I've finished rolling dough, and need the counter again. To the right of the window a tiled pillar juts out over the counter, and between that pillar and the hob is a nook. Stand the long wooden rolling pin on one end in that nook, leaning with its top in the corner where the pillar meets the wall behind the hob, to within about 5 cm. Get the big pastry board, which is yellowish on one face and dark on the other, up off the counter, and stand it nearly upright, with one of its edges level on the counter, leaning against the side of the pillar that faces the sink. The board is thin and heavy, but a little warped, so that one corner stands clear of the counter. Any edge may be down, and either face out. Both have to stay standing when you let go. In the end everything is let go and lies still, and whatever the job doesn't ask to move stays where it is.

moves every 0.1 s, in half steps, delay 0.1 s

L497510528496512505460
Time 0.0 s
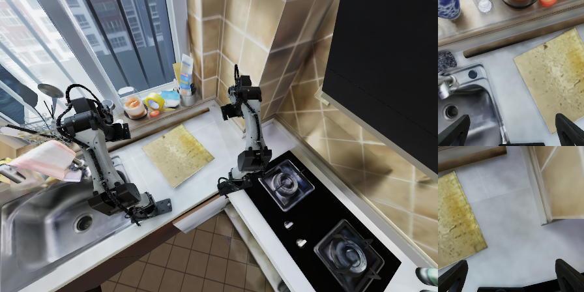C558 R528657395484590542595503531094 L399655354489589545596499527094

L496522556490524509460
L495520558492524512473
L490516571494530517493
L487504576499532521500
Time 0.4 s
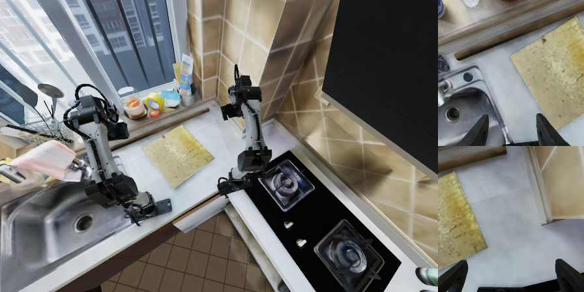C558 R528657395484590542595503531094 L399661360493592537599500517049

L489494568502528520500
L491504575501532522500
L494510578498534523500
L495506570502530520500
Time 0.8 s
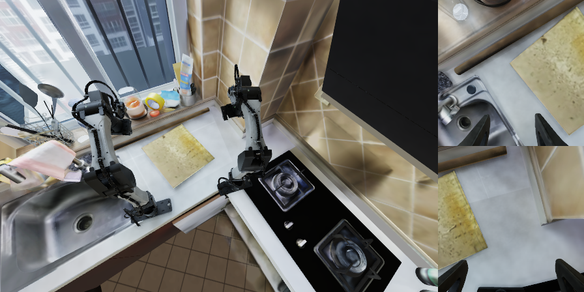C558 R528657395484590542595503531094 L399665370493594535600507500049

L497514575500532519500
L499518576499534521500
L500510572502530520500
L505518576500532519500
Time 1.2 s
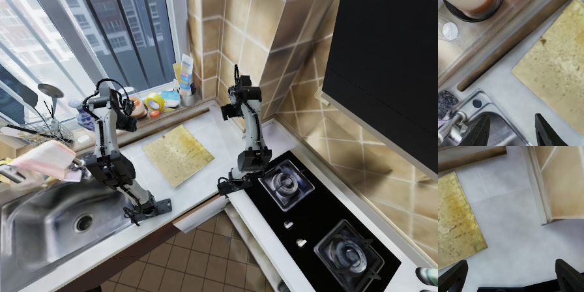C558 R528657395484590542595503531094 L400671380493595531598513484049

L507522577500532519500
L507518572500530517500
L511528572498532518500
L513532572498534518500
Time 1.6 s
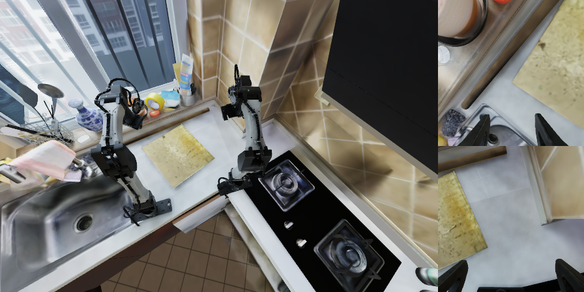C558 R528657395484590542595503531094 L402677389492596528593517469049

L513526568500530517500
L518532570500532519500
L520536570500534519500
L520532566500532517500
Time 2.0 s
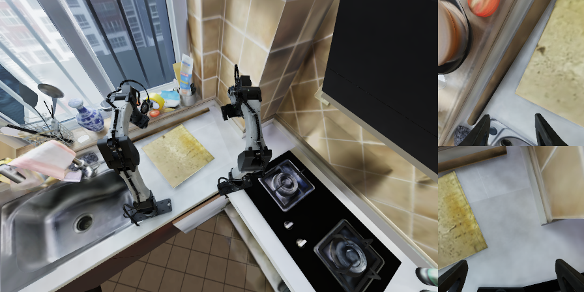C558 R528657395484590542595503531094 L405684396491596526587520455049

L524538565499532516500
L524542565498532518500
L525538564499530516500
L530544561497532516500
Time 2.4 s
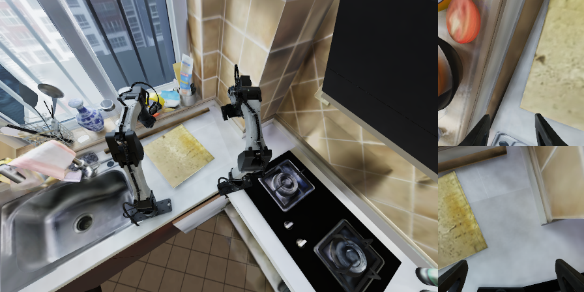C558 R528657395484590542595503531094 L411693406489597523576523439049

L529546557497532516500
L528544554499530516500
L520528541500522513500
L515522537501520511500
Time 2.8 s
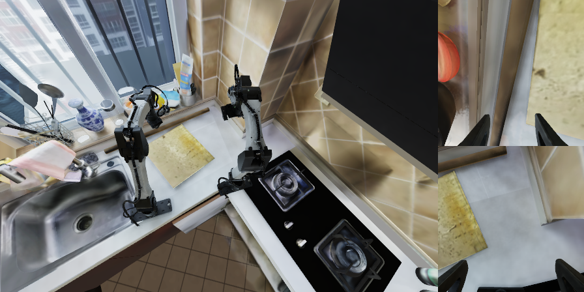C558 R528657395484590542595503531094 L416702411487597521565524428049

L512516534503518510500
L514518534503516510500
L515520531501514509500
L515520529499514508500
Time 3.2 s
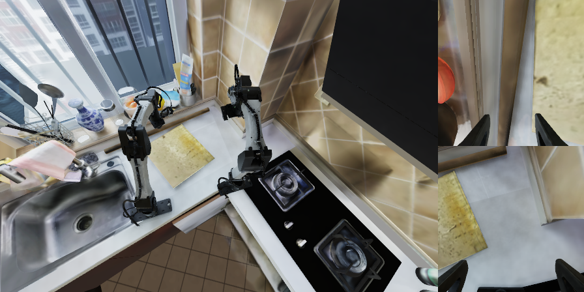C558 R528657395484590542595503531094 L417704414486597522560525424049

L510516525500512506500
L509512524502510507500
L509512522502510507500
L511512523502510507500
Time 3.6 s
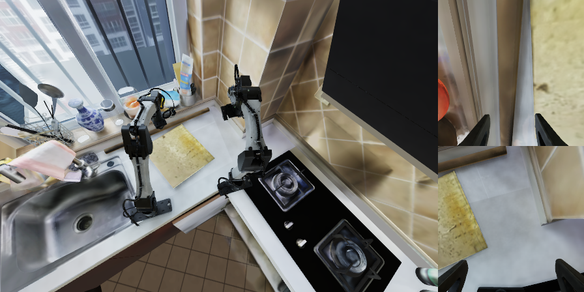C558 R528657395484590542595503531094 L419707416486597521555525421049

L509512522500508506500
L506506519501506504500
L503502516
L501500511
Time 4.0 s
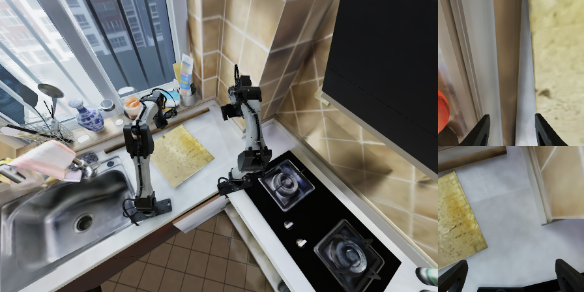C558 R528657395484590542595503531094 L420709417485597521553526419049

L501500509
L501502509
L502504505
L501504503
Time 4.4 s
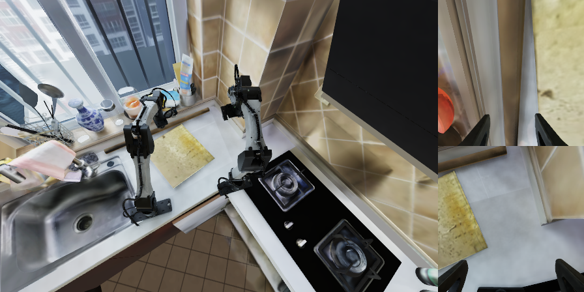C558 R528657395484590542595503531094 L420708419485596522552527419049

hold
hold
L499500496
L499500496
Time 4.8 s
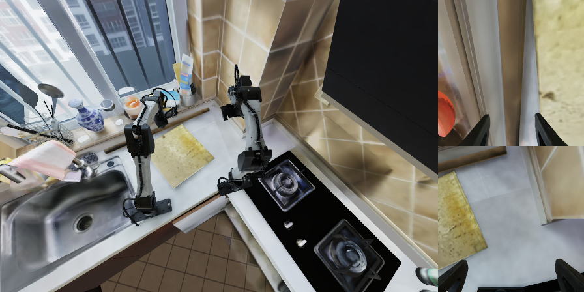C558 R528657395484590542595503531094 L420709419484596522551528419049

L499500496
L499500496
hold
L496528505
L492552510
L490562509
L489572513
L488564515
L490554518
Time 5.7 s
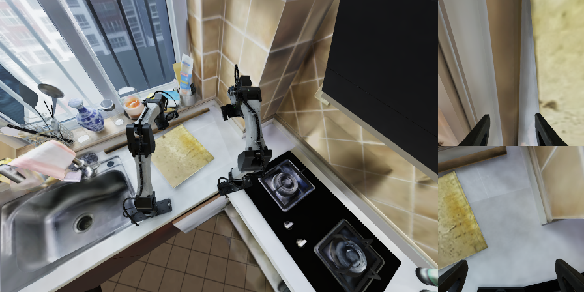C558 R528657395484590542595503531094 L421717420484597520550526418049

L490546516
L489540513
L488538511
L487538508
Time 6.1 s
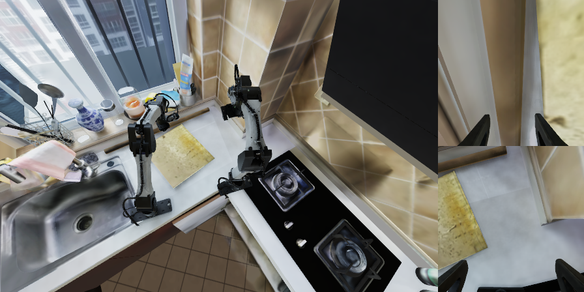C558 R528657395484590542595503531094 L420720422484596522550527418049

L485538506
L485538506
L486536504
L486530504
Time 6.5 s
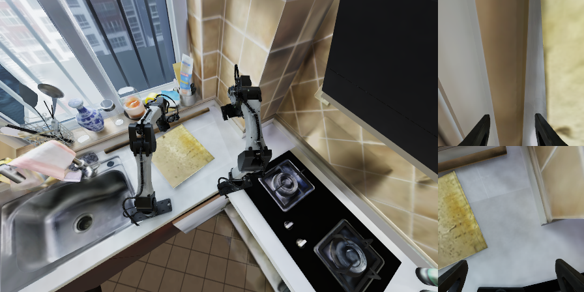C558 R528657395484590542595503531094 L420723423484596522550527417049

L487524502
L487522500
L487522500
L488522498
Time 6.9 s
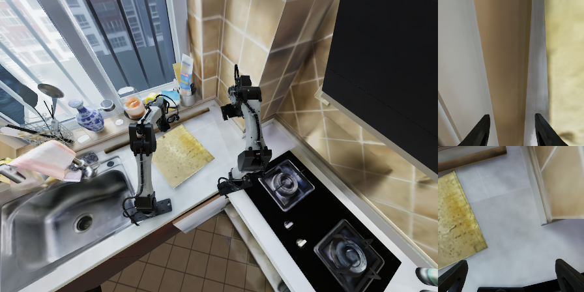C558 R528657395484590542595503531094 L420724423484596522550527418049

L490516499
L496510501
L497508501
L498508499
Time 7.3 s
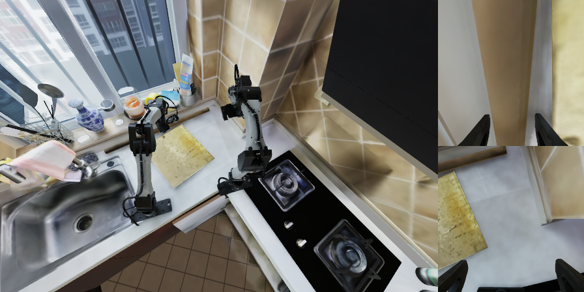C558 R528657395484590542595503531094 L419725423484596522550527418049

R500500500500500500486 L497508501500498500460
R500500500500500500486 L495506502500498500460
R500500500500500500493 L497504501500500500469
L497504501498500499469
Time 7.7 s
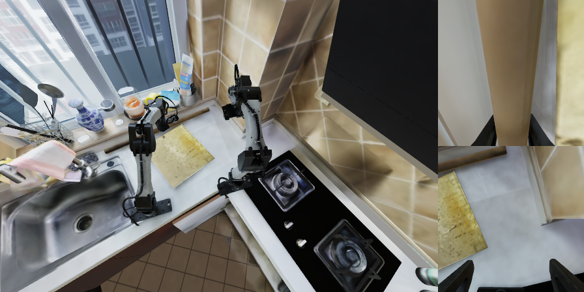C558 R528657395484590542595503531081 L418726423483596523550528418032

L501490496498500499469
L503476492
L507454486498498495490
L510430476496498492490
L516404467496498486490
L521378457496496480490
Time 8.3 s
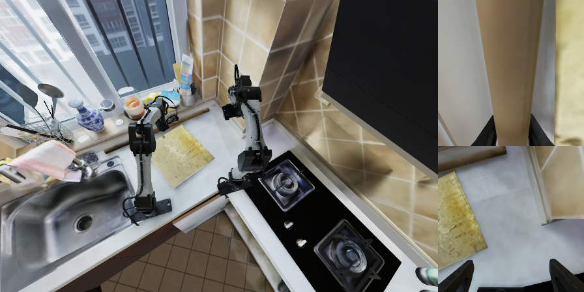C558 R528657395484590542595503531081 L419725422485597520551525418032

L523362457501496479490
L522364472505498485490
L527342476513496481490
L524350491519496483490
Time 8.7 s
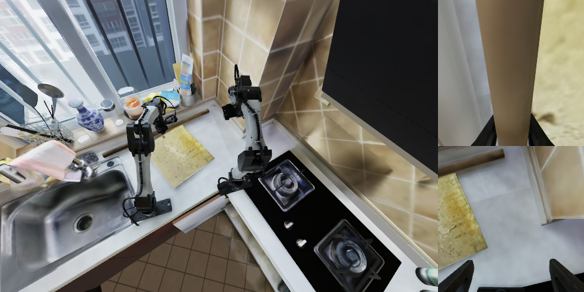C558 R528657395484590542595503531081 L420723415491599511553514417032

L520358498522496486490
L521344495523494483490
L518356496522494486490
L522336486522494480490
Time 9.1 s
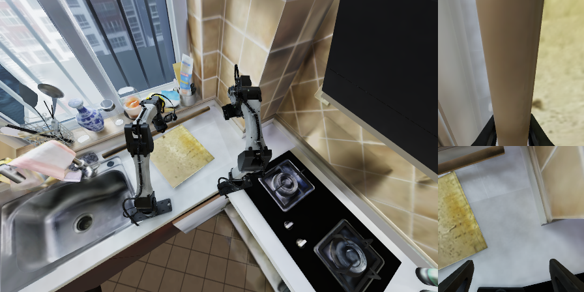C558 R528657395484590542595503531081 L421717414496599511555512417032

L520346490523494483490
L520358492522496486490
L518374496520496490490
L524360487523494483490
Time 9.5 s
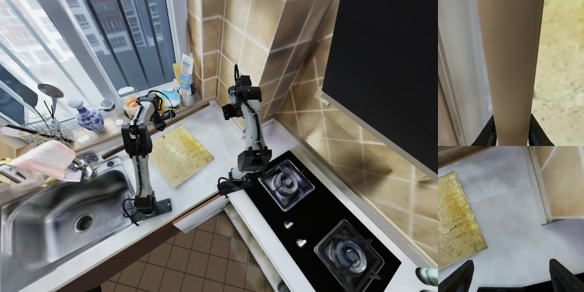C558 R528657395484590542595503531081 L421711413499599513556511418032

L527336478527492476490
L526340481527492476490
L522354484526494481490
L527354478524494479490
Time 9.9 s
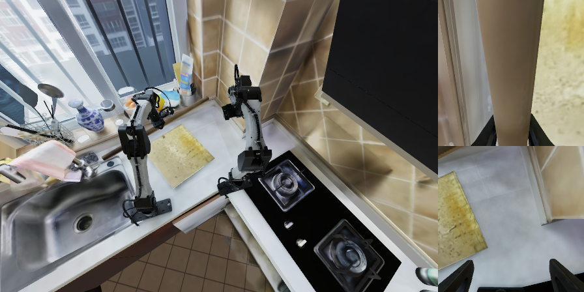C558 R528657395484590542595503531081 L422704412505599517559511420032

L528376480519496481490
R480500495506494506500 L531354473526494475490
R480498495506494506500 L526356479526494479490
R482496496506494506500 L525362483527496482490
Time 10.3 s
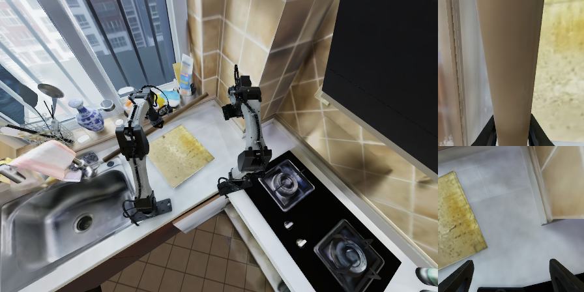C558 R528659395484590541595503531081 L422699410511598518562508422032

R466486495515490512500 L529352476527496478490
R446486490519486517500 L534340469529494470490
R451484489518486517500 L533350473528494474490
R467480497514492513500 L529358478528496480490
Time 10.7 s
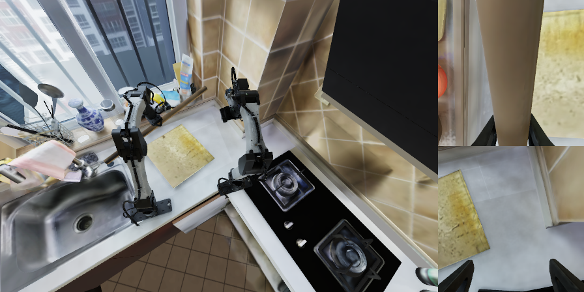C558 R523659393479587543593504537081 L423692407517596521564506424032

R481482506511498510500 L529374485527498484490
R466488501514494515500 L533364478527498478490
R448488492518488521500 L536340470529496470490
R452486492517488519500 L533342471531496473490
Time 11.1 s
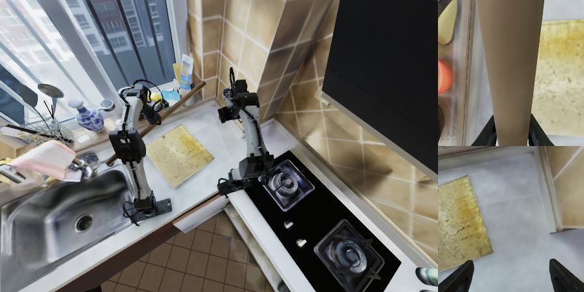C558 R520659393475585546591506540081 L424688406521595523566504425032

R466478499514492515500 L532350475531496479490
R460478501517492519500 L538342469532496475490
R466484501514492515500 L540360471529498478490
R469486498512494515500 L534370474526498479490
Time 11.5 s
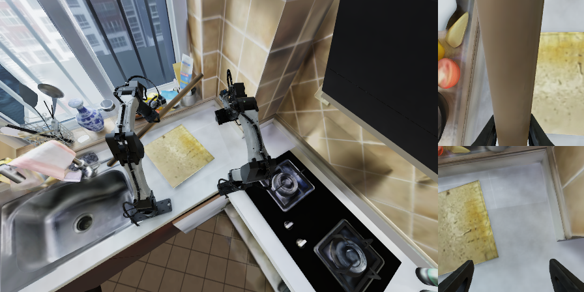C558 R515659392469582549589508545081 L425681405526592528568503427032

R461478497517492519500 L534352469530498474490
R465482498514492515500 L533358471529498476490
R451480494517488519500 L536338464533496471490
R462478500515492518500 L538350464531498477490
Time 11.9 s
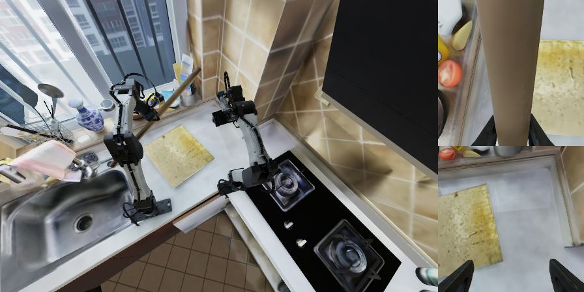C558 R512658391465579551588509547081 L425677404530591530570501428032

R471482498512494515500 L539362467531500479490
R463478498515492518500 L540348463532500475490
R465480498514492515500 L540362465529500476490
R470480496512492515500 L536370468529500478490
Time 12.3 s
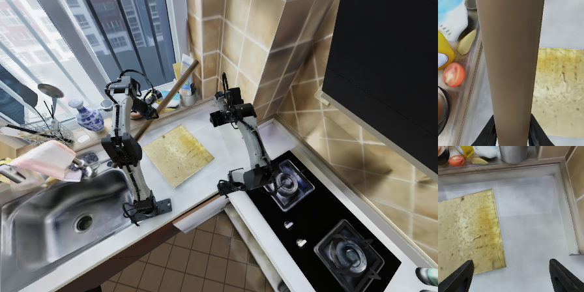C558 R508659390459575552585510552081 L426669403534587535572500430032

R459476496517490519500 L539356461533498473490
R463478498515490518500 L538364462531500477490
R446478490520486522500 L541340455538498471490
R459474496518490521500 L540350457536500474490
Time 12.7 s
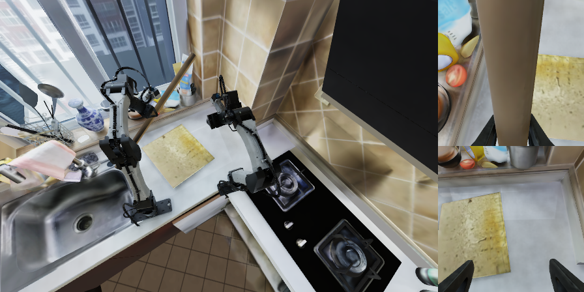C558 R504658389454571554582511555081 L426665401538585538574498432032

R469476498513492517500 L541362461533502478490
R468470502515492518500 L543360460536502476490
R441472494523484525500 L545346456542498470490
R446476492520486522500 L542352457541498472490
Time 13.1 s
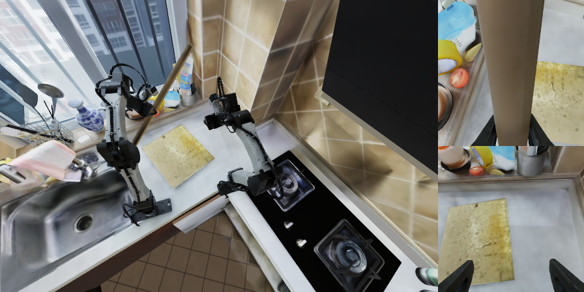C558 R500658389449567555580512559081 L427660400541581542575496434032

R461472495517490519500 L538362462539500478490
R451460500523488525500 L541352468547500474490
R456468500520490522500 L540372476544502477490
R434470490526482528500 L540356471552496471490
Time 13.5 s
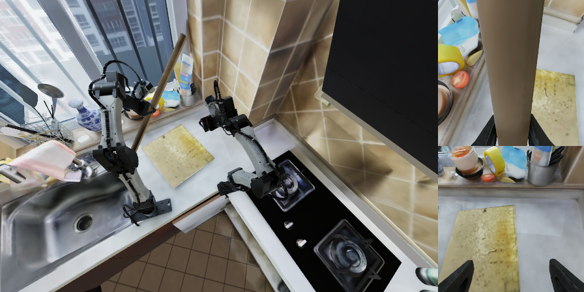C558 R492659387441560555574513566081 L428652396545575549578494438032

R449464495523488525500 L536362474550500477490
R435462492527482531500 L538342469559496472490
R454456499523490525500 L538352477557500477490
R466458499518492521500 L535368478549504481490
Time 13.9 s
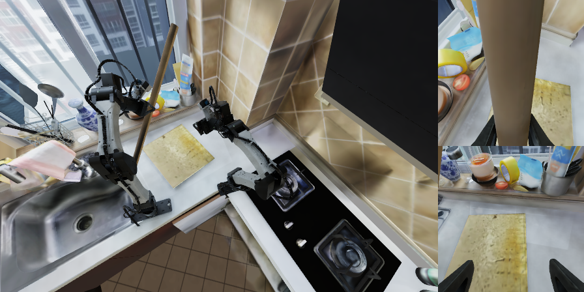C558 R485660385434552554568513572081 L429647394546568557581493442032

R453454496524488527500 L538354477556502479490
R430458488531482532500 L537344473564498474490
R439464487526482528500 L536350470560500479490
R463454498521492524500 L535348472556504484490
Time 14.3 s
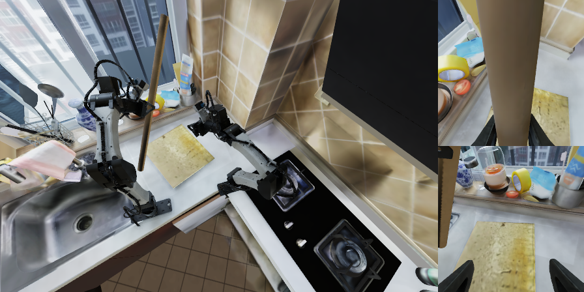C558 R478660383426543551561512578081 L430644393547560564584491447032

R487446508516500520500 L534358482552510490490
R492456506511500517500 L532378481547512493490
R465464496518492521500 L533372473553506487490
R436466489526482528500 L533358465563502482490
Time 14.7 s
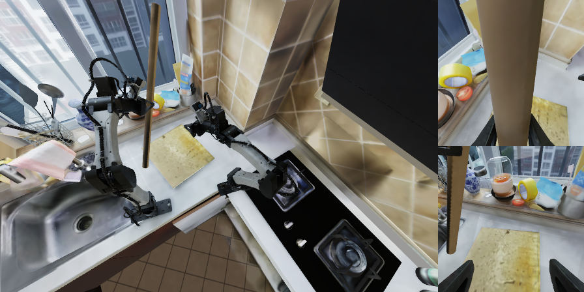C558 R475657383423536552559511580081 L430639393548553570585491449032

R443472487523484525500 L531362464560502485490
R463470496517490519500 L526368473554506491490
R454462497521488524500 L524372481561502489490
R431466487528480529500 L522384478564498486490
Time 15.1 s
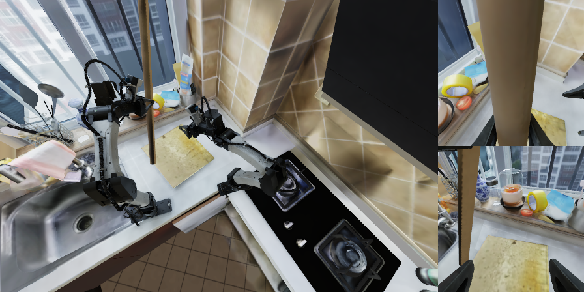C558 R467655382416524549552508585081 L432632391548539579587492451032

R437478487522482522500 L522394474555498487490
R434474490523482525500 L522370472564498486490
R429458492528482529500 L522352474576494488490
R414462498525484526500 L521364471568496492490
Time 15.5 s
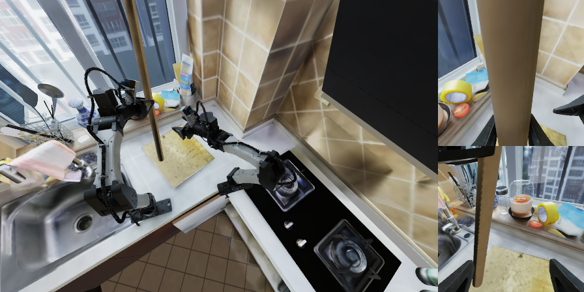C558 R456656381411513543544506590081 L433632390547525585588488455032

R411468505521486520500 L520370473558498497490
R421464515518492517500 L515374475550500502490
R433446523518496517500 L513388475545500505490
R444436521518498517500 L514400473538500507490
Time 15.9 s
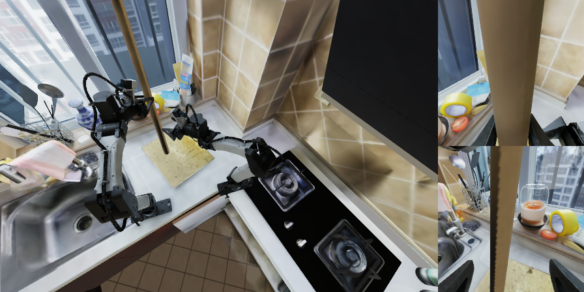C558 R443660382408510537537505593081 L433627390546515587588489455032

R463440515516500516500 L514406471536500506490
R468454512513500511500 L514412473533500507490
R470464513512502508500 L508424482530500506490
R469466515510502508500 L503444492523498506490
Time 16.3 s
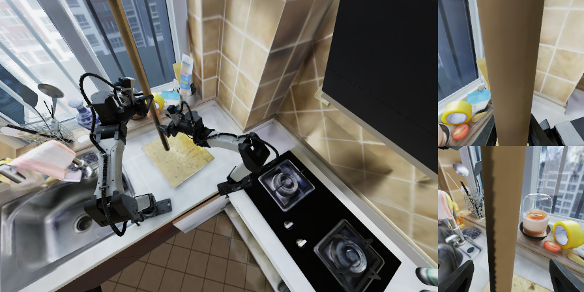C558 R439656384407506536536504593081 L435621387547509588588493453032

R472468514510502508500 L499466502514498503490
R475468512508504507500 L499480504508498503490
R475468512508504507500 L497490503
R475468512508502507500 L496496505
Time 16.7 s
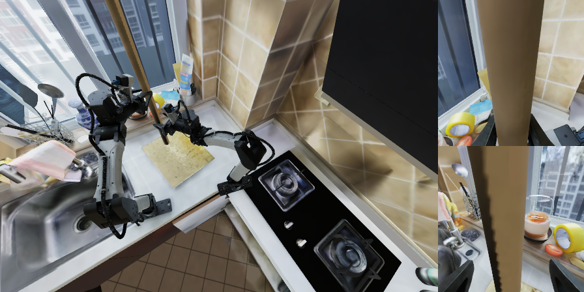C558 R435656385407505536536503593081 L436615386547502588588499453032

R476472513508502507500 L496504505
R483472511509502505500 L496508505
R487472506509502505500 L498508506
R490470505508502507500 L498508506
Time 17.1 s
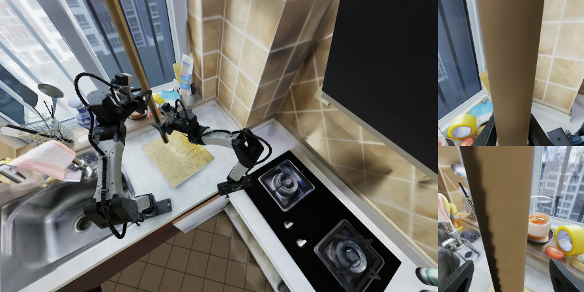C558 R433656386407505536536503593081 L436615386546502589589500454032

R492472506509502505500 L498508506
R492472506509502505500 L499508504
R492474506509502505500 L499508504
R492478504507502505500 L499506504
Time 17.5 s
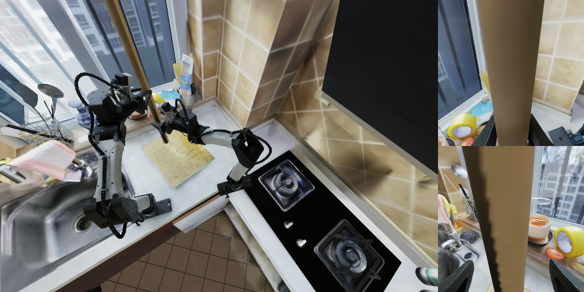C558 R432654386407504536536502593081 L435615386546502589589499454032

R495488502505502504500 L499504502
R497494501 L499504502
hold
hold
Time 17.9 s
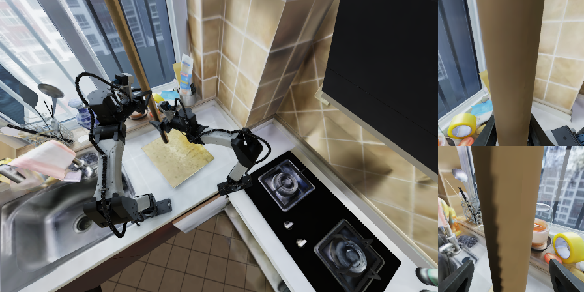C558 R432652387407501537537501593081 L435615387546502589589499454032

hold
hold
hold
R500500500500500500460
R500500500500500500460
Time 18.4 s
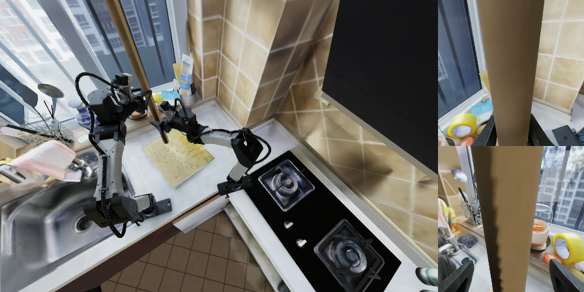C558 R432652387407501537537501593071 L435615387546502589589499454032

R500500500500500500460
R500500500500500500460
R501500503500502500469
R503502503500502500469
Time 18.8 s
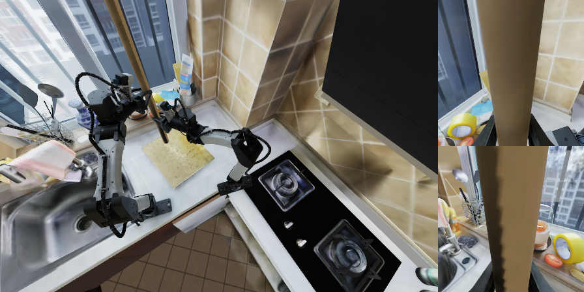C558 R432652386407501537537501593032 L435615387546502589589499454032

R501500503500500500469
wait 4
L501502498498500499529
L501502498498500499529
L501502498498500499524
R503484497 L499522502492500497500
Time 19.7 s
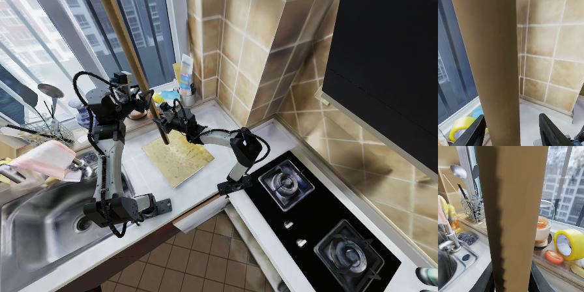C558 R431656387407506536537502593032 L435612387545499589589502455059

R506470496506500508490 L501530503491502497500
R506470496506500508490 L501530503491502497500
R506470496506500508490 L501528503491502497500
R505470498506500508490 L487528476491502497500
R505472498506500508490 L473524450491502497500
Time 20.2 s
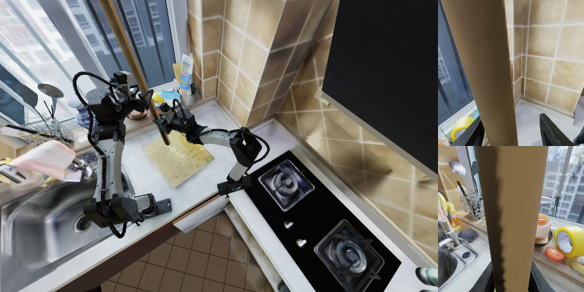C558 R431656387407506536537502593032 L435613386545500589589501455059

R505472498506500508490 L466518427492502497500
R531472502506510508490 L469524417487502500500
R557474507504518508490 L477540418480504502500
R554480508504518506490 L490548450477506498500
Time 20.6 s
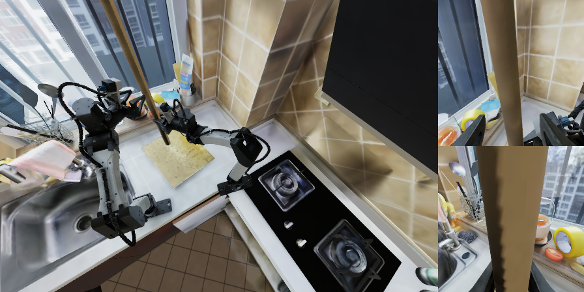C558 R434655386408505539539501592032 L428612373542500591591504458059

R564488516502522505490 L496566469471506498500
R572506523499526502490 L500580481465504498500
R576522524497526497490 L498580482464502500500
R582522526497528497490 L497574478464498500500
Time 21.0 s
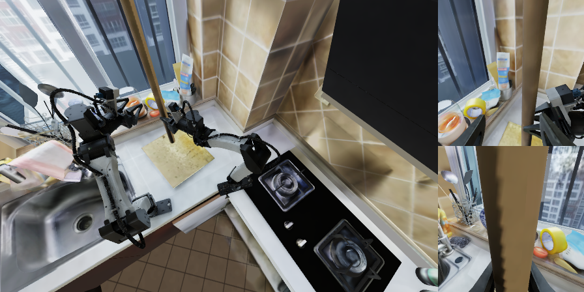C558 R445652387412500548548500588032 L427619369542510590591502458059

R584522527497528497490 L498566474467498503500
R591530525495528496490 L500560470469496504500
R565534520494522494490 L500542477475496504500
R565538520492522493490 L498540476477494505500
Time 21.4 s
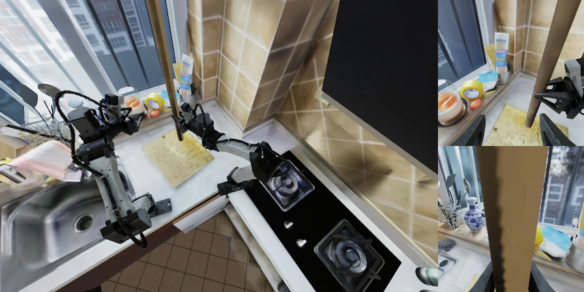C558 R459650390420496560560500580032 L427627366542522588591498458059

R569544520491522490490 L493540477475492506500
R585552523489526490490 L492548474472490507500
R567548521489522490490 L491538478477492507500
R563544520489522490490 L491542476475492506500
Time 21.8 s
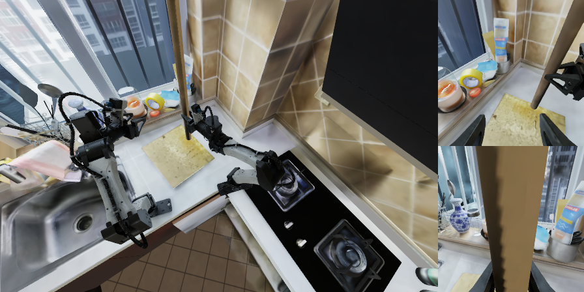C558 R471651392427495569569500573032 L426633363539531587591498459059

R567548519489522490490 L492544474474490508500
R583556522487526489490 L493548472472490507500
R565554520487520489490 L493540477477492507500
R563550520486520491490 L494540475475492506500
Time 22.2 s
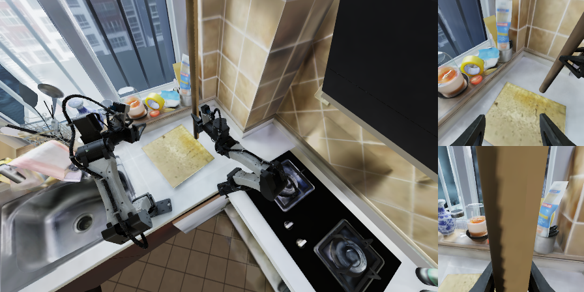C558 R483651394436494577577500564032 L425638361535541585593498463059

R564552518484520490490 L495544473475492506500
R579558521484522490490 L496548469472492507500
R558554516484516490490 L498538474477494507500
R555554513484516490490 L499542472475494506500
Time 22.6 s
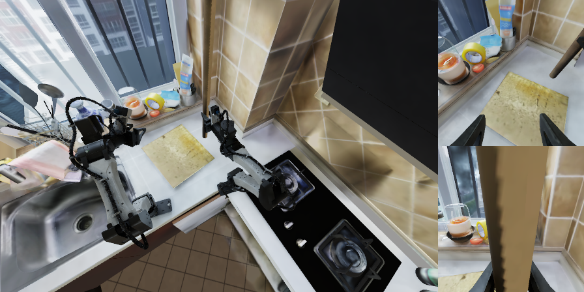C558 R497652397448493585586500552032 L424643358530549582594499467059

R556556511484516492490 L499548472472494507500
R570560512482520492490 L498556468468492506500
R553554512483514494490 L501546473473494504500
R548552508483514494490 L500550470471494505500
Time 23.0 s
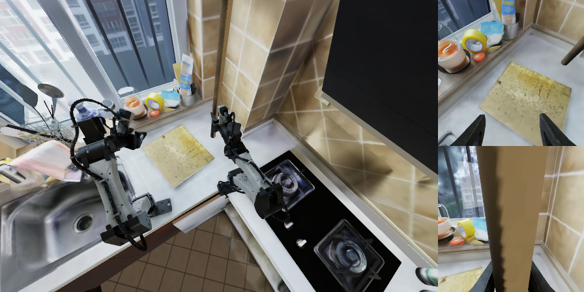C558 R509653399461493592592500539032 L424647355525557578595500469059

R551554505483514494490 L500558468469494504500
R566556506480520495490 L499566466466494505500
R580554508480526495490 L500572464465494505500
R576554507482526498490 L500574462463494504500
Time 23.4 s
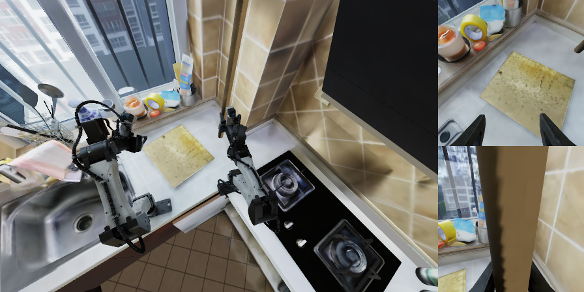C558 R521654398474493596597500526032 L423653353521565573596501471059

R573556508480524497490 L500572462463494504500
R573558508479522499490 L503572461463494504500
R575558509479524499490 L504572459463494504500
R571556510480522502490 L504572459465494505500
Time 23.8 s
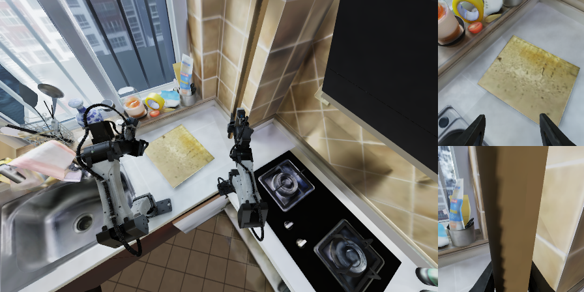C558 R536655398493493600600499507032 L424661350518574565596502472059

R569554509482522502490 L502570458463492502500
R573552510482522502490 L502570456463490502500
R575550511484522505490 L502568456463490502500
R576546512485522506490 L502568456463490502500
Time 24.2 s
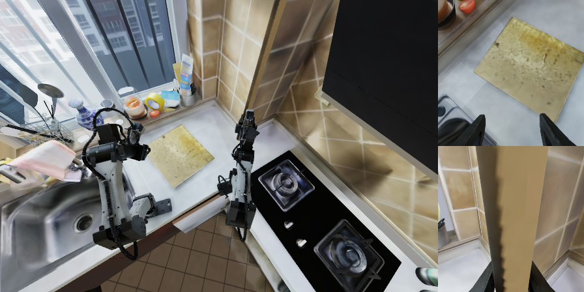C558 R551657397511495599599499489032 L424668346514581556596502472059

R578540514488522504490 L502566456463490502500
R574538517490522505490 L502566456463490502500
R576534524490518505490 L501566454463490502500
R577528529492516504490 L502566452463488502500
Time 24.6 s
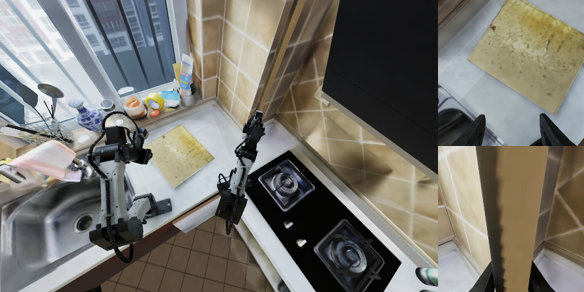C558 R564661398527500596596500473032 L425676343512587548596502474059

R579522529495516502490 L502564452463488502500
R576510537496510501490 L502562452463490504500
R572498544496506499490 L500562451463490504500
R573478551501504496490 L500562451463490504500
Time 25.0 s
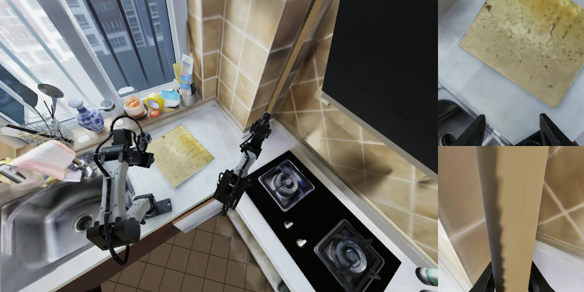C558 R577669402538510592593501462032 L425682340509591540597501475059

R549464542505498493490 L499552455467490503500
R548464544505498491490 L499550455465490503500
R556468547505498491490 L499554455465490505500
R571478556500500494490 L500562451461490503500
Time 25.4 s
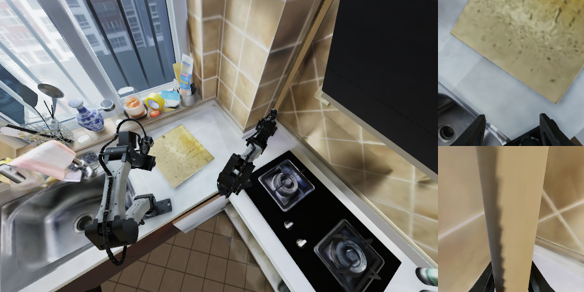C558 R587669407542512590591500458032 L426687338507594533597501477059

R557486543 L499552455465490503500
R557492543499500497490 L498548457467490503500
R560492546497500497490 L500550456468492506500
R573492557497502497490 L502558452466492505500
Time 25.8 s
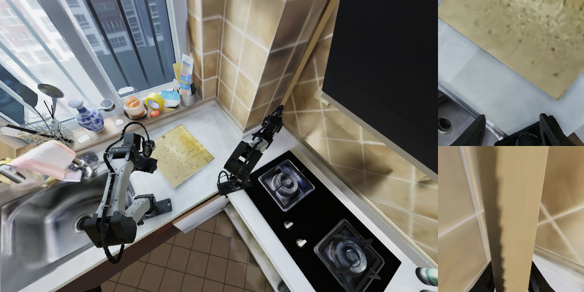C558 R598670413545514588589498455032 L427694335506597523598500478059

R557494543 L499546460471492505500
R556504540496502499490 L496552463473492505500
R558508541494502498490 L498556463473492505500
R553504542 L500554464475494506500
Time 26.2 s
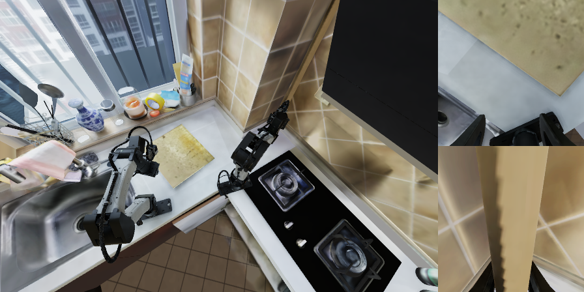C558 R607670419547517586588497452032 L427701331505599514598498479059

R543514534 L500552468477494505500
R529520525496500501490 L499550472481492506500
R528520524 L499550472481492506500
R523510520 L496538475483494507500
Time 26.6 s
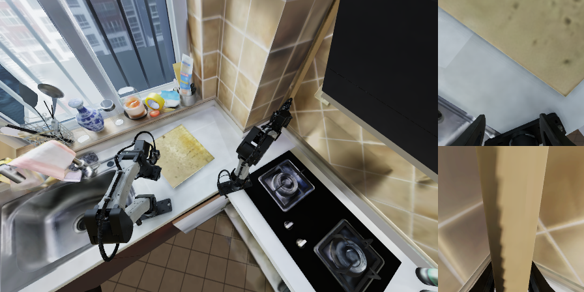C558 R611673422548520586588496452032 L429708328504600508598498480059

R521506520 L495530477483494507500
R519504517501500498490 L495530477484494505500
R519504519 L496532473483494507500
R519504519 L497530472483494507500
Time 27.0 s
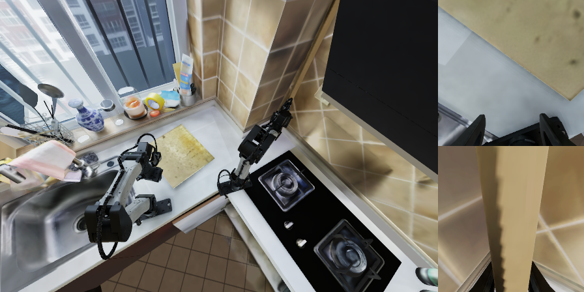C558 R612675423548521585588495452032 L429712327503600506598498481059

R517504519 L496528473484494505500
R517504519501500498490 L495528473484494505500
R517506519 L495528473483494507500
R516506516 L495522473484496505500
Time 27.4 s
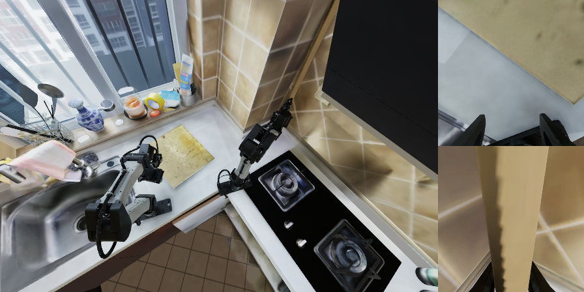C558 R613676424548521585588495452032 L429714327503600504598498481059

R514506515 L493516477484496505500
R514506513 L493512477485496506500
R514508513 L493510477485496506500
R514508513 L492510474485496506500
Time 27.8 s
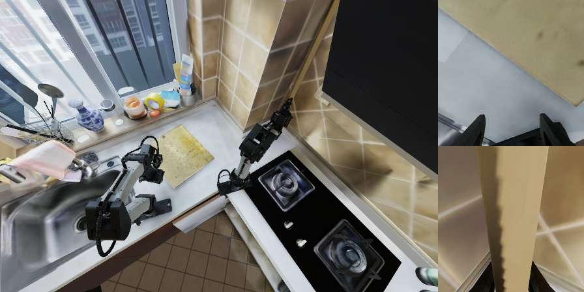C558 R613675425548520586588494452032 L430715327503600504598498481059

R509508510 L492510474485496506500
R505508504 L494510475486496504500
R502508501 L496506480489498502500
R502508501 L498502482490498503500
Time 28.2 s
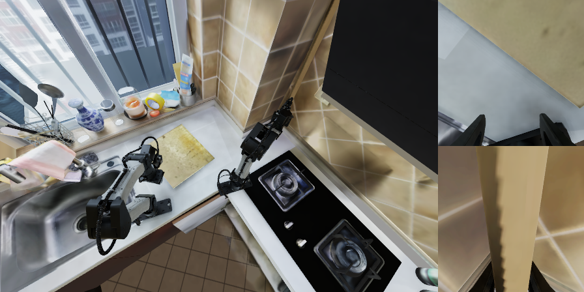C558 R614675426548519586588494452032 L429716326501600501599499483059

R500508500 L499500485493500502500
R500510500 L498500487
R500510500 L499500491
R501510498 L500500494
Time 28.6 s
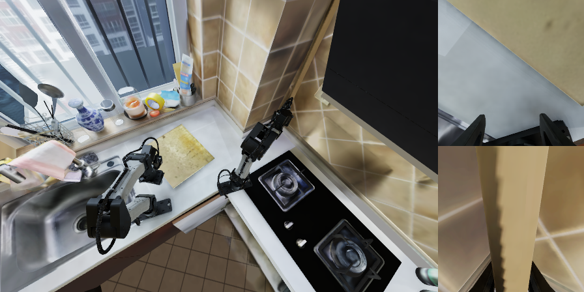C558 R615675426548519586588494452032 L429716325500600499599500483059

R499510497
R499510497
R499510497
R499510497
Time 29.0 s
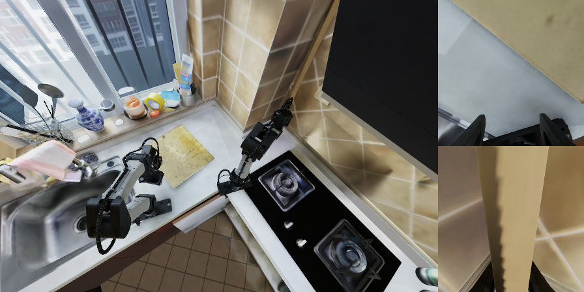C558 R615675426548519586588494452032 L429716324500600498599500483059

R499508497
R499508497
R499508497
R499508497
R499508497
R499508497
R498508499
R498508499
R498508499
R498510499497500503540 L515524505505500493460
R498512499497500501540 L530550510508500488460
R488508481497500501540 L547554523515500480460
R475508462497500503525 L563542545524498472480
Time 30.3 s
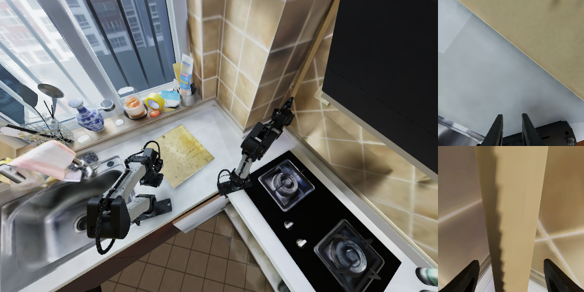C558 R615675426548518586588494452074 L430723320501600495598498482007

R462500438497500503520 L572518561530496468494
R449496421497498503508 L578506567531496466500
R458506439494498504500 L563498558525494471500
R454516442491496507500 L565496550521498476500
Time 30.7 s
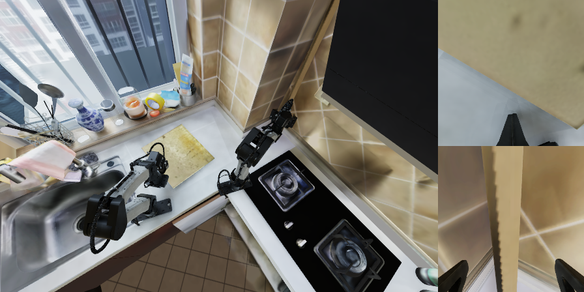C558 R612669418551514585586493450093 L437726324510599503598490480000

R449526440488494511500 L570494543518502479500
R448534436487494513500 L571494539515504480500
R437526436489490509500 L577496541515504482500
R427530441487486508500 L588494552517506481500
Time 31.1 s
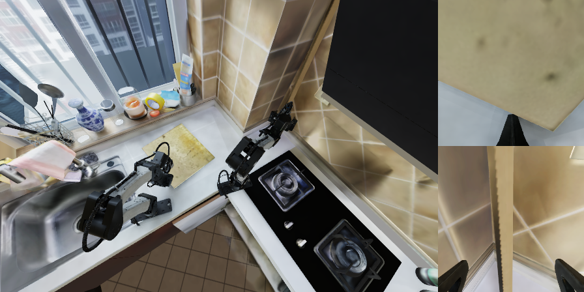C558 R606662407552512585586493449093 L445727325514599505596487477000

R435544456484486509500 L584490557520504479500
R424554468482480509500 L590486565522504478500
R415564477478474509500 L599482570525504477500
R422570481478476509500 L595482569525506477500
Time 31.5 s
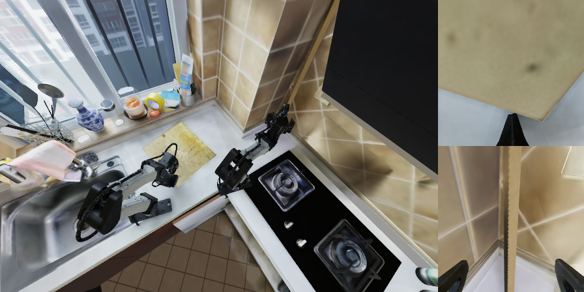C558 R597660400547513587588491453093 L452728326514599504595487471000

R413566487478472507500 L598482576525506477500
R500500500500500500500 L500500500500500500500
R500500500500500500500 L500500500
R508500503 L485502495498494499500
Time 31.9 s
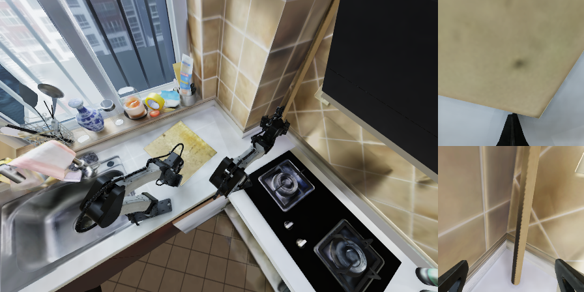C558 R592660399543515589590489458093 L453728326514599505595488470000

R496502499 L497502497
R496500499
R496500499
R465506496499490504500 L501490498
R434512494497482508500 L499480497
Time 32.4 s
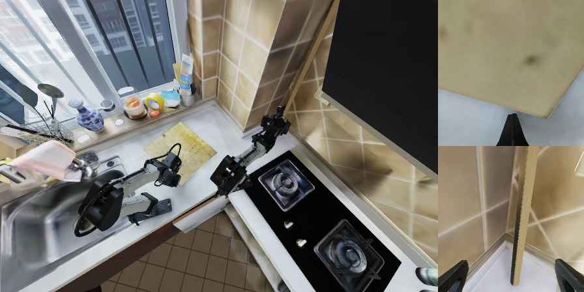C558 R592660399543514589590489458093 L453728326514599505595488471000

R410522492495474513500 L495468496
R423536497492476516500 L499468504
R420562500485474525500 L499464515505502498500
R415578502481472530500 L499464521505502498500
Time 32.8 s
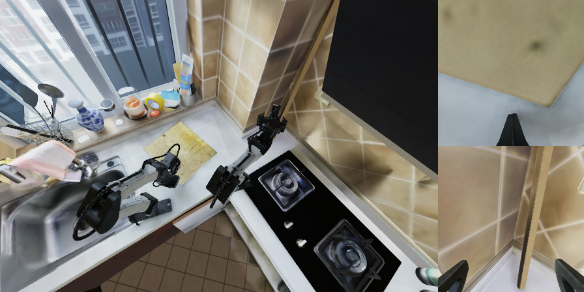C558 R582654397536510593593488465093 L451726324512599502595489471000

R397580498481466531500 L495460526505500498500
R418572497483474526500 L500466525506502496500
R419572495483474526500 L493470532507502498500
R415576496480472527500 L489476537507502498500
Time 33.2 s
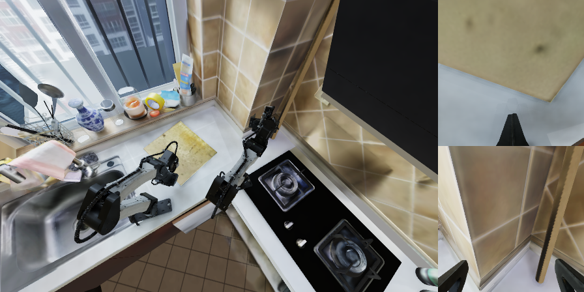C558 R571656397525513596597493476093 L449723325512599502595489472000

R400578495479468529500 L484476547506502500500
R422568494481474525500 L490480541506502500500
R422570494481474525500 L488484540504504499500
R417572495478474526500 L485484543506504500500
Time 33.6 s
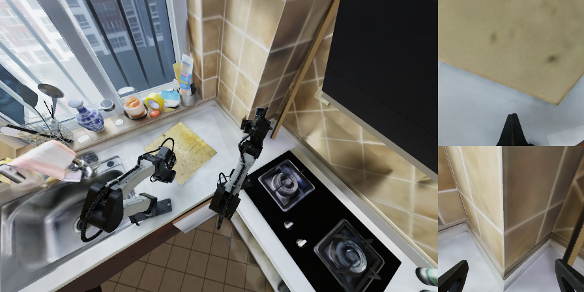C558 R559658396511516598599498489093 L446722329511599503596490474000

R401574493478468528500 L480482552506502502500
R429568492480478523500 L489482545506504500500
R436568497475480523500 L485482550506504502500
R429568503472478526500 L479482556508502503500
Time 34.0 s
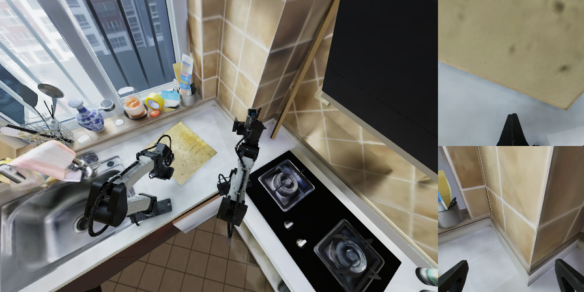C558 R545661395494519598600505505093 L443721333511599503596490475000

R434564507473478524500 L479482556508502503500
R439560517468478525500 L473482560509502505500
R445554525464476526500 L466482567509502505500
R434544532462470529500 L459482577508502507500
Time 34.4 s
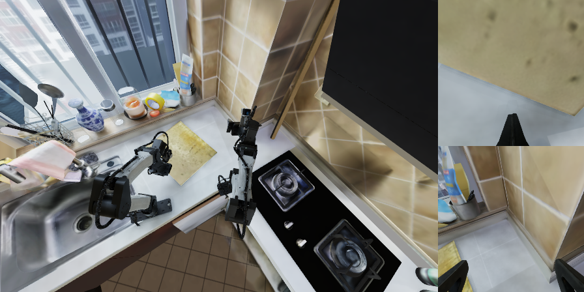C558 R535666398479528593597517517093 L438720339509600503597492476000

R427534534464466532500 L455482580508502507500
R420532529463464534500 L457482580510502508500
R417532526463462534500 L455484580510502508500
R414534521462462536500 L456488578510502508500
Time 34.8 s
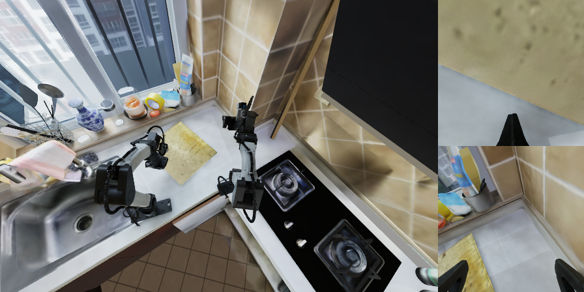C558 R526670406461539583591533527093 L431719348506600504597495478000

R413538519460462535500 L456490578510502508500
R413536514460462535500 L461498575509504505500
R413538514458462536500 L465504577509504503500
R412544510456462536500 L468510576511504504500
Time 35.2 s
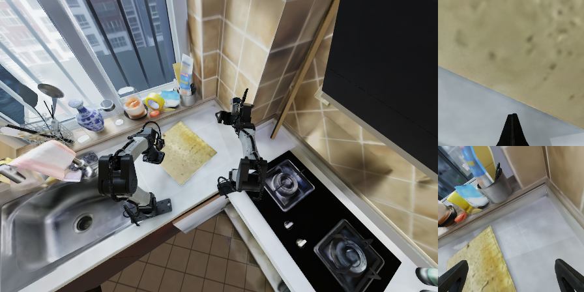C558 R515674413443544569580550534093 L426719355505600502598496479000

R413546506454462535500 L467510577511504504500
R413548502452464534500 L468510580514504503500
R414548498450464534500 L467510584514504503500
R413552493450466534500 L472512575514502503500
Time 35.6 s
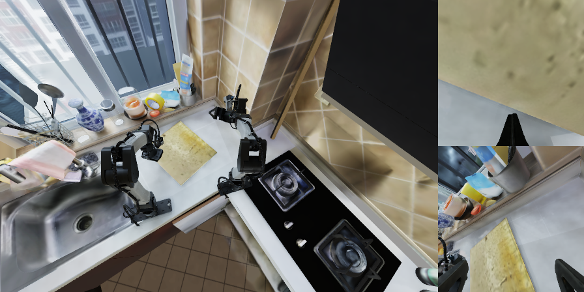C558 R504679418427546551566566535093 L422722361504600501598496478000

R414556491448466535500 L477512566514502503500
R416560486446466534500 L484512552514502503500
R418558486447468532500 L488510547514502503500
R419558483445468532500 L489512543512502502500
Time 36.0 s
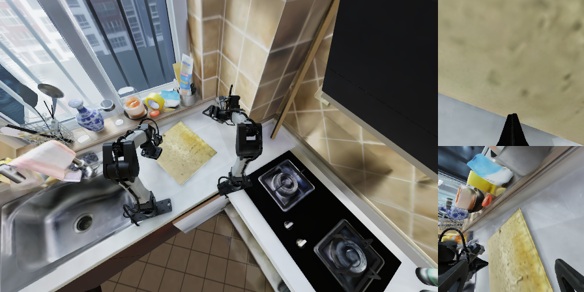C558 R493687422416544531553580528093 L420725365504600502597496478000

R421560479445468532500 L491516537510502501500
R424564474443470531500 L493520533510502501500
R428568469441472530500 L493520532510502501500
R448548467452478524500 L493518527510500501500
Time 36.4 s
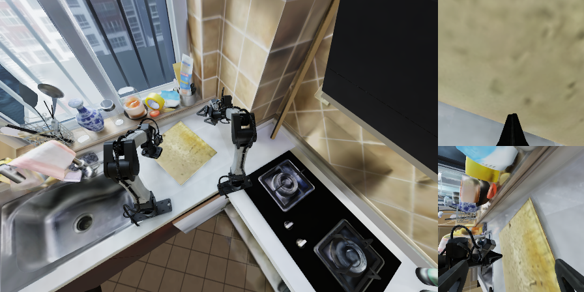C558 R482696423408538512540590516093 L420726367504600504597497477000

R458546469461482520500 L494518523506500502500
R466542469469484517500 L493516519
R467548472469486515500 L493514519
R472542471475488512500 L493514519
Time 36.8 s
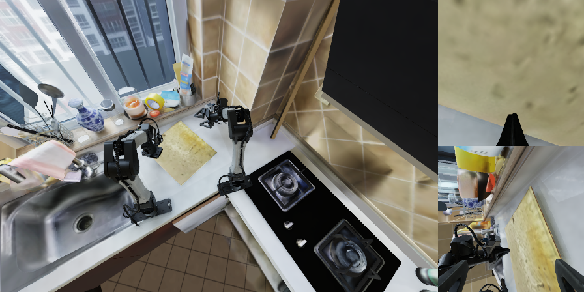C558 R478702422406534504534594508093 L420726367504600505597497477000

R478538471479490512500 L493514519
R482534473482490509500 L493514519
R485540471482490509500 L493514519
R486546468478490507500 L493514519
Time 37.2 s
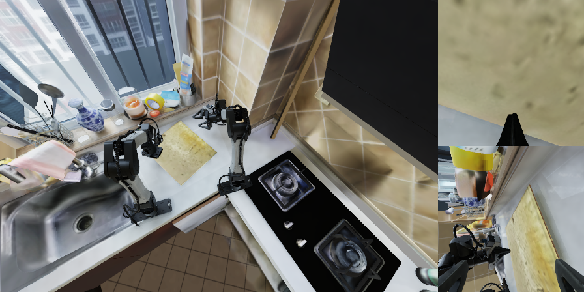C558 R476704423405532502532594507093 L420726367504600505597497477000

R486544468481492506500 L493514519
R485542465481492506500 L493514519
R485544463481492506500 L493514519
R487548459479492505500 L493514519
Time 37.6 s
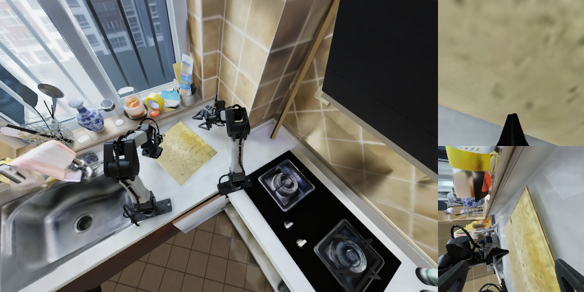C558 R476706424405531502532595508093 L420726367504600505597497477000

R489548458477492505500 L493514519
R491542459477492505500 L493514519
R491536459477492505500 L493514519
R491536459477492505500 L493514519
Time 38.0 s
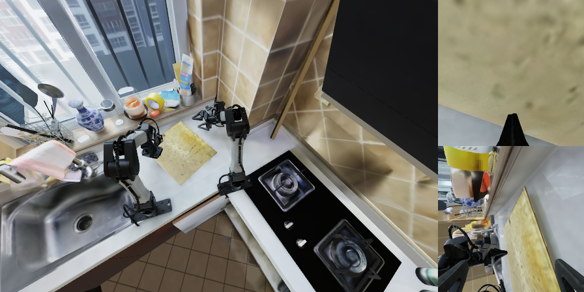C558 R475707424405531503531595509093 L420726367504600505597497477000

R492536457477492505500 L493514519
R493532464480492504500 L493514519
R496518475486496504500 L493514519
R499504489491498501500 L493514519
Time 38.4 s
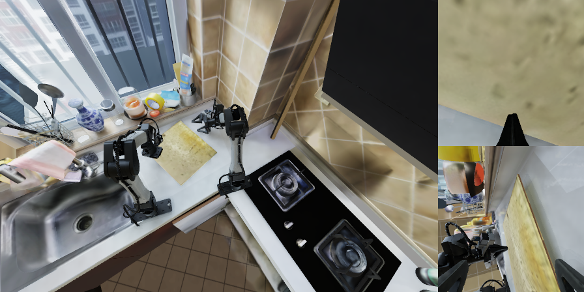C558 R474712419404529497529596502093 L420726367504600505597497477000

R501498492 L493514519
R501496498 L493514519
L493514519
L493514519
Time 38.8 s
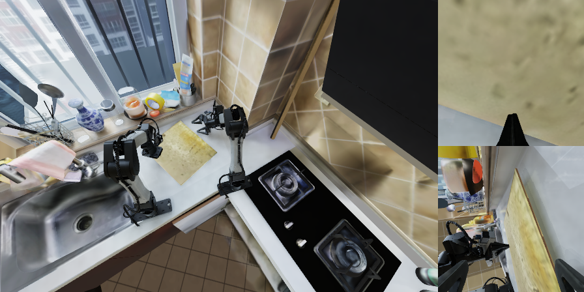C558 R474712418404529496529596499093 L420726367504600505597497477000

R499496502 L493514519
R501496504 L493514519
R501496504 L493514519
R501496504 L493514519
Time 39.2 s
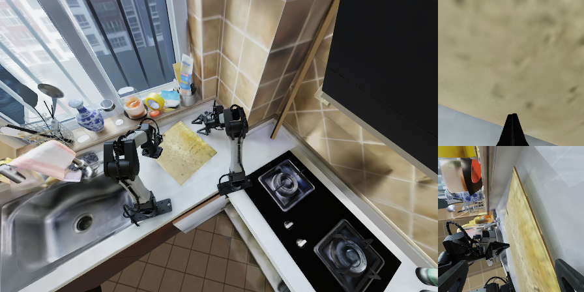C558 R474712418404529496529596498093 L420726367504600505597497477000

R500494506 L493514519
R500494506 L493514519
R501496504 L493514519
R499498502 L493514519
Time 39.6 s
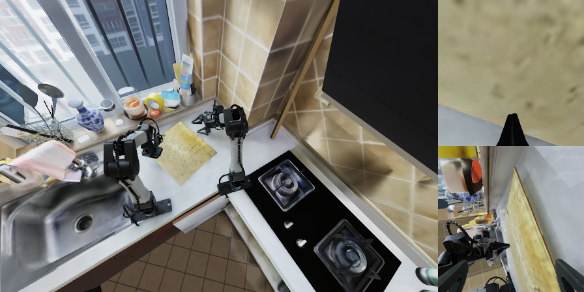C558 R474712418404529496529596498093 L420726367504600505597497477000

L493514519
L493514519
R498504499 L493514519
R496510499 L493514519
R497512497 L493514519
R497518497 L493514519
R498526495 L493514519
R498526495 L493514519
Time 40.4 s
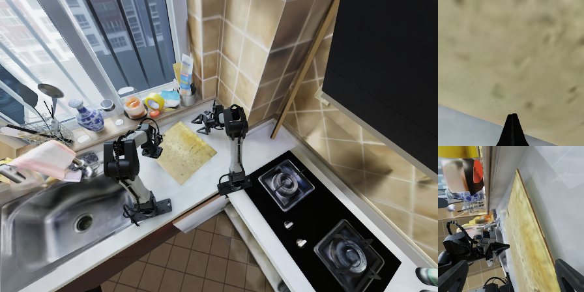C558 R474712418404529496529596500093 L420726367504600505597497477000

R498534493 L493514519
R499540491 L493514519
R501540492 L493514519
R501542492494502498500 L493514519
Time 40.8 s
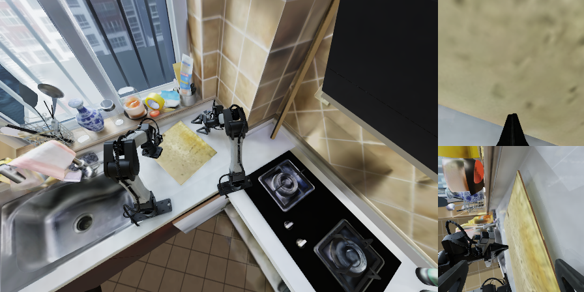C558 R473713419404528496528596502093 L420726367504600505597497477000

R501542492 L493514519
R501538492 L493514519
R501540492494502498500 L493514519
R501540492494502498500 L493514519
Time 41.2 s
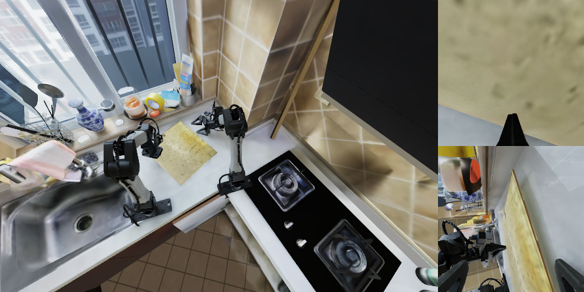C558 R473715419404528497528596503093 L420726367504600505597497477000

R501540492492502497500 L493514519
R501542492492502497500 L493514519
R501542492492502497500 L493514519
R501542492492502497500 L493514519
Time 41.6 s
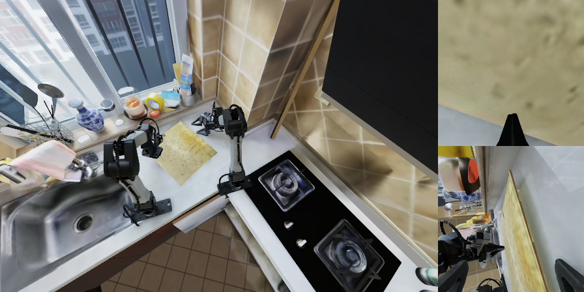C558 R473716419404528497528596504093 L420726367504600505597497477000

R501542490491502497500 L493514519
R500500500500500500500 L493514519
L493514519
L493514519
L493514519
R491502490496500499500 L493514519
R481502481494502498500 L493514519
R474504470492502497500 L493514519
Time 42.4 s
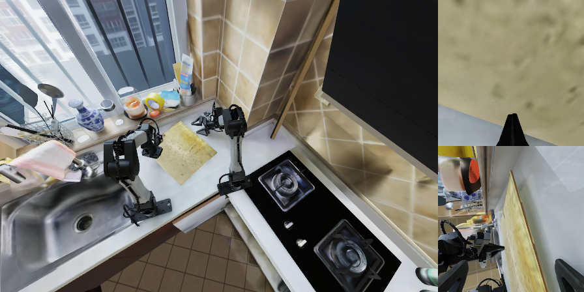C558 R472716418404527496527596504093 L420726367504600505597497477000

R473504467491504497500 L493514519
R483504477493506495500 L493514519
R486502487496508494500 L493514519
R482500485496506494500 L493514519
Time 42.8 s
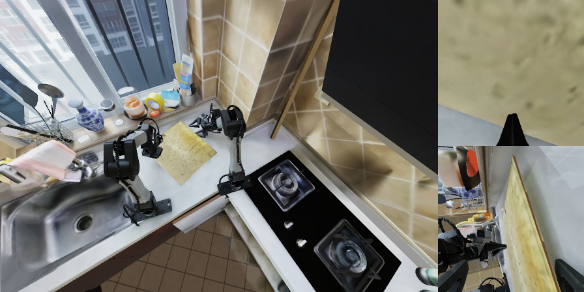C558 R469716415404527495526596502093 L420726367504600505597497477000

R477498481494504494500 L493514519
R479498480493502495500 L495514520
R476498477495502496500 L495514520
R471496473 L495514520
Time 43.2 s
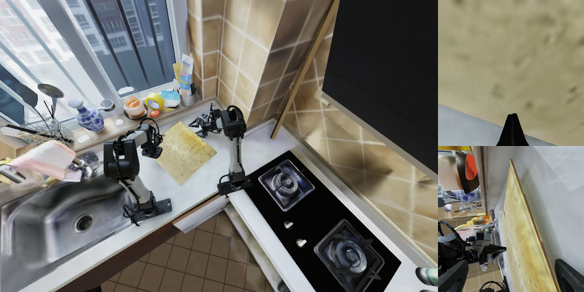C558 R469716415404528498528596501093 L419726367503600505597498477000

R468494470 L495514520
R464492469494498500500 L495514520
R469492468492496499500 L497514520
R473494467491494501500 L499514521
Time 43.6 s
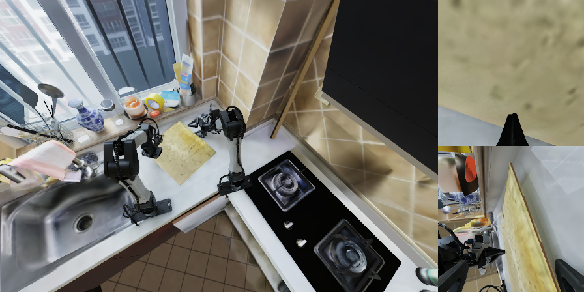C558 R467716415404530500530596502094 L419726367502600505597499477000

R478494467491494501500 L499514521505500498500
R479494468491494501500 L499514521505500498500
R479494468491494501500 L499514521505502498500
R479492468491494501500 L499514521505502498500
R479494468491494501500 L499514521505502498500
R478494467491494501500 L499514521505500498500
R477490462495494507460 L503516522505500498500
R475486457500492513460 L504516525505500498500
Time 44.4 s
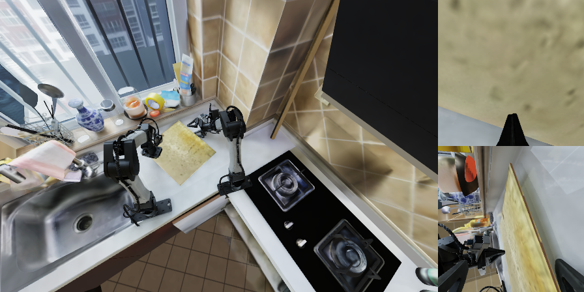C558 R468718415405532502532595502075 L419726367502600505597499477000

R470470453505486523460 L506518525505500498500
R464450458512480532475 L508520526505500498500
R462436462517476537485 L508520526506500496500
R463434460520472541500 L510522527506500496500
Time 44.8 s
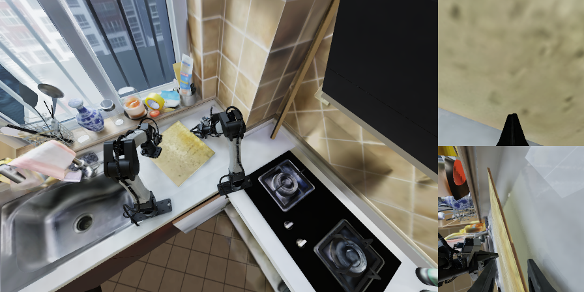C558 R469721414406532507533595501033 L418726367501600504597500478000

R464432458522470541500 L510522525506500496500
R466428457524468542500 L510522525506500494500
R464428450520466539500 L512522525506500494500
R461428446518466534500 L514522526506500494500
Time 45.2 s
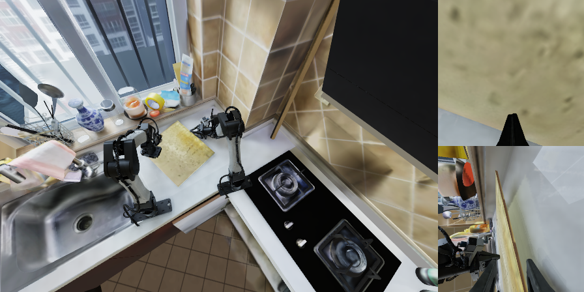C558 R468721414403524509524597506032 L417726367500600504598501478000

R462432445515466529500 L515522524506502494500
R460436439514466526500 L515522524507502492500
R455438436515466524500 L515522524507502492500
R456442436513466524500 L517522525505502491500
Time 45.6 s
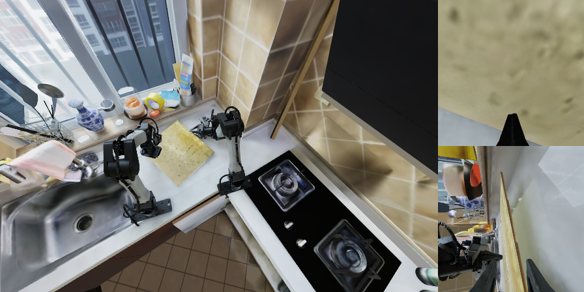C558 R468720414403521510522597507032 L417726367499600505598502478000

R453444433512466521500 L515524524505502491500
R452446431512466521500 L517524525505502491500
R454448431511466518500 L517524525505502491500
R455450434511466518500 L519524524505502491500
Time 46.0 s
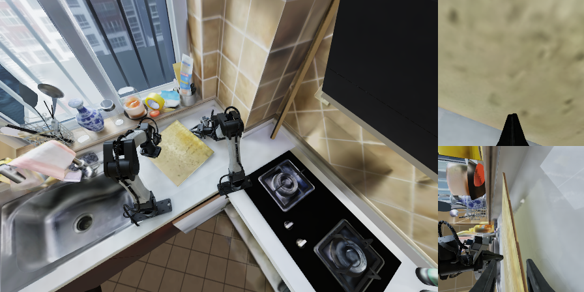C558 R467719414403520511521597509032 L416726367498600504598503478000

R459450435509466518500 L521524524506502489500
R460450438509466518500 L521524524506502489500
R460450438509466518500 L521524524506502489500
R460450438509466518500 L521524524506502489500
R460450438509466518500 L521524524506502489500
R460450438509466518500 L521524524506502489500
R460446438511460518500 L521524524506502489500
R458442439511456518500 L521524524506502489500
R458436439511452518500 L521522524506502489500
R459426441512448519500 L521522524506502489500
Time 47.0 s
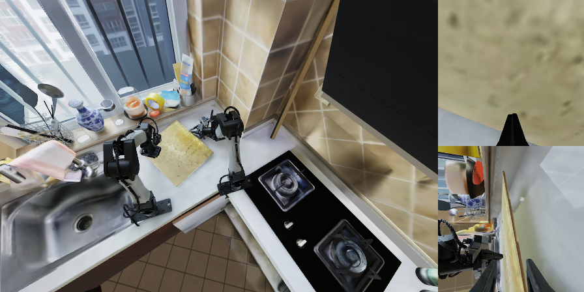C558 R466719413403520509521597509032 L416726367498600504598503478000

R461418440514446522500 L521522524506502489500
R463408441516446522500 L521520524506502489500
R466400440516448527500 L524520523506502487500
R470394441515450529500 L524520523506502487500
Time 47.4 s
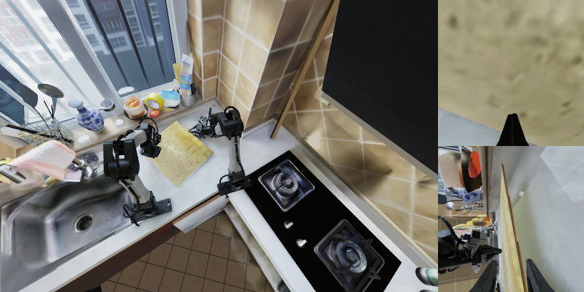C558 R465719413403523501523597510032 L416726367497600504598503478000

R472390441515452531500 L524520523506502487500
R472384441513454530500 L524520523506502487500
R474380440512454532500 L524520523506502487500
R474378440512456534500 L524520523506502487500
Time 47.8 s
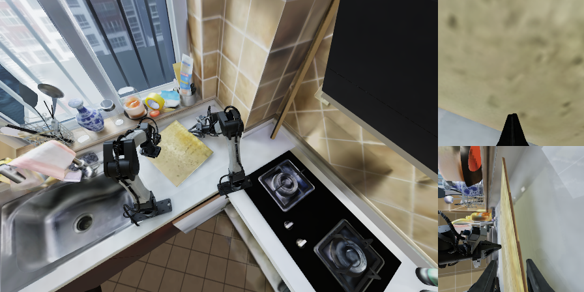C558 R465718412403523496522597512032 L416726367497600504598503478000

R475378443512456534500 L524520523506502487500
R477386443512458534500 L524522523506502487500
R477390445510460531500 L524522523506502487500
R478394446510464531500 L524522523506502487500
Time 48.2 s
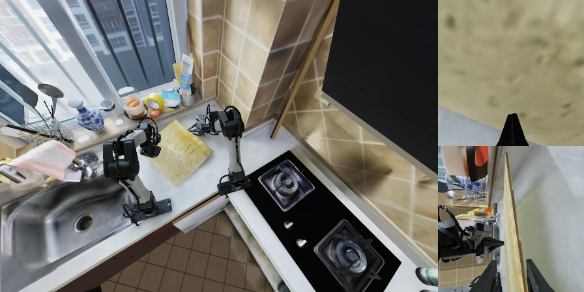C558 R465716412403521492520597515032 L416725367497600505598503478000

R478396448509464530500 L524522523506502487500
R478398448509466530500 L524522523506502487500
R478398448509466530500 L524522523506502487500
R478400448507466530500 L524522523506502487500
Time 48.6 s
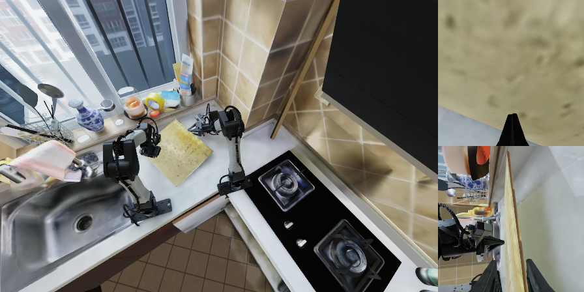C558 R465715412403521492520597515032 L416725367497600505598503478000

R478400448509466530500 L524522523506502487500
R475390451517468529469 L524522523506502487500
R474382453526472528469 L524522523506502487500
R470368458533476520489 L522506522506502487500
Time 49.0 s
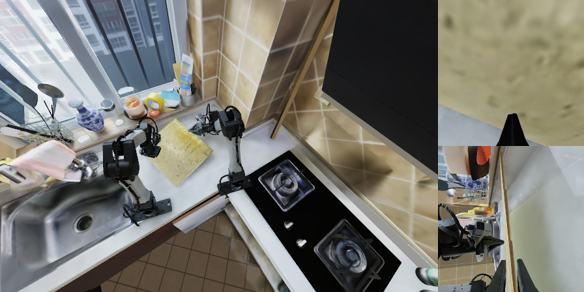C558 R464712411402519490516596521005 L416724367497600505598504479000

R472378465530488506500 L519490519505502487500
R479380476532496494500 L515474518504502489500
R484380486534502488500 L513456517506502487500
R498374499536506483498 L507436515508500488500
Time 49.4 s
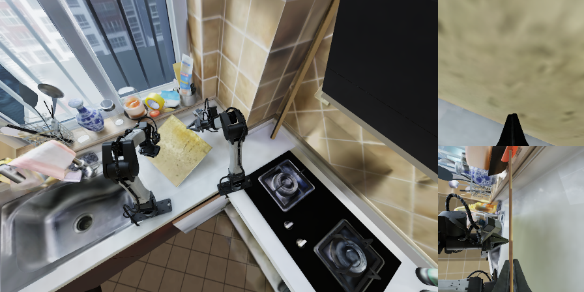C558 R463703409403523491520593530004 L416723367498600504598503479000

R513372511539512478498 L502418511512498489500
R526366517543516475498 L492398499515490493500
R534362518546518471498 L486386491517484493500
R538360519547518468498 L484382486520482492500
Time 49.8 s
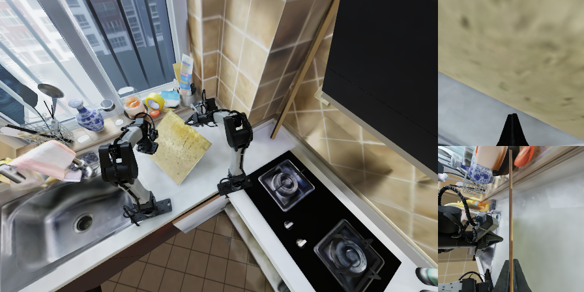C558 R463688408408538498534583544004 L414712368500600510598502482000

R538362519550518466498 L484384484520478492500
R540368518550518466498 L486388480518476491500
R541374516550520466498 L486388480518476491500
R545378518552520465498 L486388480520476492500
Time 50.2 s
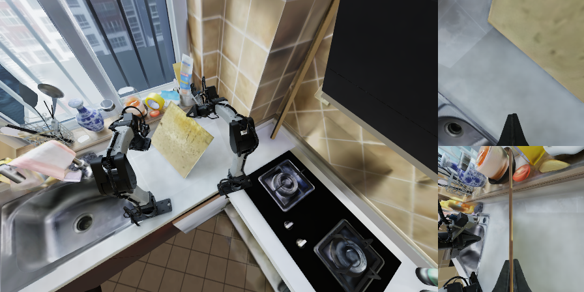C558 R467673410416553510549567556004 L410698365499598518600503492000

R548378521555520464498 L484388478520476492500
R552388527555522462498 L485390476522476493500
R555394532557522463498 L485390476523476495500
R549412530550520473498 L495418484519482494500
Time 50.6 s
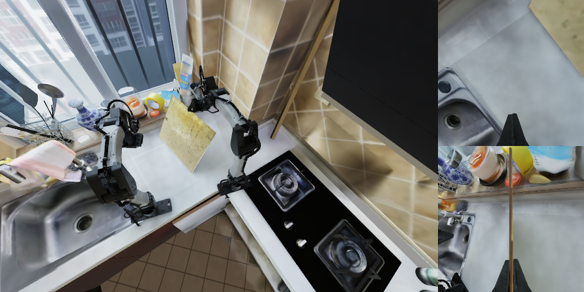C558 R470664410427565521561548562004 L405684362496596526600503504000

R551414535552520471498 L495416484519484494500
R557410539556520466498 L491412482521482495500
R550416538552520471497 L492422487518484496500
R563408549556522466498 L493412485522484497500
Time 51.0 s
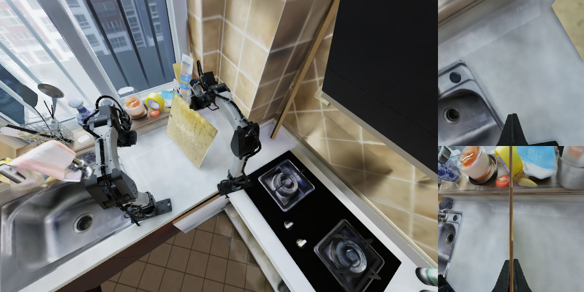C558 R473660410435570528567536565004 L403676359495595530599502512000

R574400555557524463497 L492406480524482498500
R584376563561524460497 L484392478527478496500
R585358572561524460497 L483384475530478498500
R562376566553520476498 L496412482524486498500
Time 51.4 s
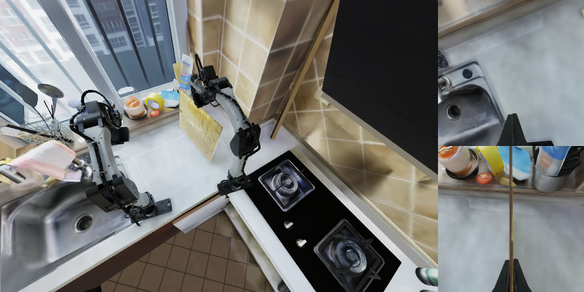C558 R483652415456579542576508565004 L398662356489592538597502523000

R537392545544514496498 L506446489516492497500
R514402526538508511498 L515472494510498495500
R500402519537506517498 L513476500510498495500
R492398523538504519498 L509474503512498496500
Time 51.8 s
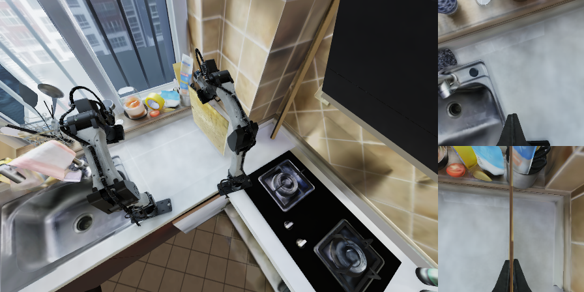C558 R489652418466582546578498562004 L398659354488591540597501525000

R492398523538504519498 L509474505511498498500
R492400523538504519498 L507474505511498498500
R491410526536504519498 L506480502509500499500
R491422526532504517498 L504488501
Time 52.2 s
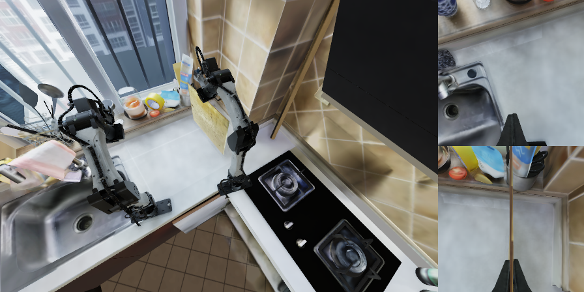C558 R489648418465580548579497562004 L399656355490589544597498526000

R492432525531504515498 L500496500
R492440525527504514498
R491450526526502511498
R488462530520502509498
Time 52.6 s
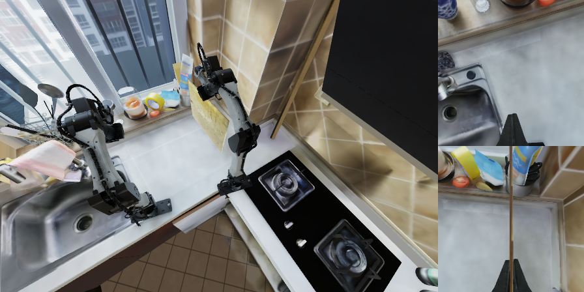C558 R490642417463576553580497561004 L399655354490589545597498526000

R488476530517500506498
R488482528513500505498
R490488524511500504498
R492492518508500503498
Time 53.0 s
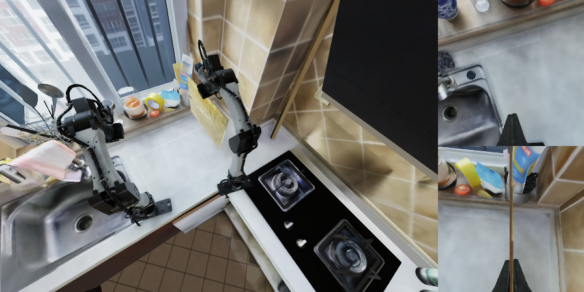C558 R489640418461573556580496560004 L399655354490589545597498526000

R493496514506500502498
R494498511
R494500511
R494500511
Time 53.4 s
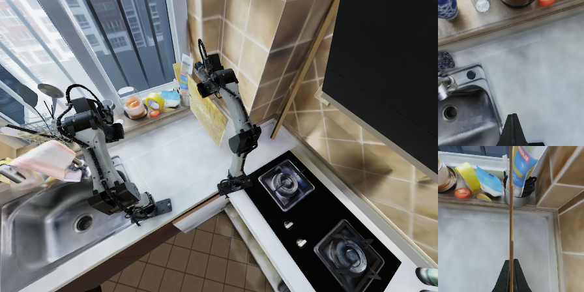C558 R489639419461572557580496560004 L399655354490589545597498526000

R520510522501502498498
R546520533499506496498
R551524535498506495498
R568532542496506492498
R571540546495504490498
R558542541495500490498
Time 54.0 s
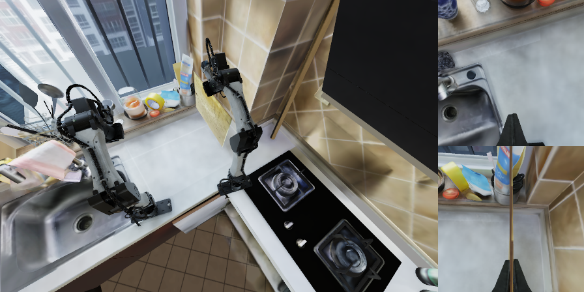C558 R500640424467572561584494554004 L399655354490589545597498526000

R553546544493498491498
R550552551490496492498
R539550547489494496498
R545548554489494496498
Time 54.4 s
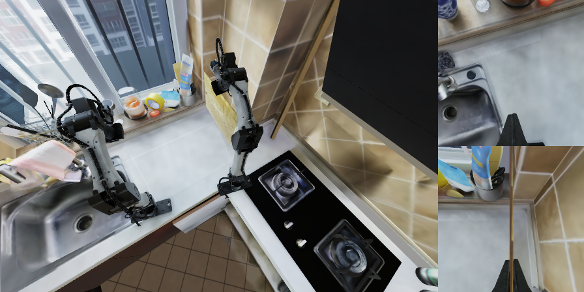C558 R509643429472574561586491550004 L399655354490589545597498526000

R549538555493494495498
R536522542497492497498
R531522534497492497498
R522526529496492499498
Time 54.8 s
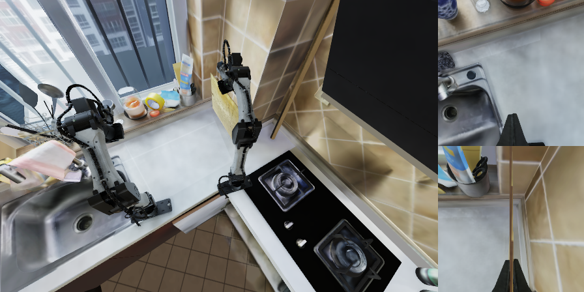C558 R518648437476577559587490548004 L399655354490589545597498526000

R511526523494490500498
R505534521494490500498
R502538518494490500498
R501534511493492502498
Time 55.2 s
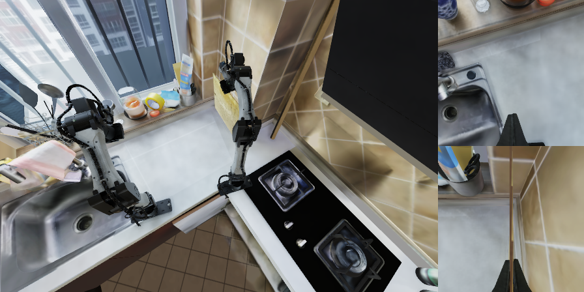C558 R520650440477577559587489548004 L399655354490589545597498526000

R499540510493492502498
R499548510491492501498
R499552508491492501498
R499548504491492501498
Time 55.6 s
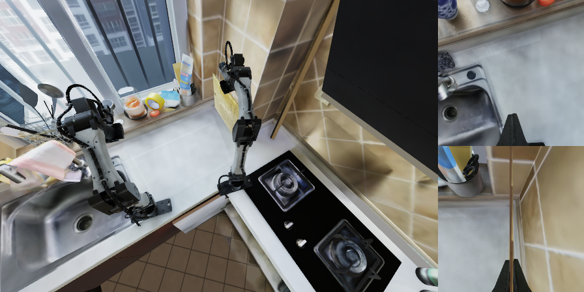C558 R520653442477577559587489548004 L399655354490589545597498526000

R499544502491492501498
R501548498489492501498
R502546494489494501498
R503544492487494500498
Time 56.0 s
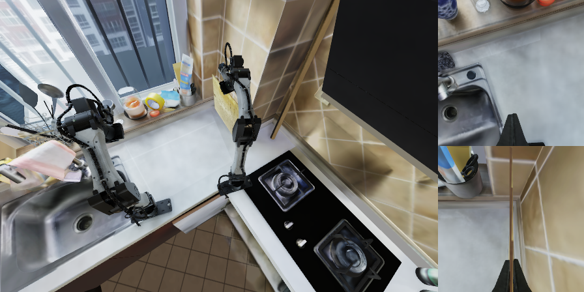C558 R519653443476576560587489549004 L399655354490589545597498526000

R505544491487494500498
R505544491487494500498
R505544491487494500498
R505544491485494499498
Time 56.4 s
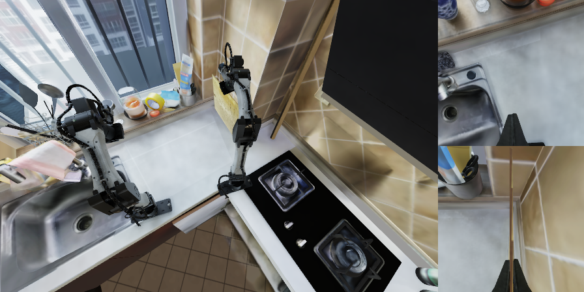C558 R519653443475575561587489549004 L399655354490589545597498526000

R505544491485494499498
R503542491485494499498
R501542490484494497498
R499542489485494495498
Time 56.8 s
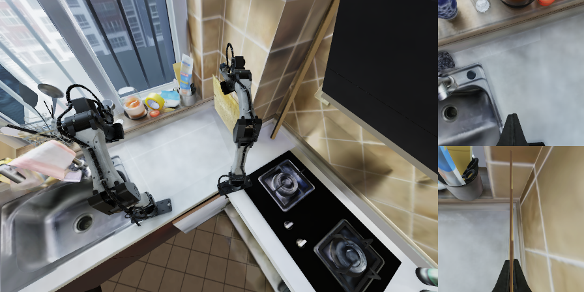C558 R520653444473574561586490550004 L399655354490589545597498526000

R498542489484496497498
R499540489484500497498
R499540489482500496498
R499540489482500496498
R499538489484500497498
R499538489484500497498
R501538490484500497498
R502536488484500497498
R508536494489514494531
R513536498495526490531
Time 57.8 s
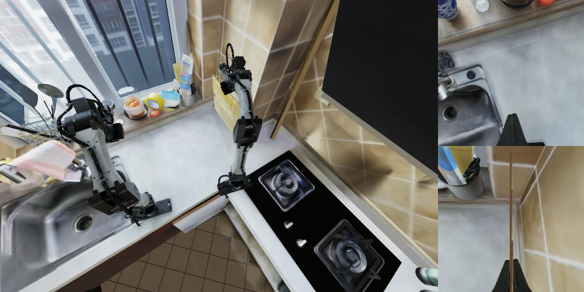C558 R520654444473574561585489551008 L399655354490589544597498526000

R524528504498534487520
R528494510511540487500
R548474519518544485500
R559474518518546485500
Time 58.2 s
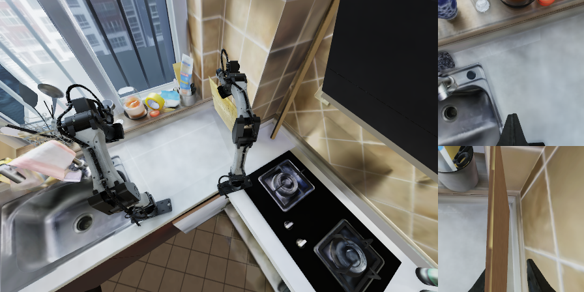C558 R519661444481577560586483548033 L399655355490589545597498526000

R555476517515542488500
R550478513514538490500
R544478509513534494500
R540480507512532496500
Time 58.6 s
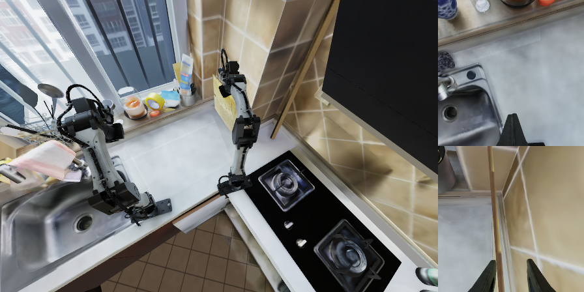C558 R524660448495574567588472538033 L399655355490589545597498526000

R532480500509528499500
R528478499508528501500
R528480499508526501500
R529480502509528499500
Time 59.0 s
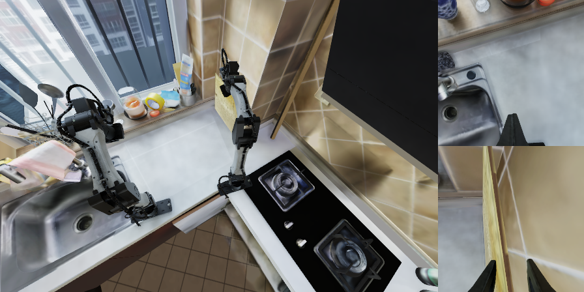C558 R528660449502572569588467533033 L399655355490589545597498526000

R527482501508526501500
R522484497508522503500
R518488496506520506500
R513488494504518508500
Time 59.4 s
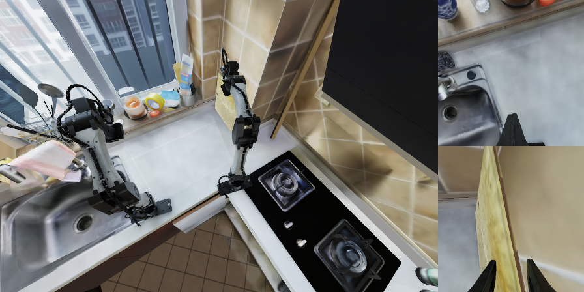C558 R530659451507570571588463528033 L399655355490589545597498526000

R510488491503518510500
R508486488503516510500
R508488488503516510500
R508488488502516507500
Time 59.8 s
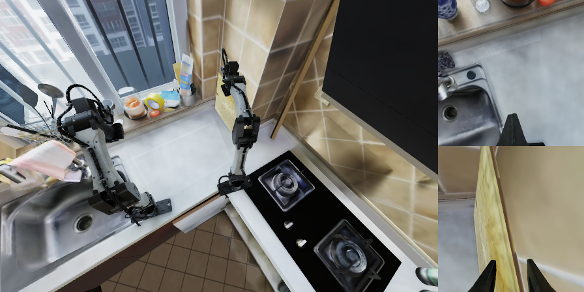C558 R530659451508570571589463526033 L399655355490589545597498526000

R508488490502512507500
R506488489501510504500
R504490489501506504500
R501490490
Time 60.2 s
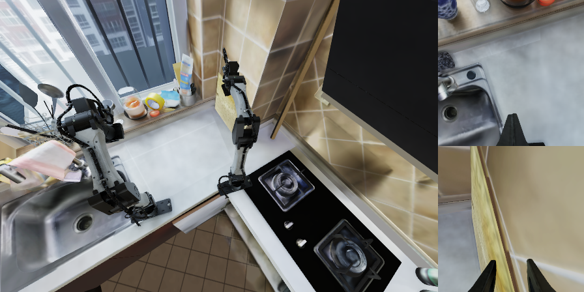C558 R531659451510569571591465521033 L399655355490589545597498526000

R501492492
R499494496
hold
hold
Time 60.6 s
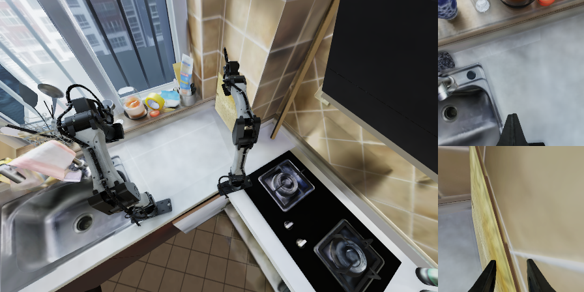C558 R532658450511569571592466519033 L399655355490589545597498526000

hold
R499492502
R499486502
R499480504
R496484505
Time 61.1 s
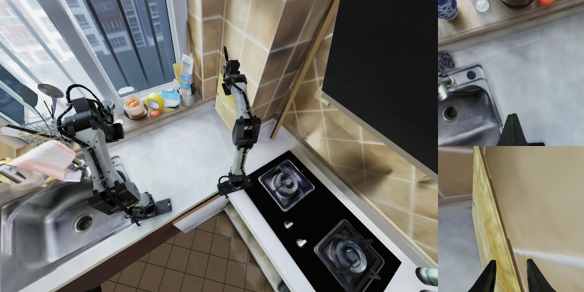C558 R532654449511569572592466519033 L399655355490589545597498526000

R492478504
R489478502
R482476496494498498500
R475486487490498499500
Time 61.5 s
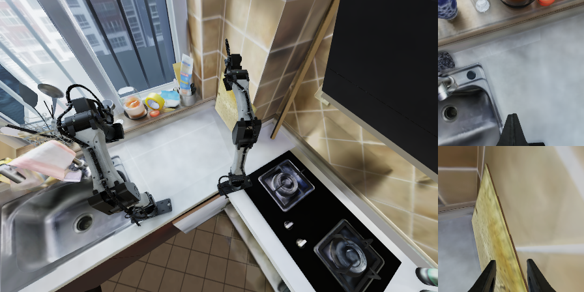C558 R532643447510565575592465517033 L399655355490589545597498526000

R466510463486498497500
R466522446486500497500
R468528432486500497500
R472508421492502497500
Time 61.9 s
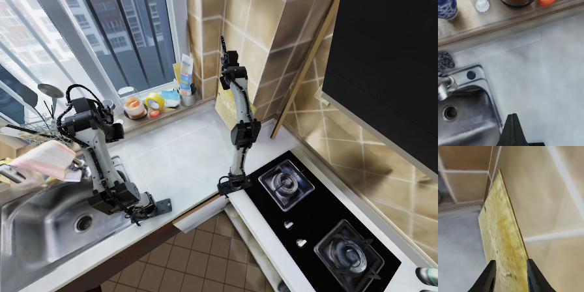C558 R527642441509568573591465521033 L399655355490589545597498526000

R475492419
R475494426
R483508450
R490516463496506499500
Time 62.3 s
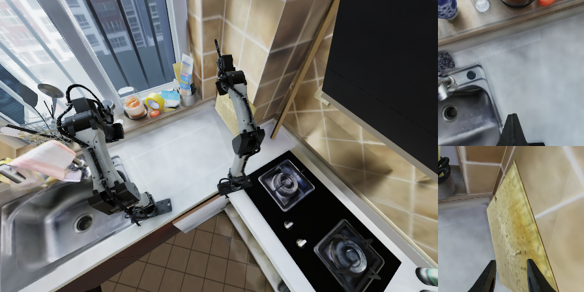C558 R521638427508567573591465522033 L399655355490589545597498526000

R491522470494506498500
R489520471494504498500
R488512473
R493512477
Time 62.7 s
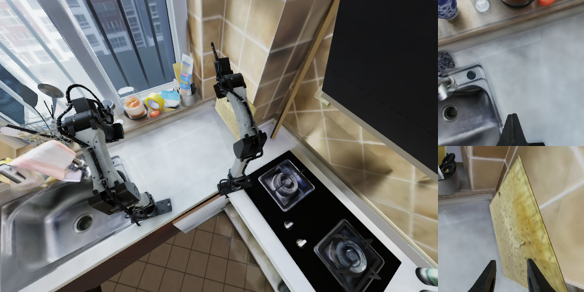C558 R519638422509568573592466521033 L399655355490589545597498526000

R494514481
R493518483495504496500
R493516485495504496500
R494516485495502496500
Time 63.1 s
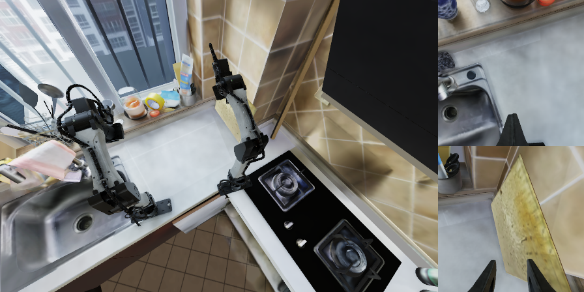C558 R518638418509568573592466521033 L399655355490589545597498526000

R496516486
R499514491
R499516497
R499518502
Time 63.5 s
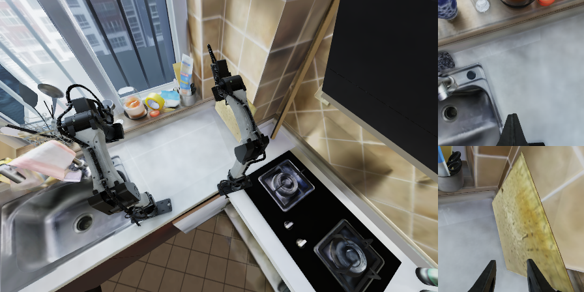C558 R518637416509568573592466521033 L399655355490589545597498526000

R499518504
R499518504
R497518503
R497516503
R496510505
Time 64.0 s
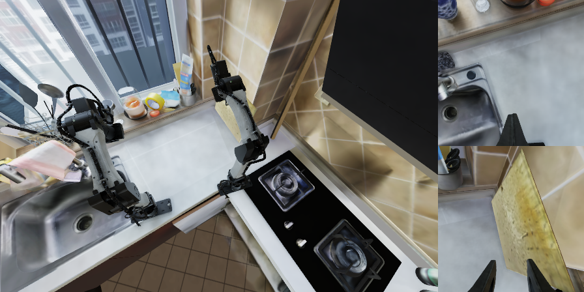C558 R518639416510569572591465521033 L399655355490589545597498526000

R498506506
R498502506
R498502506
R498502506
R498502506
R498502506
R498502506
R499502504
R499502504
R499502504
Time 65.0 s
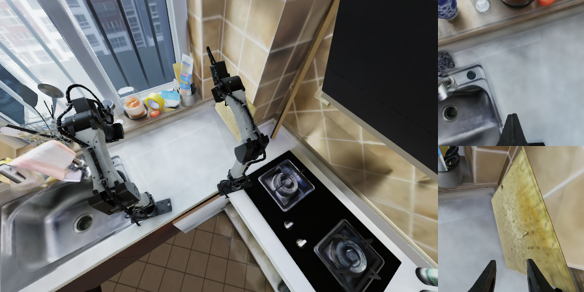C558 R518639416511570571591465521033 L399655355490589545597498526000

R499500504
hold
hold
hold
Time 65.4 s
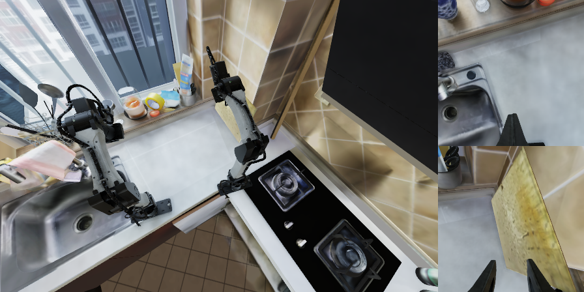C558 R518639416511569571591465520033 L399655355490589545597498526000

hold
R499500502500500500540 L500500500500500500540
R499500502500500500540 L500500500500500500540
R500500500500500500540 L500500500500500500540
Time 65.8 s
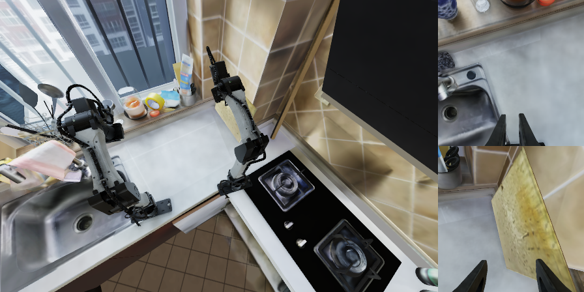C558 R518639416511569571591465520062 L399655355490589545597498526026

R500500500500500500522 L500498500500500500540
R500498500500500500512 L500498500500500500540
L500500500500500500529
L500498500500500500513
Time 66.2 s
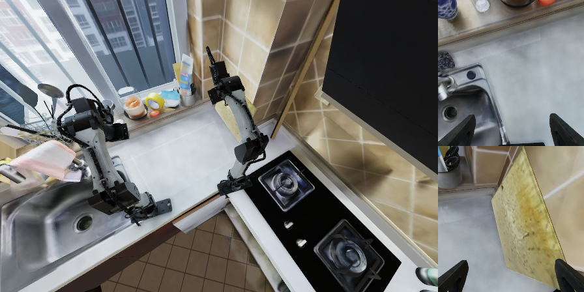C558 R517640416511569571591465521093 L399655355490589545597498526089

L500500500500500500505
hold
hold
hold
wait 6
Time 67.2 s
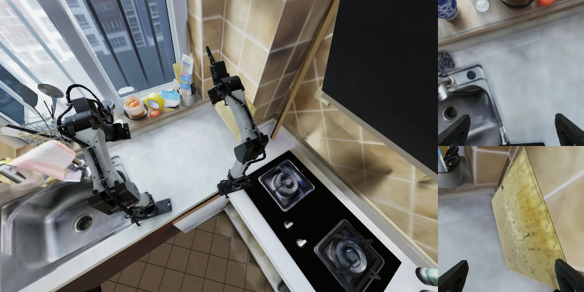C558 R517639417511569571591465520093 L399656355490589544597498526093

hold
hold
hold
hold
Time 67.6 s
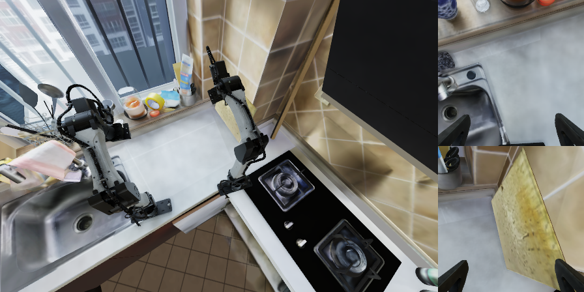C558 R517639417511569572591465520093 L399656355490589544597498526093

hold
hold
hold
hold
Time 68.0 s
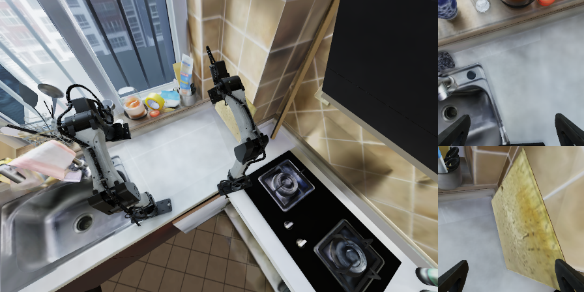C558 R517639417511569572591465520093 L399656355490589544597498526093

hold
hold
hold
hold
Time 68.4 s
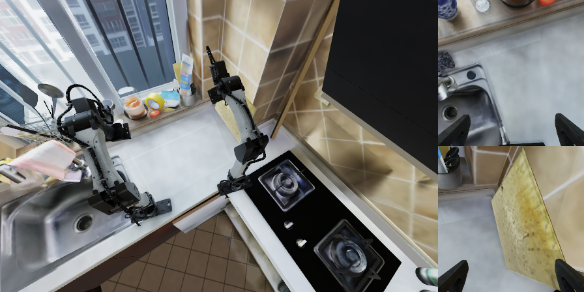C558 R517639417511569572591465520093 L399656355490589544597498526093

done
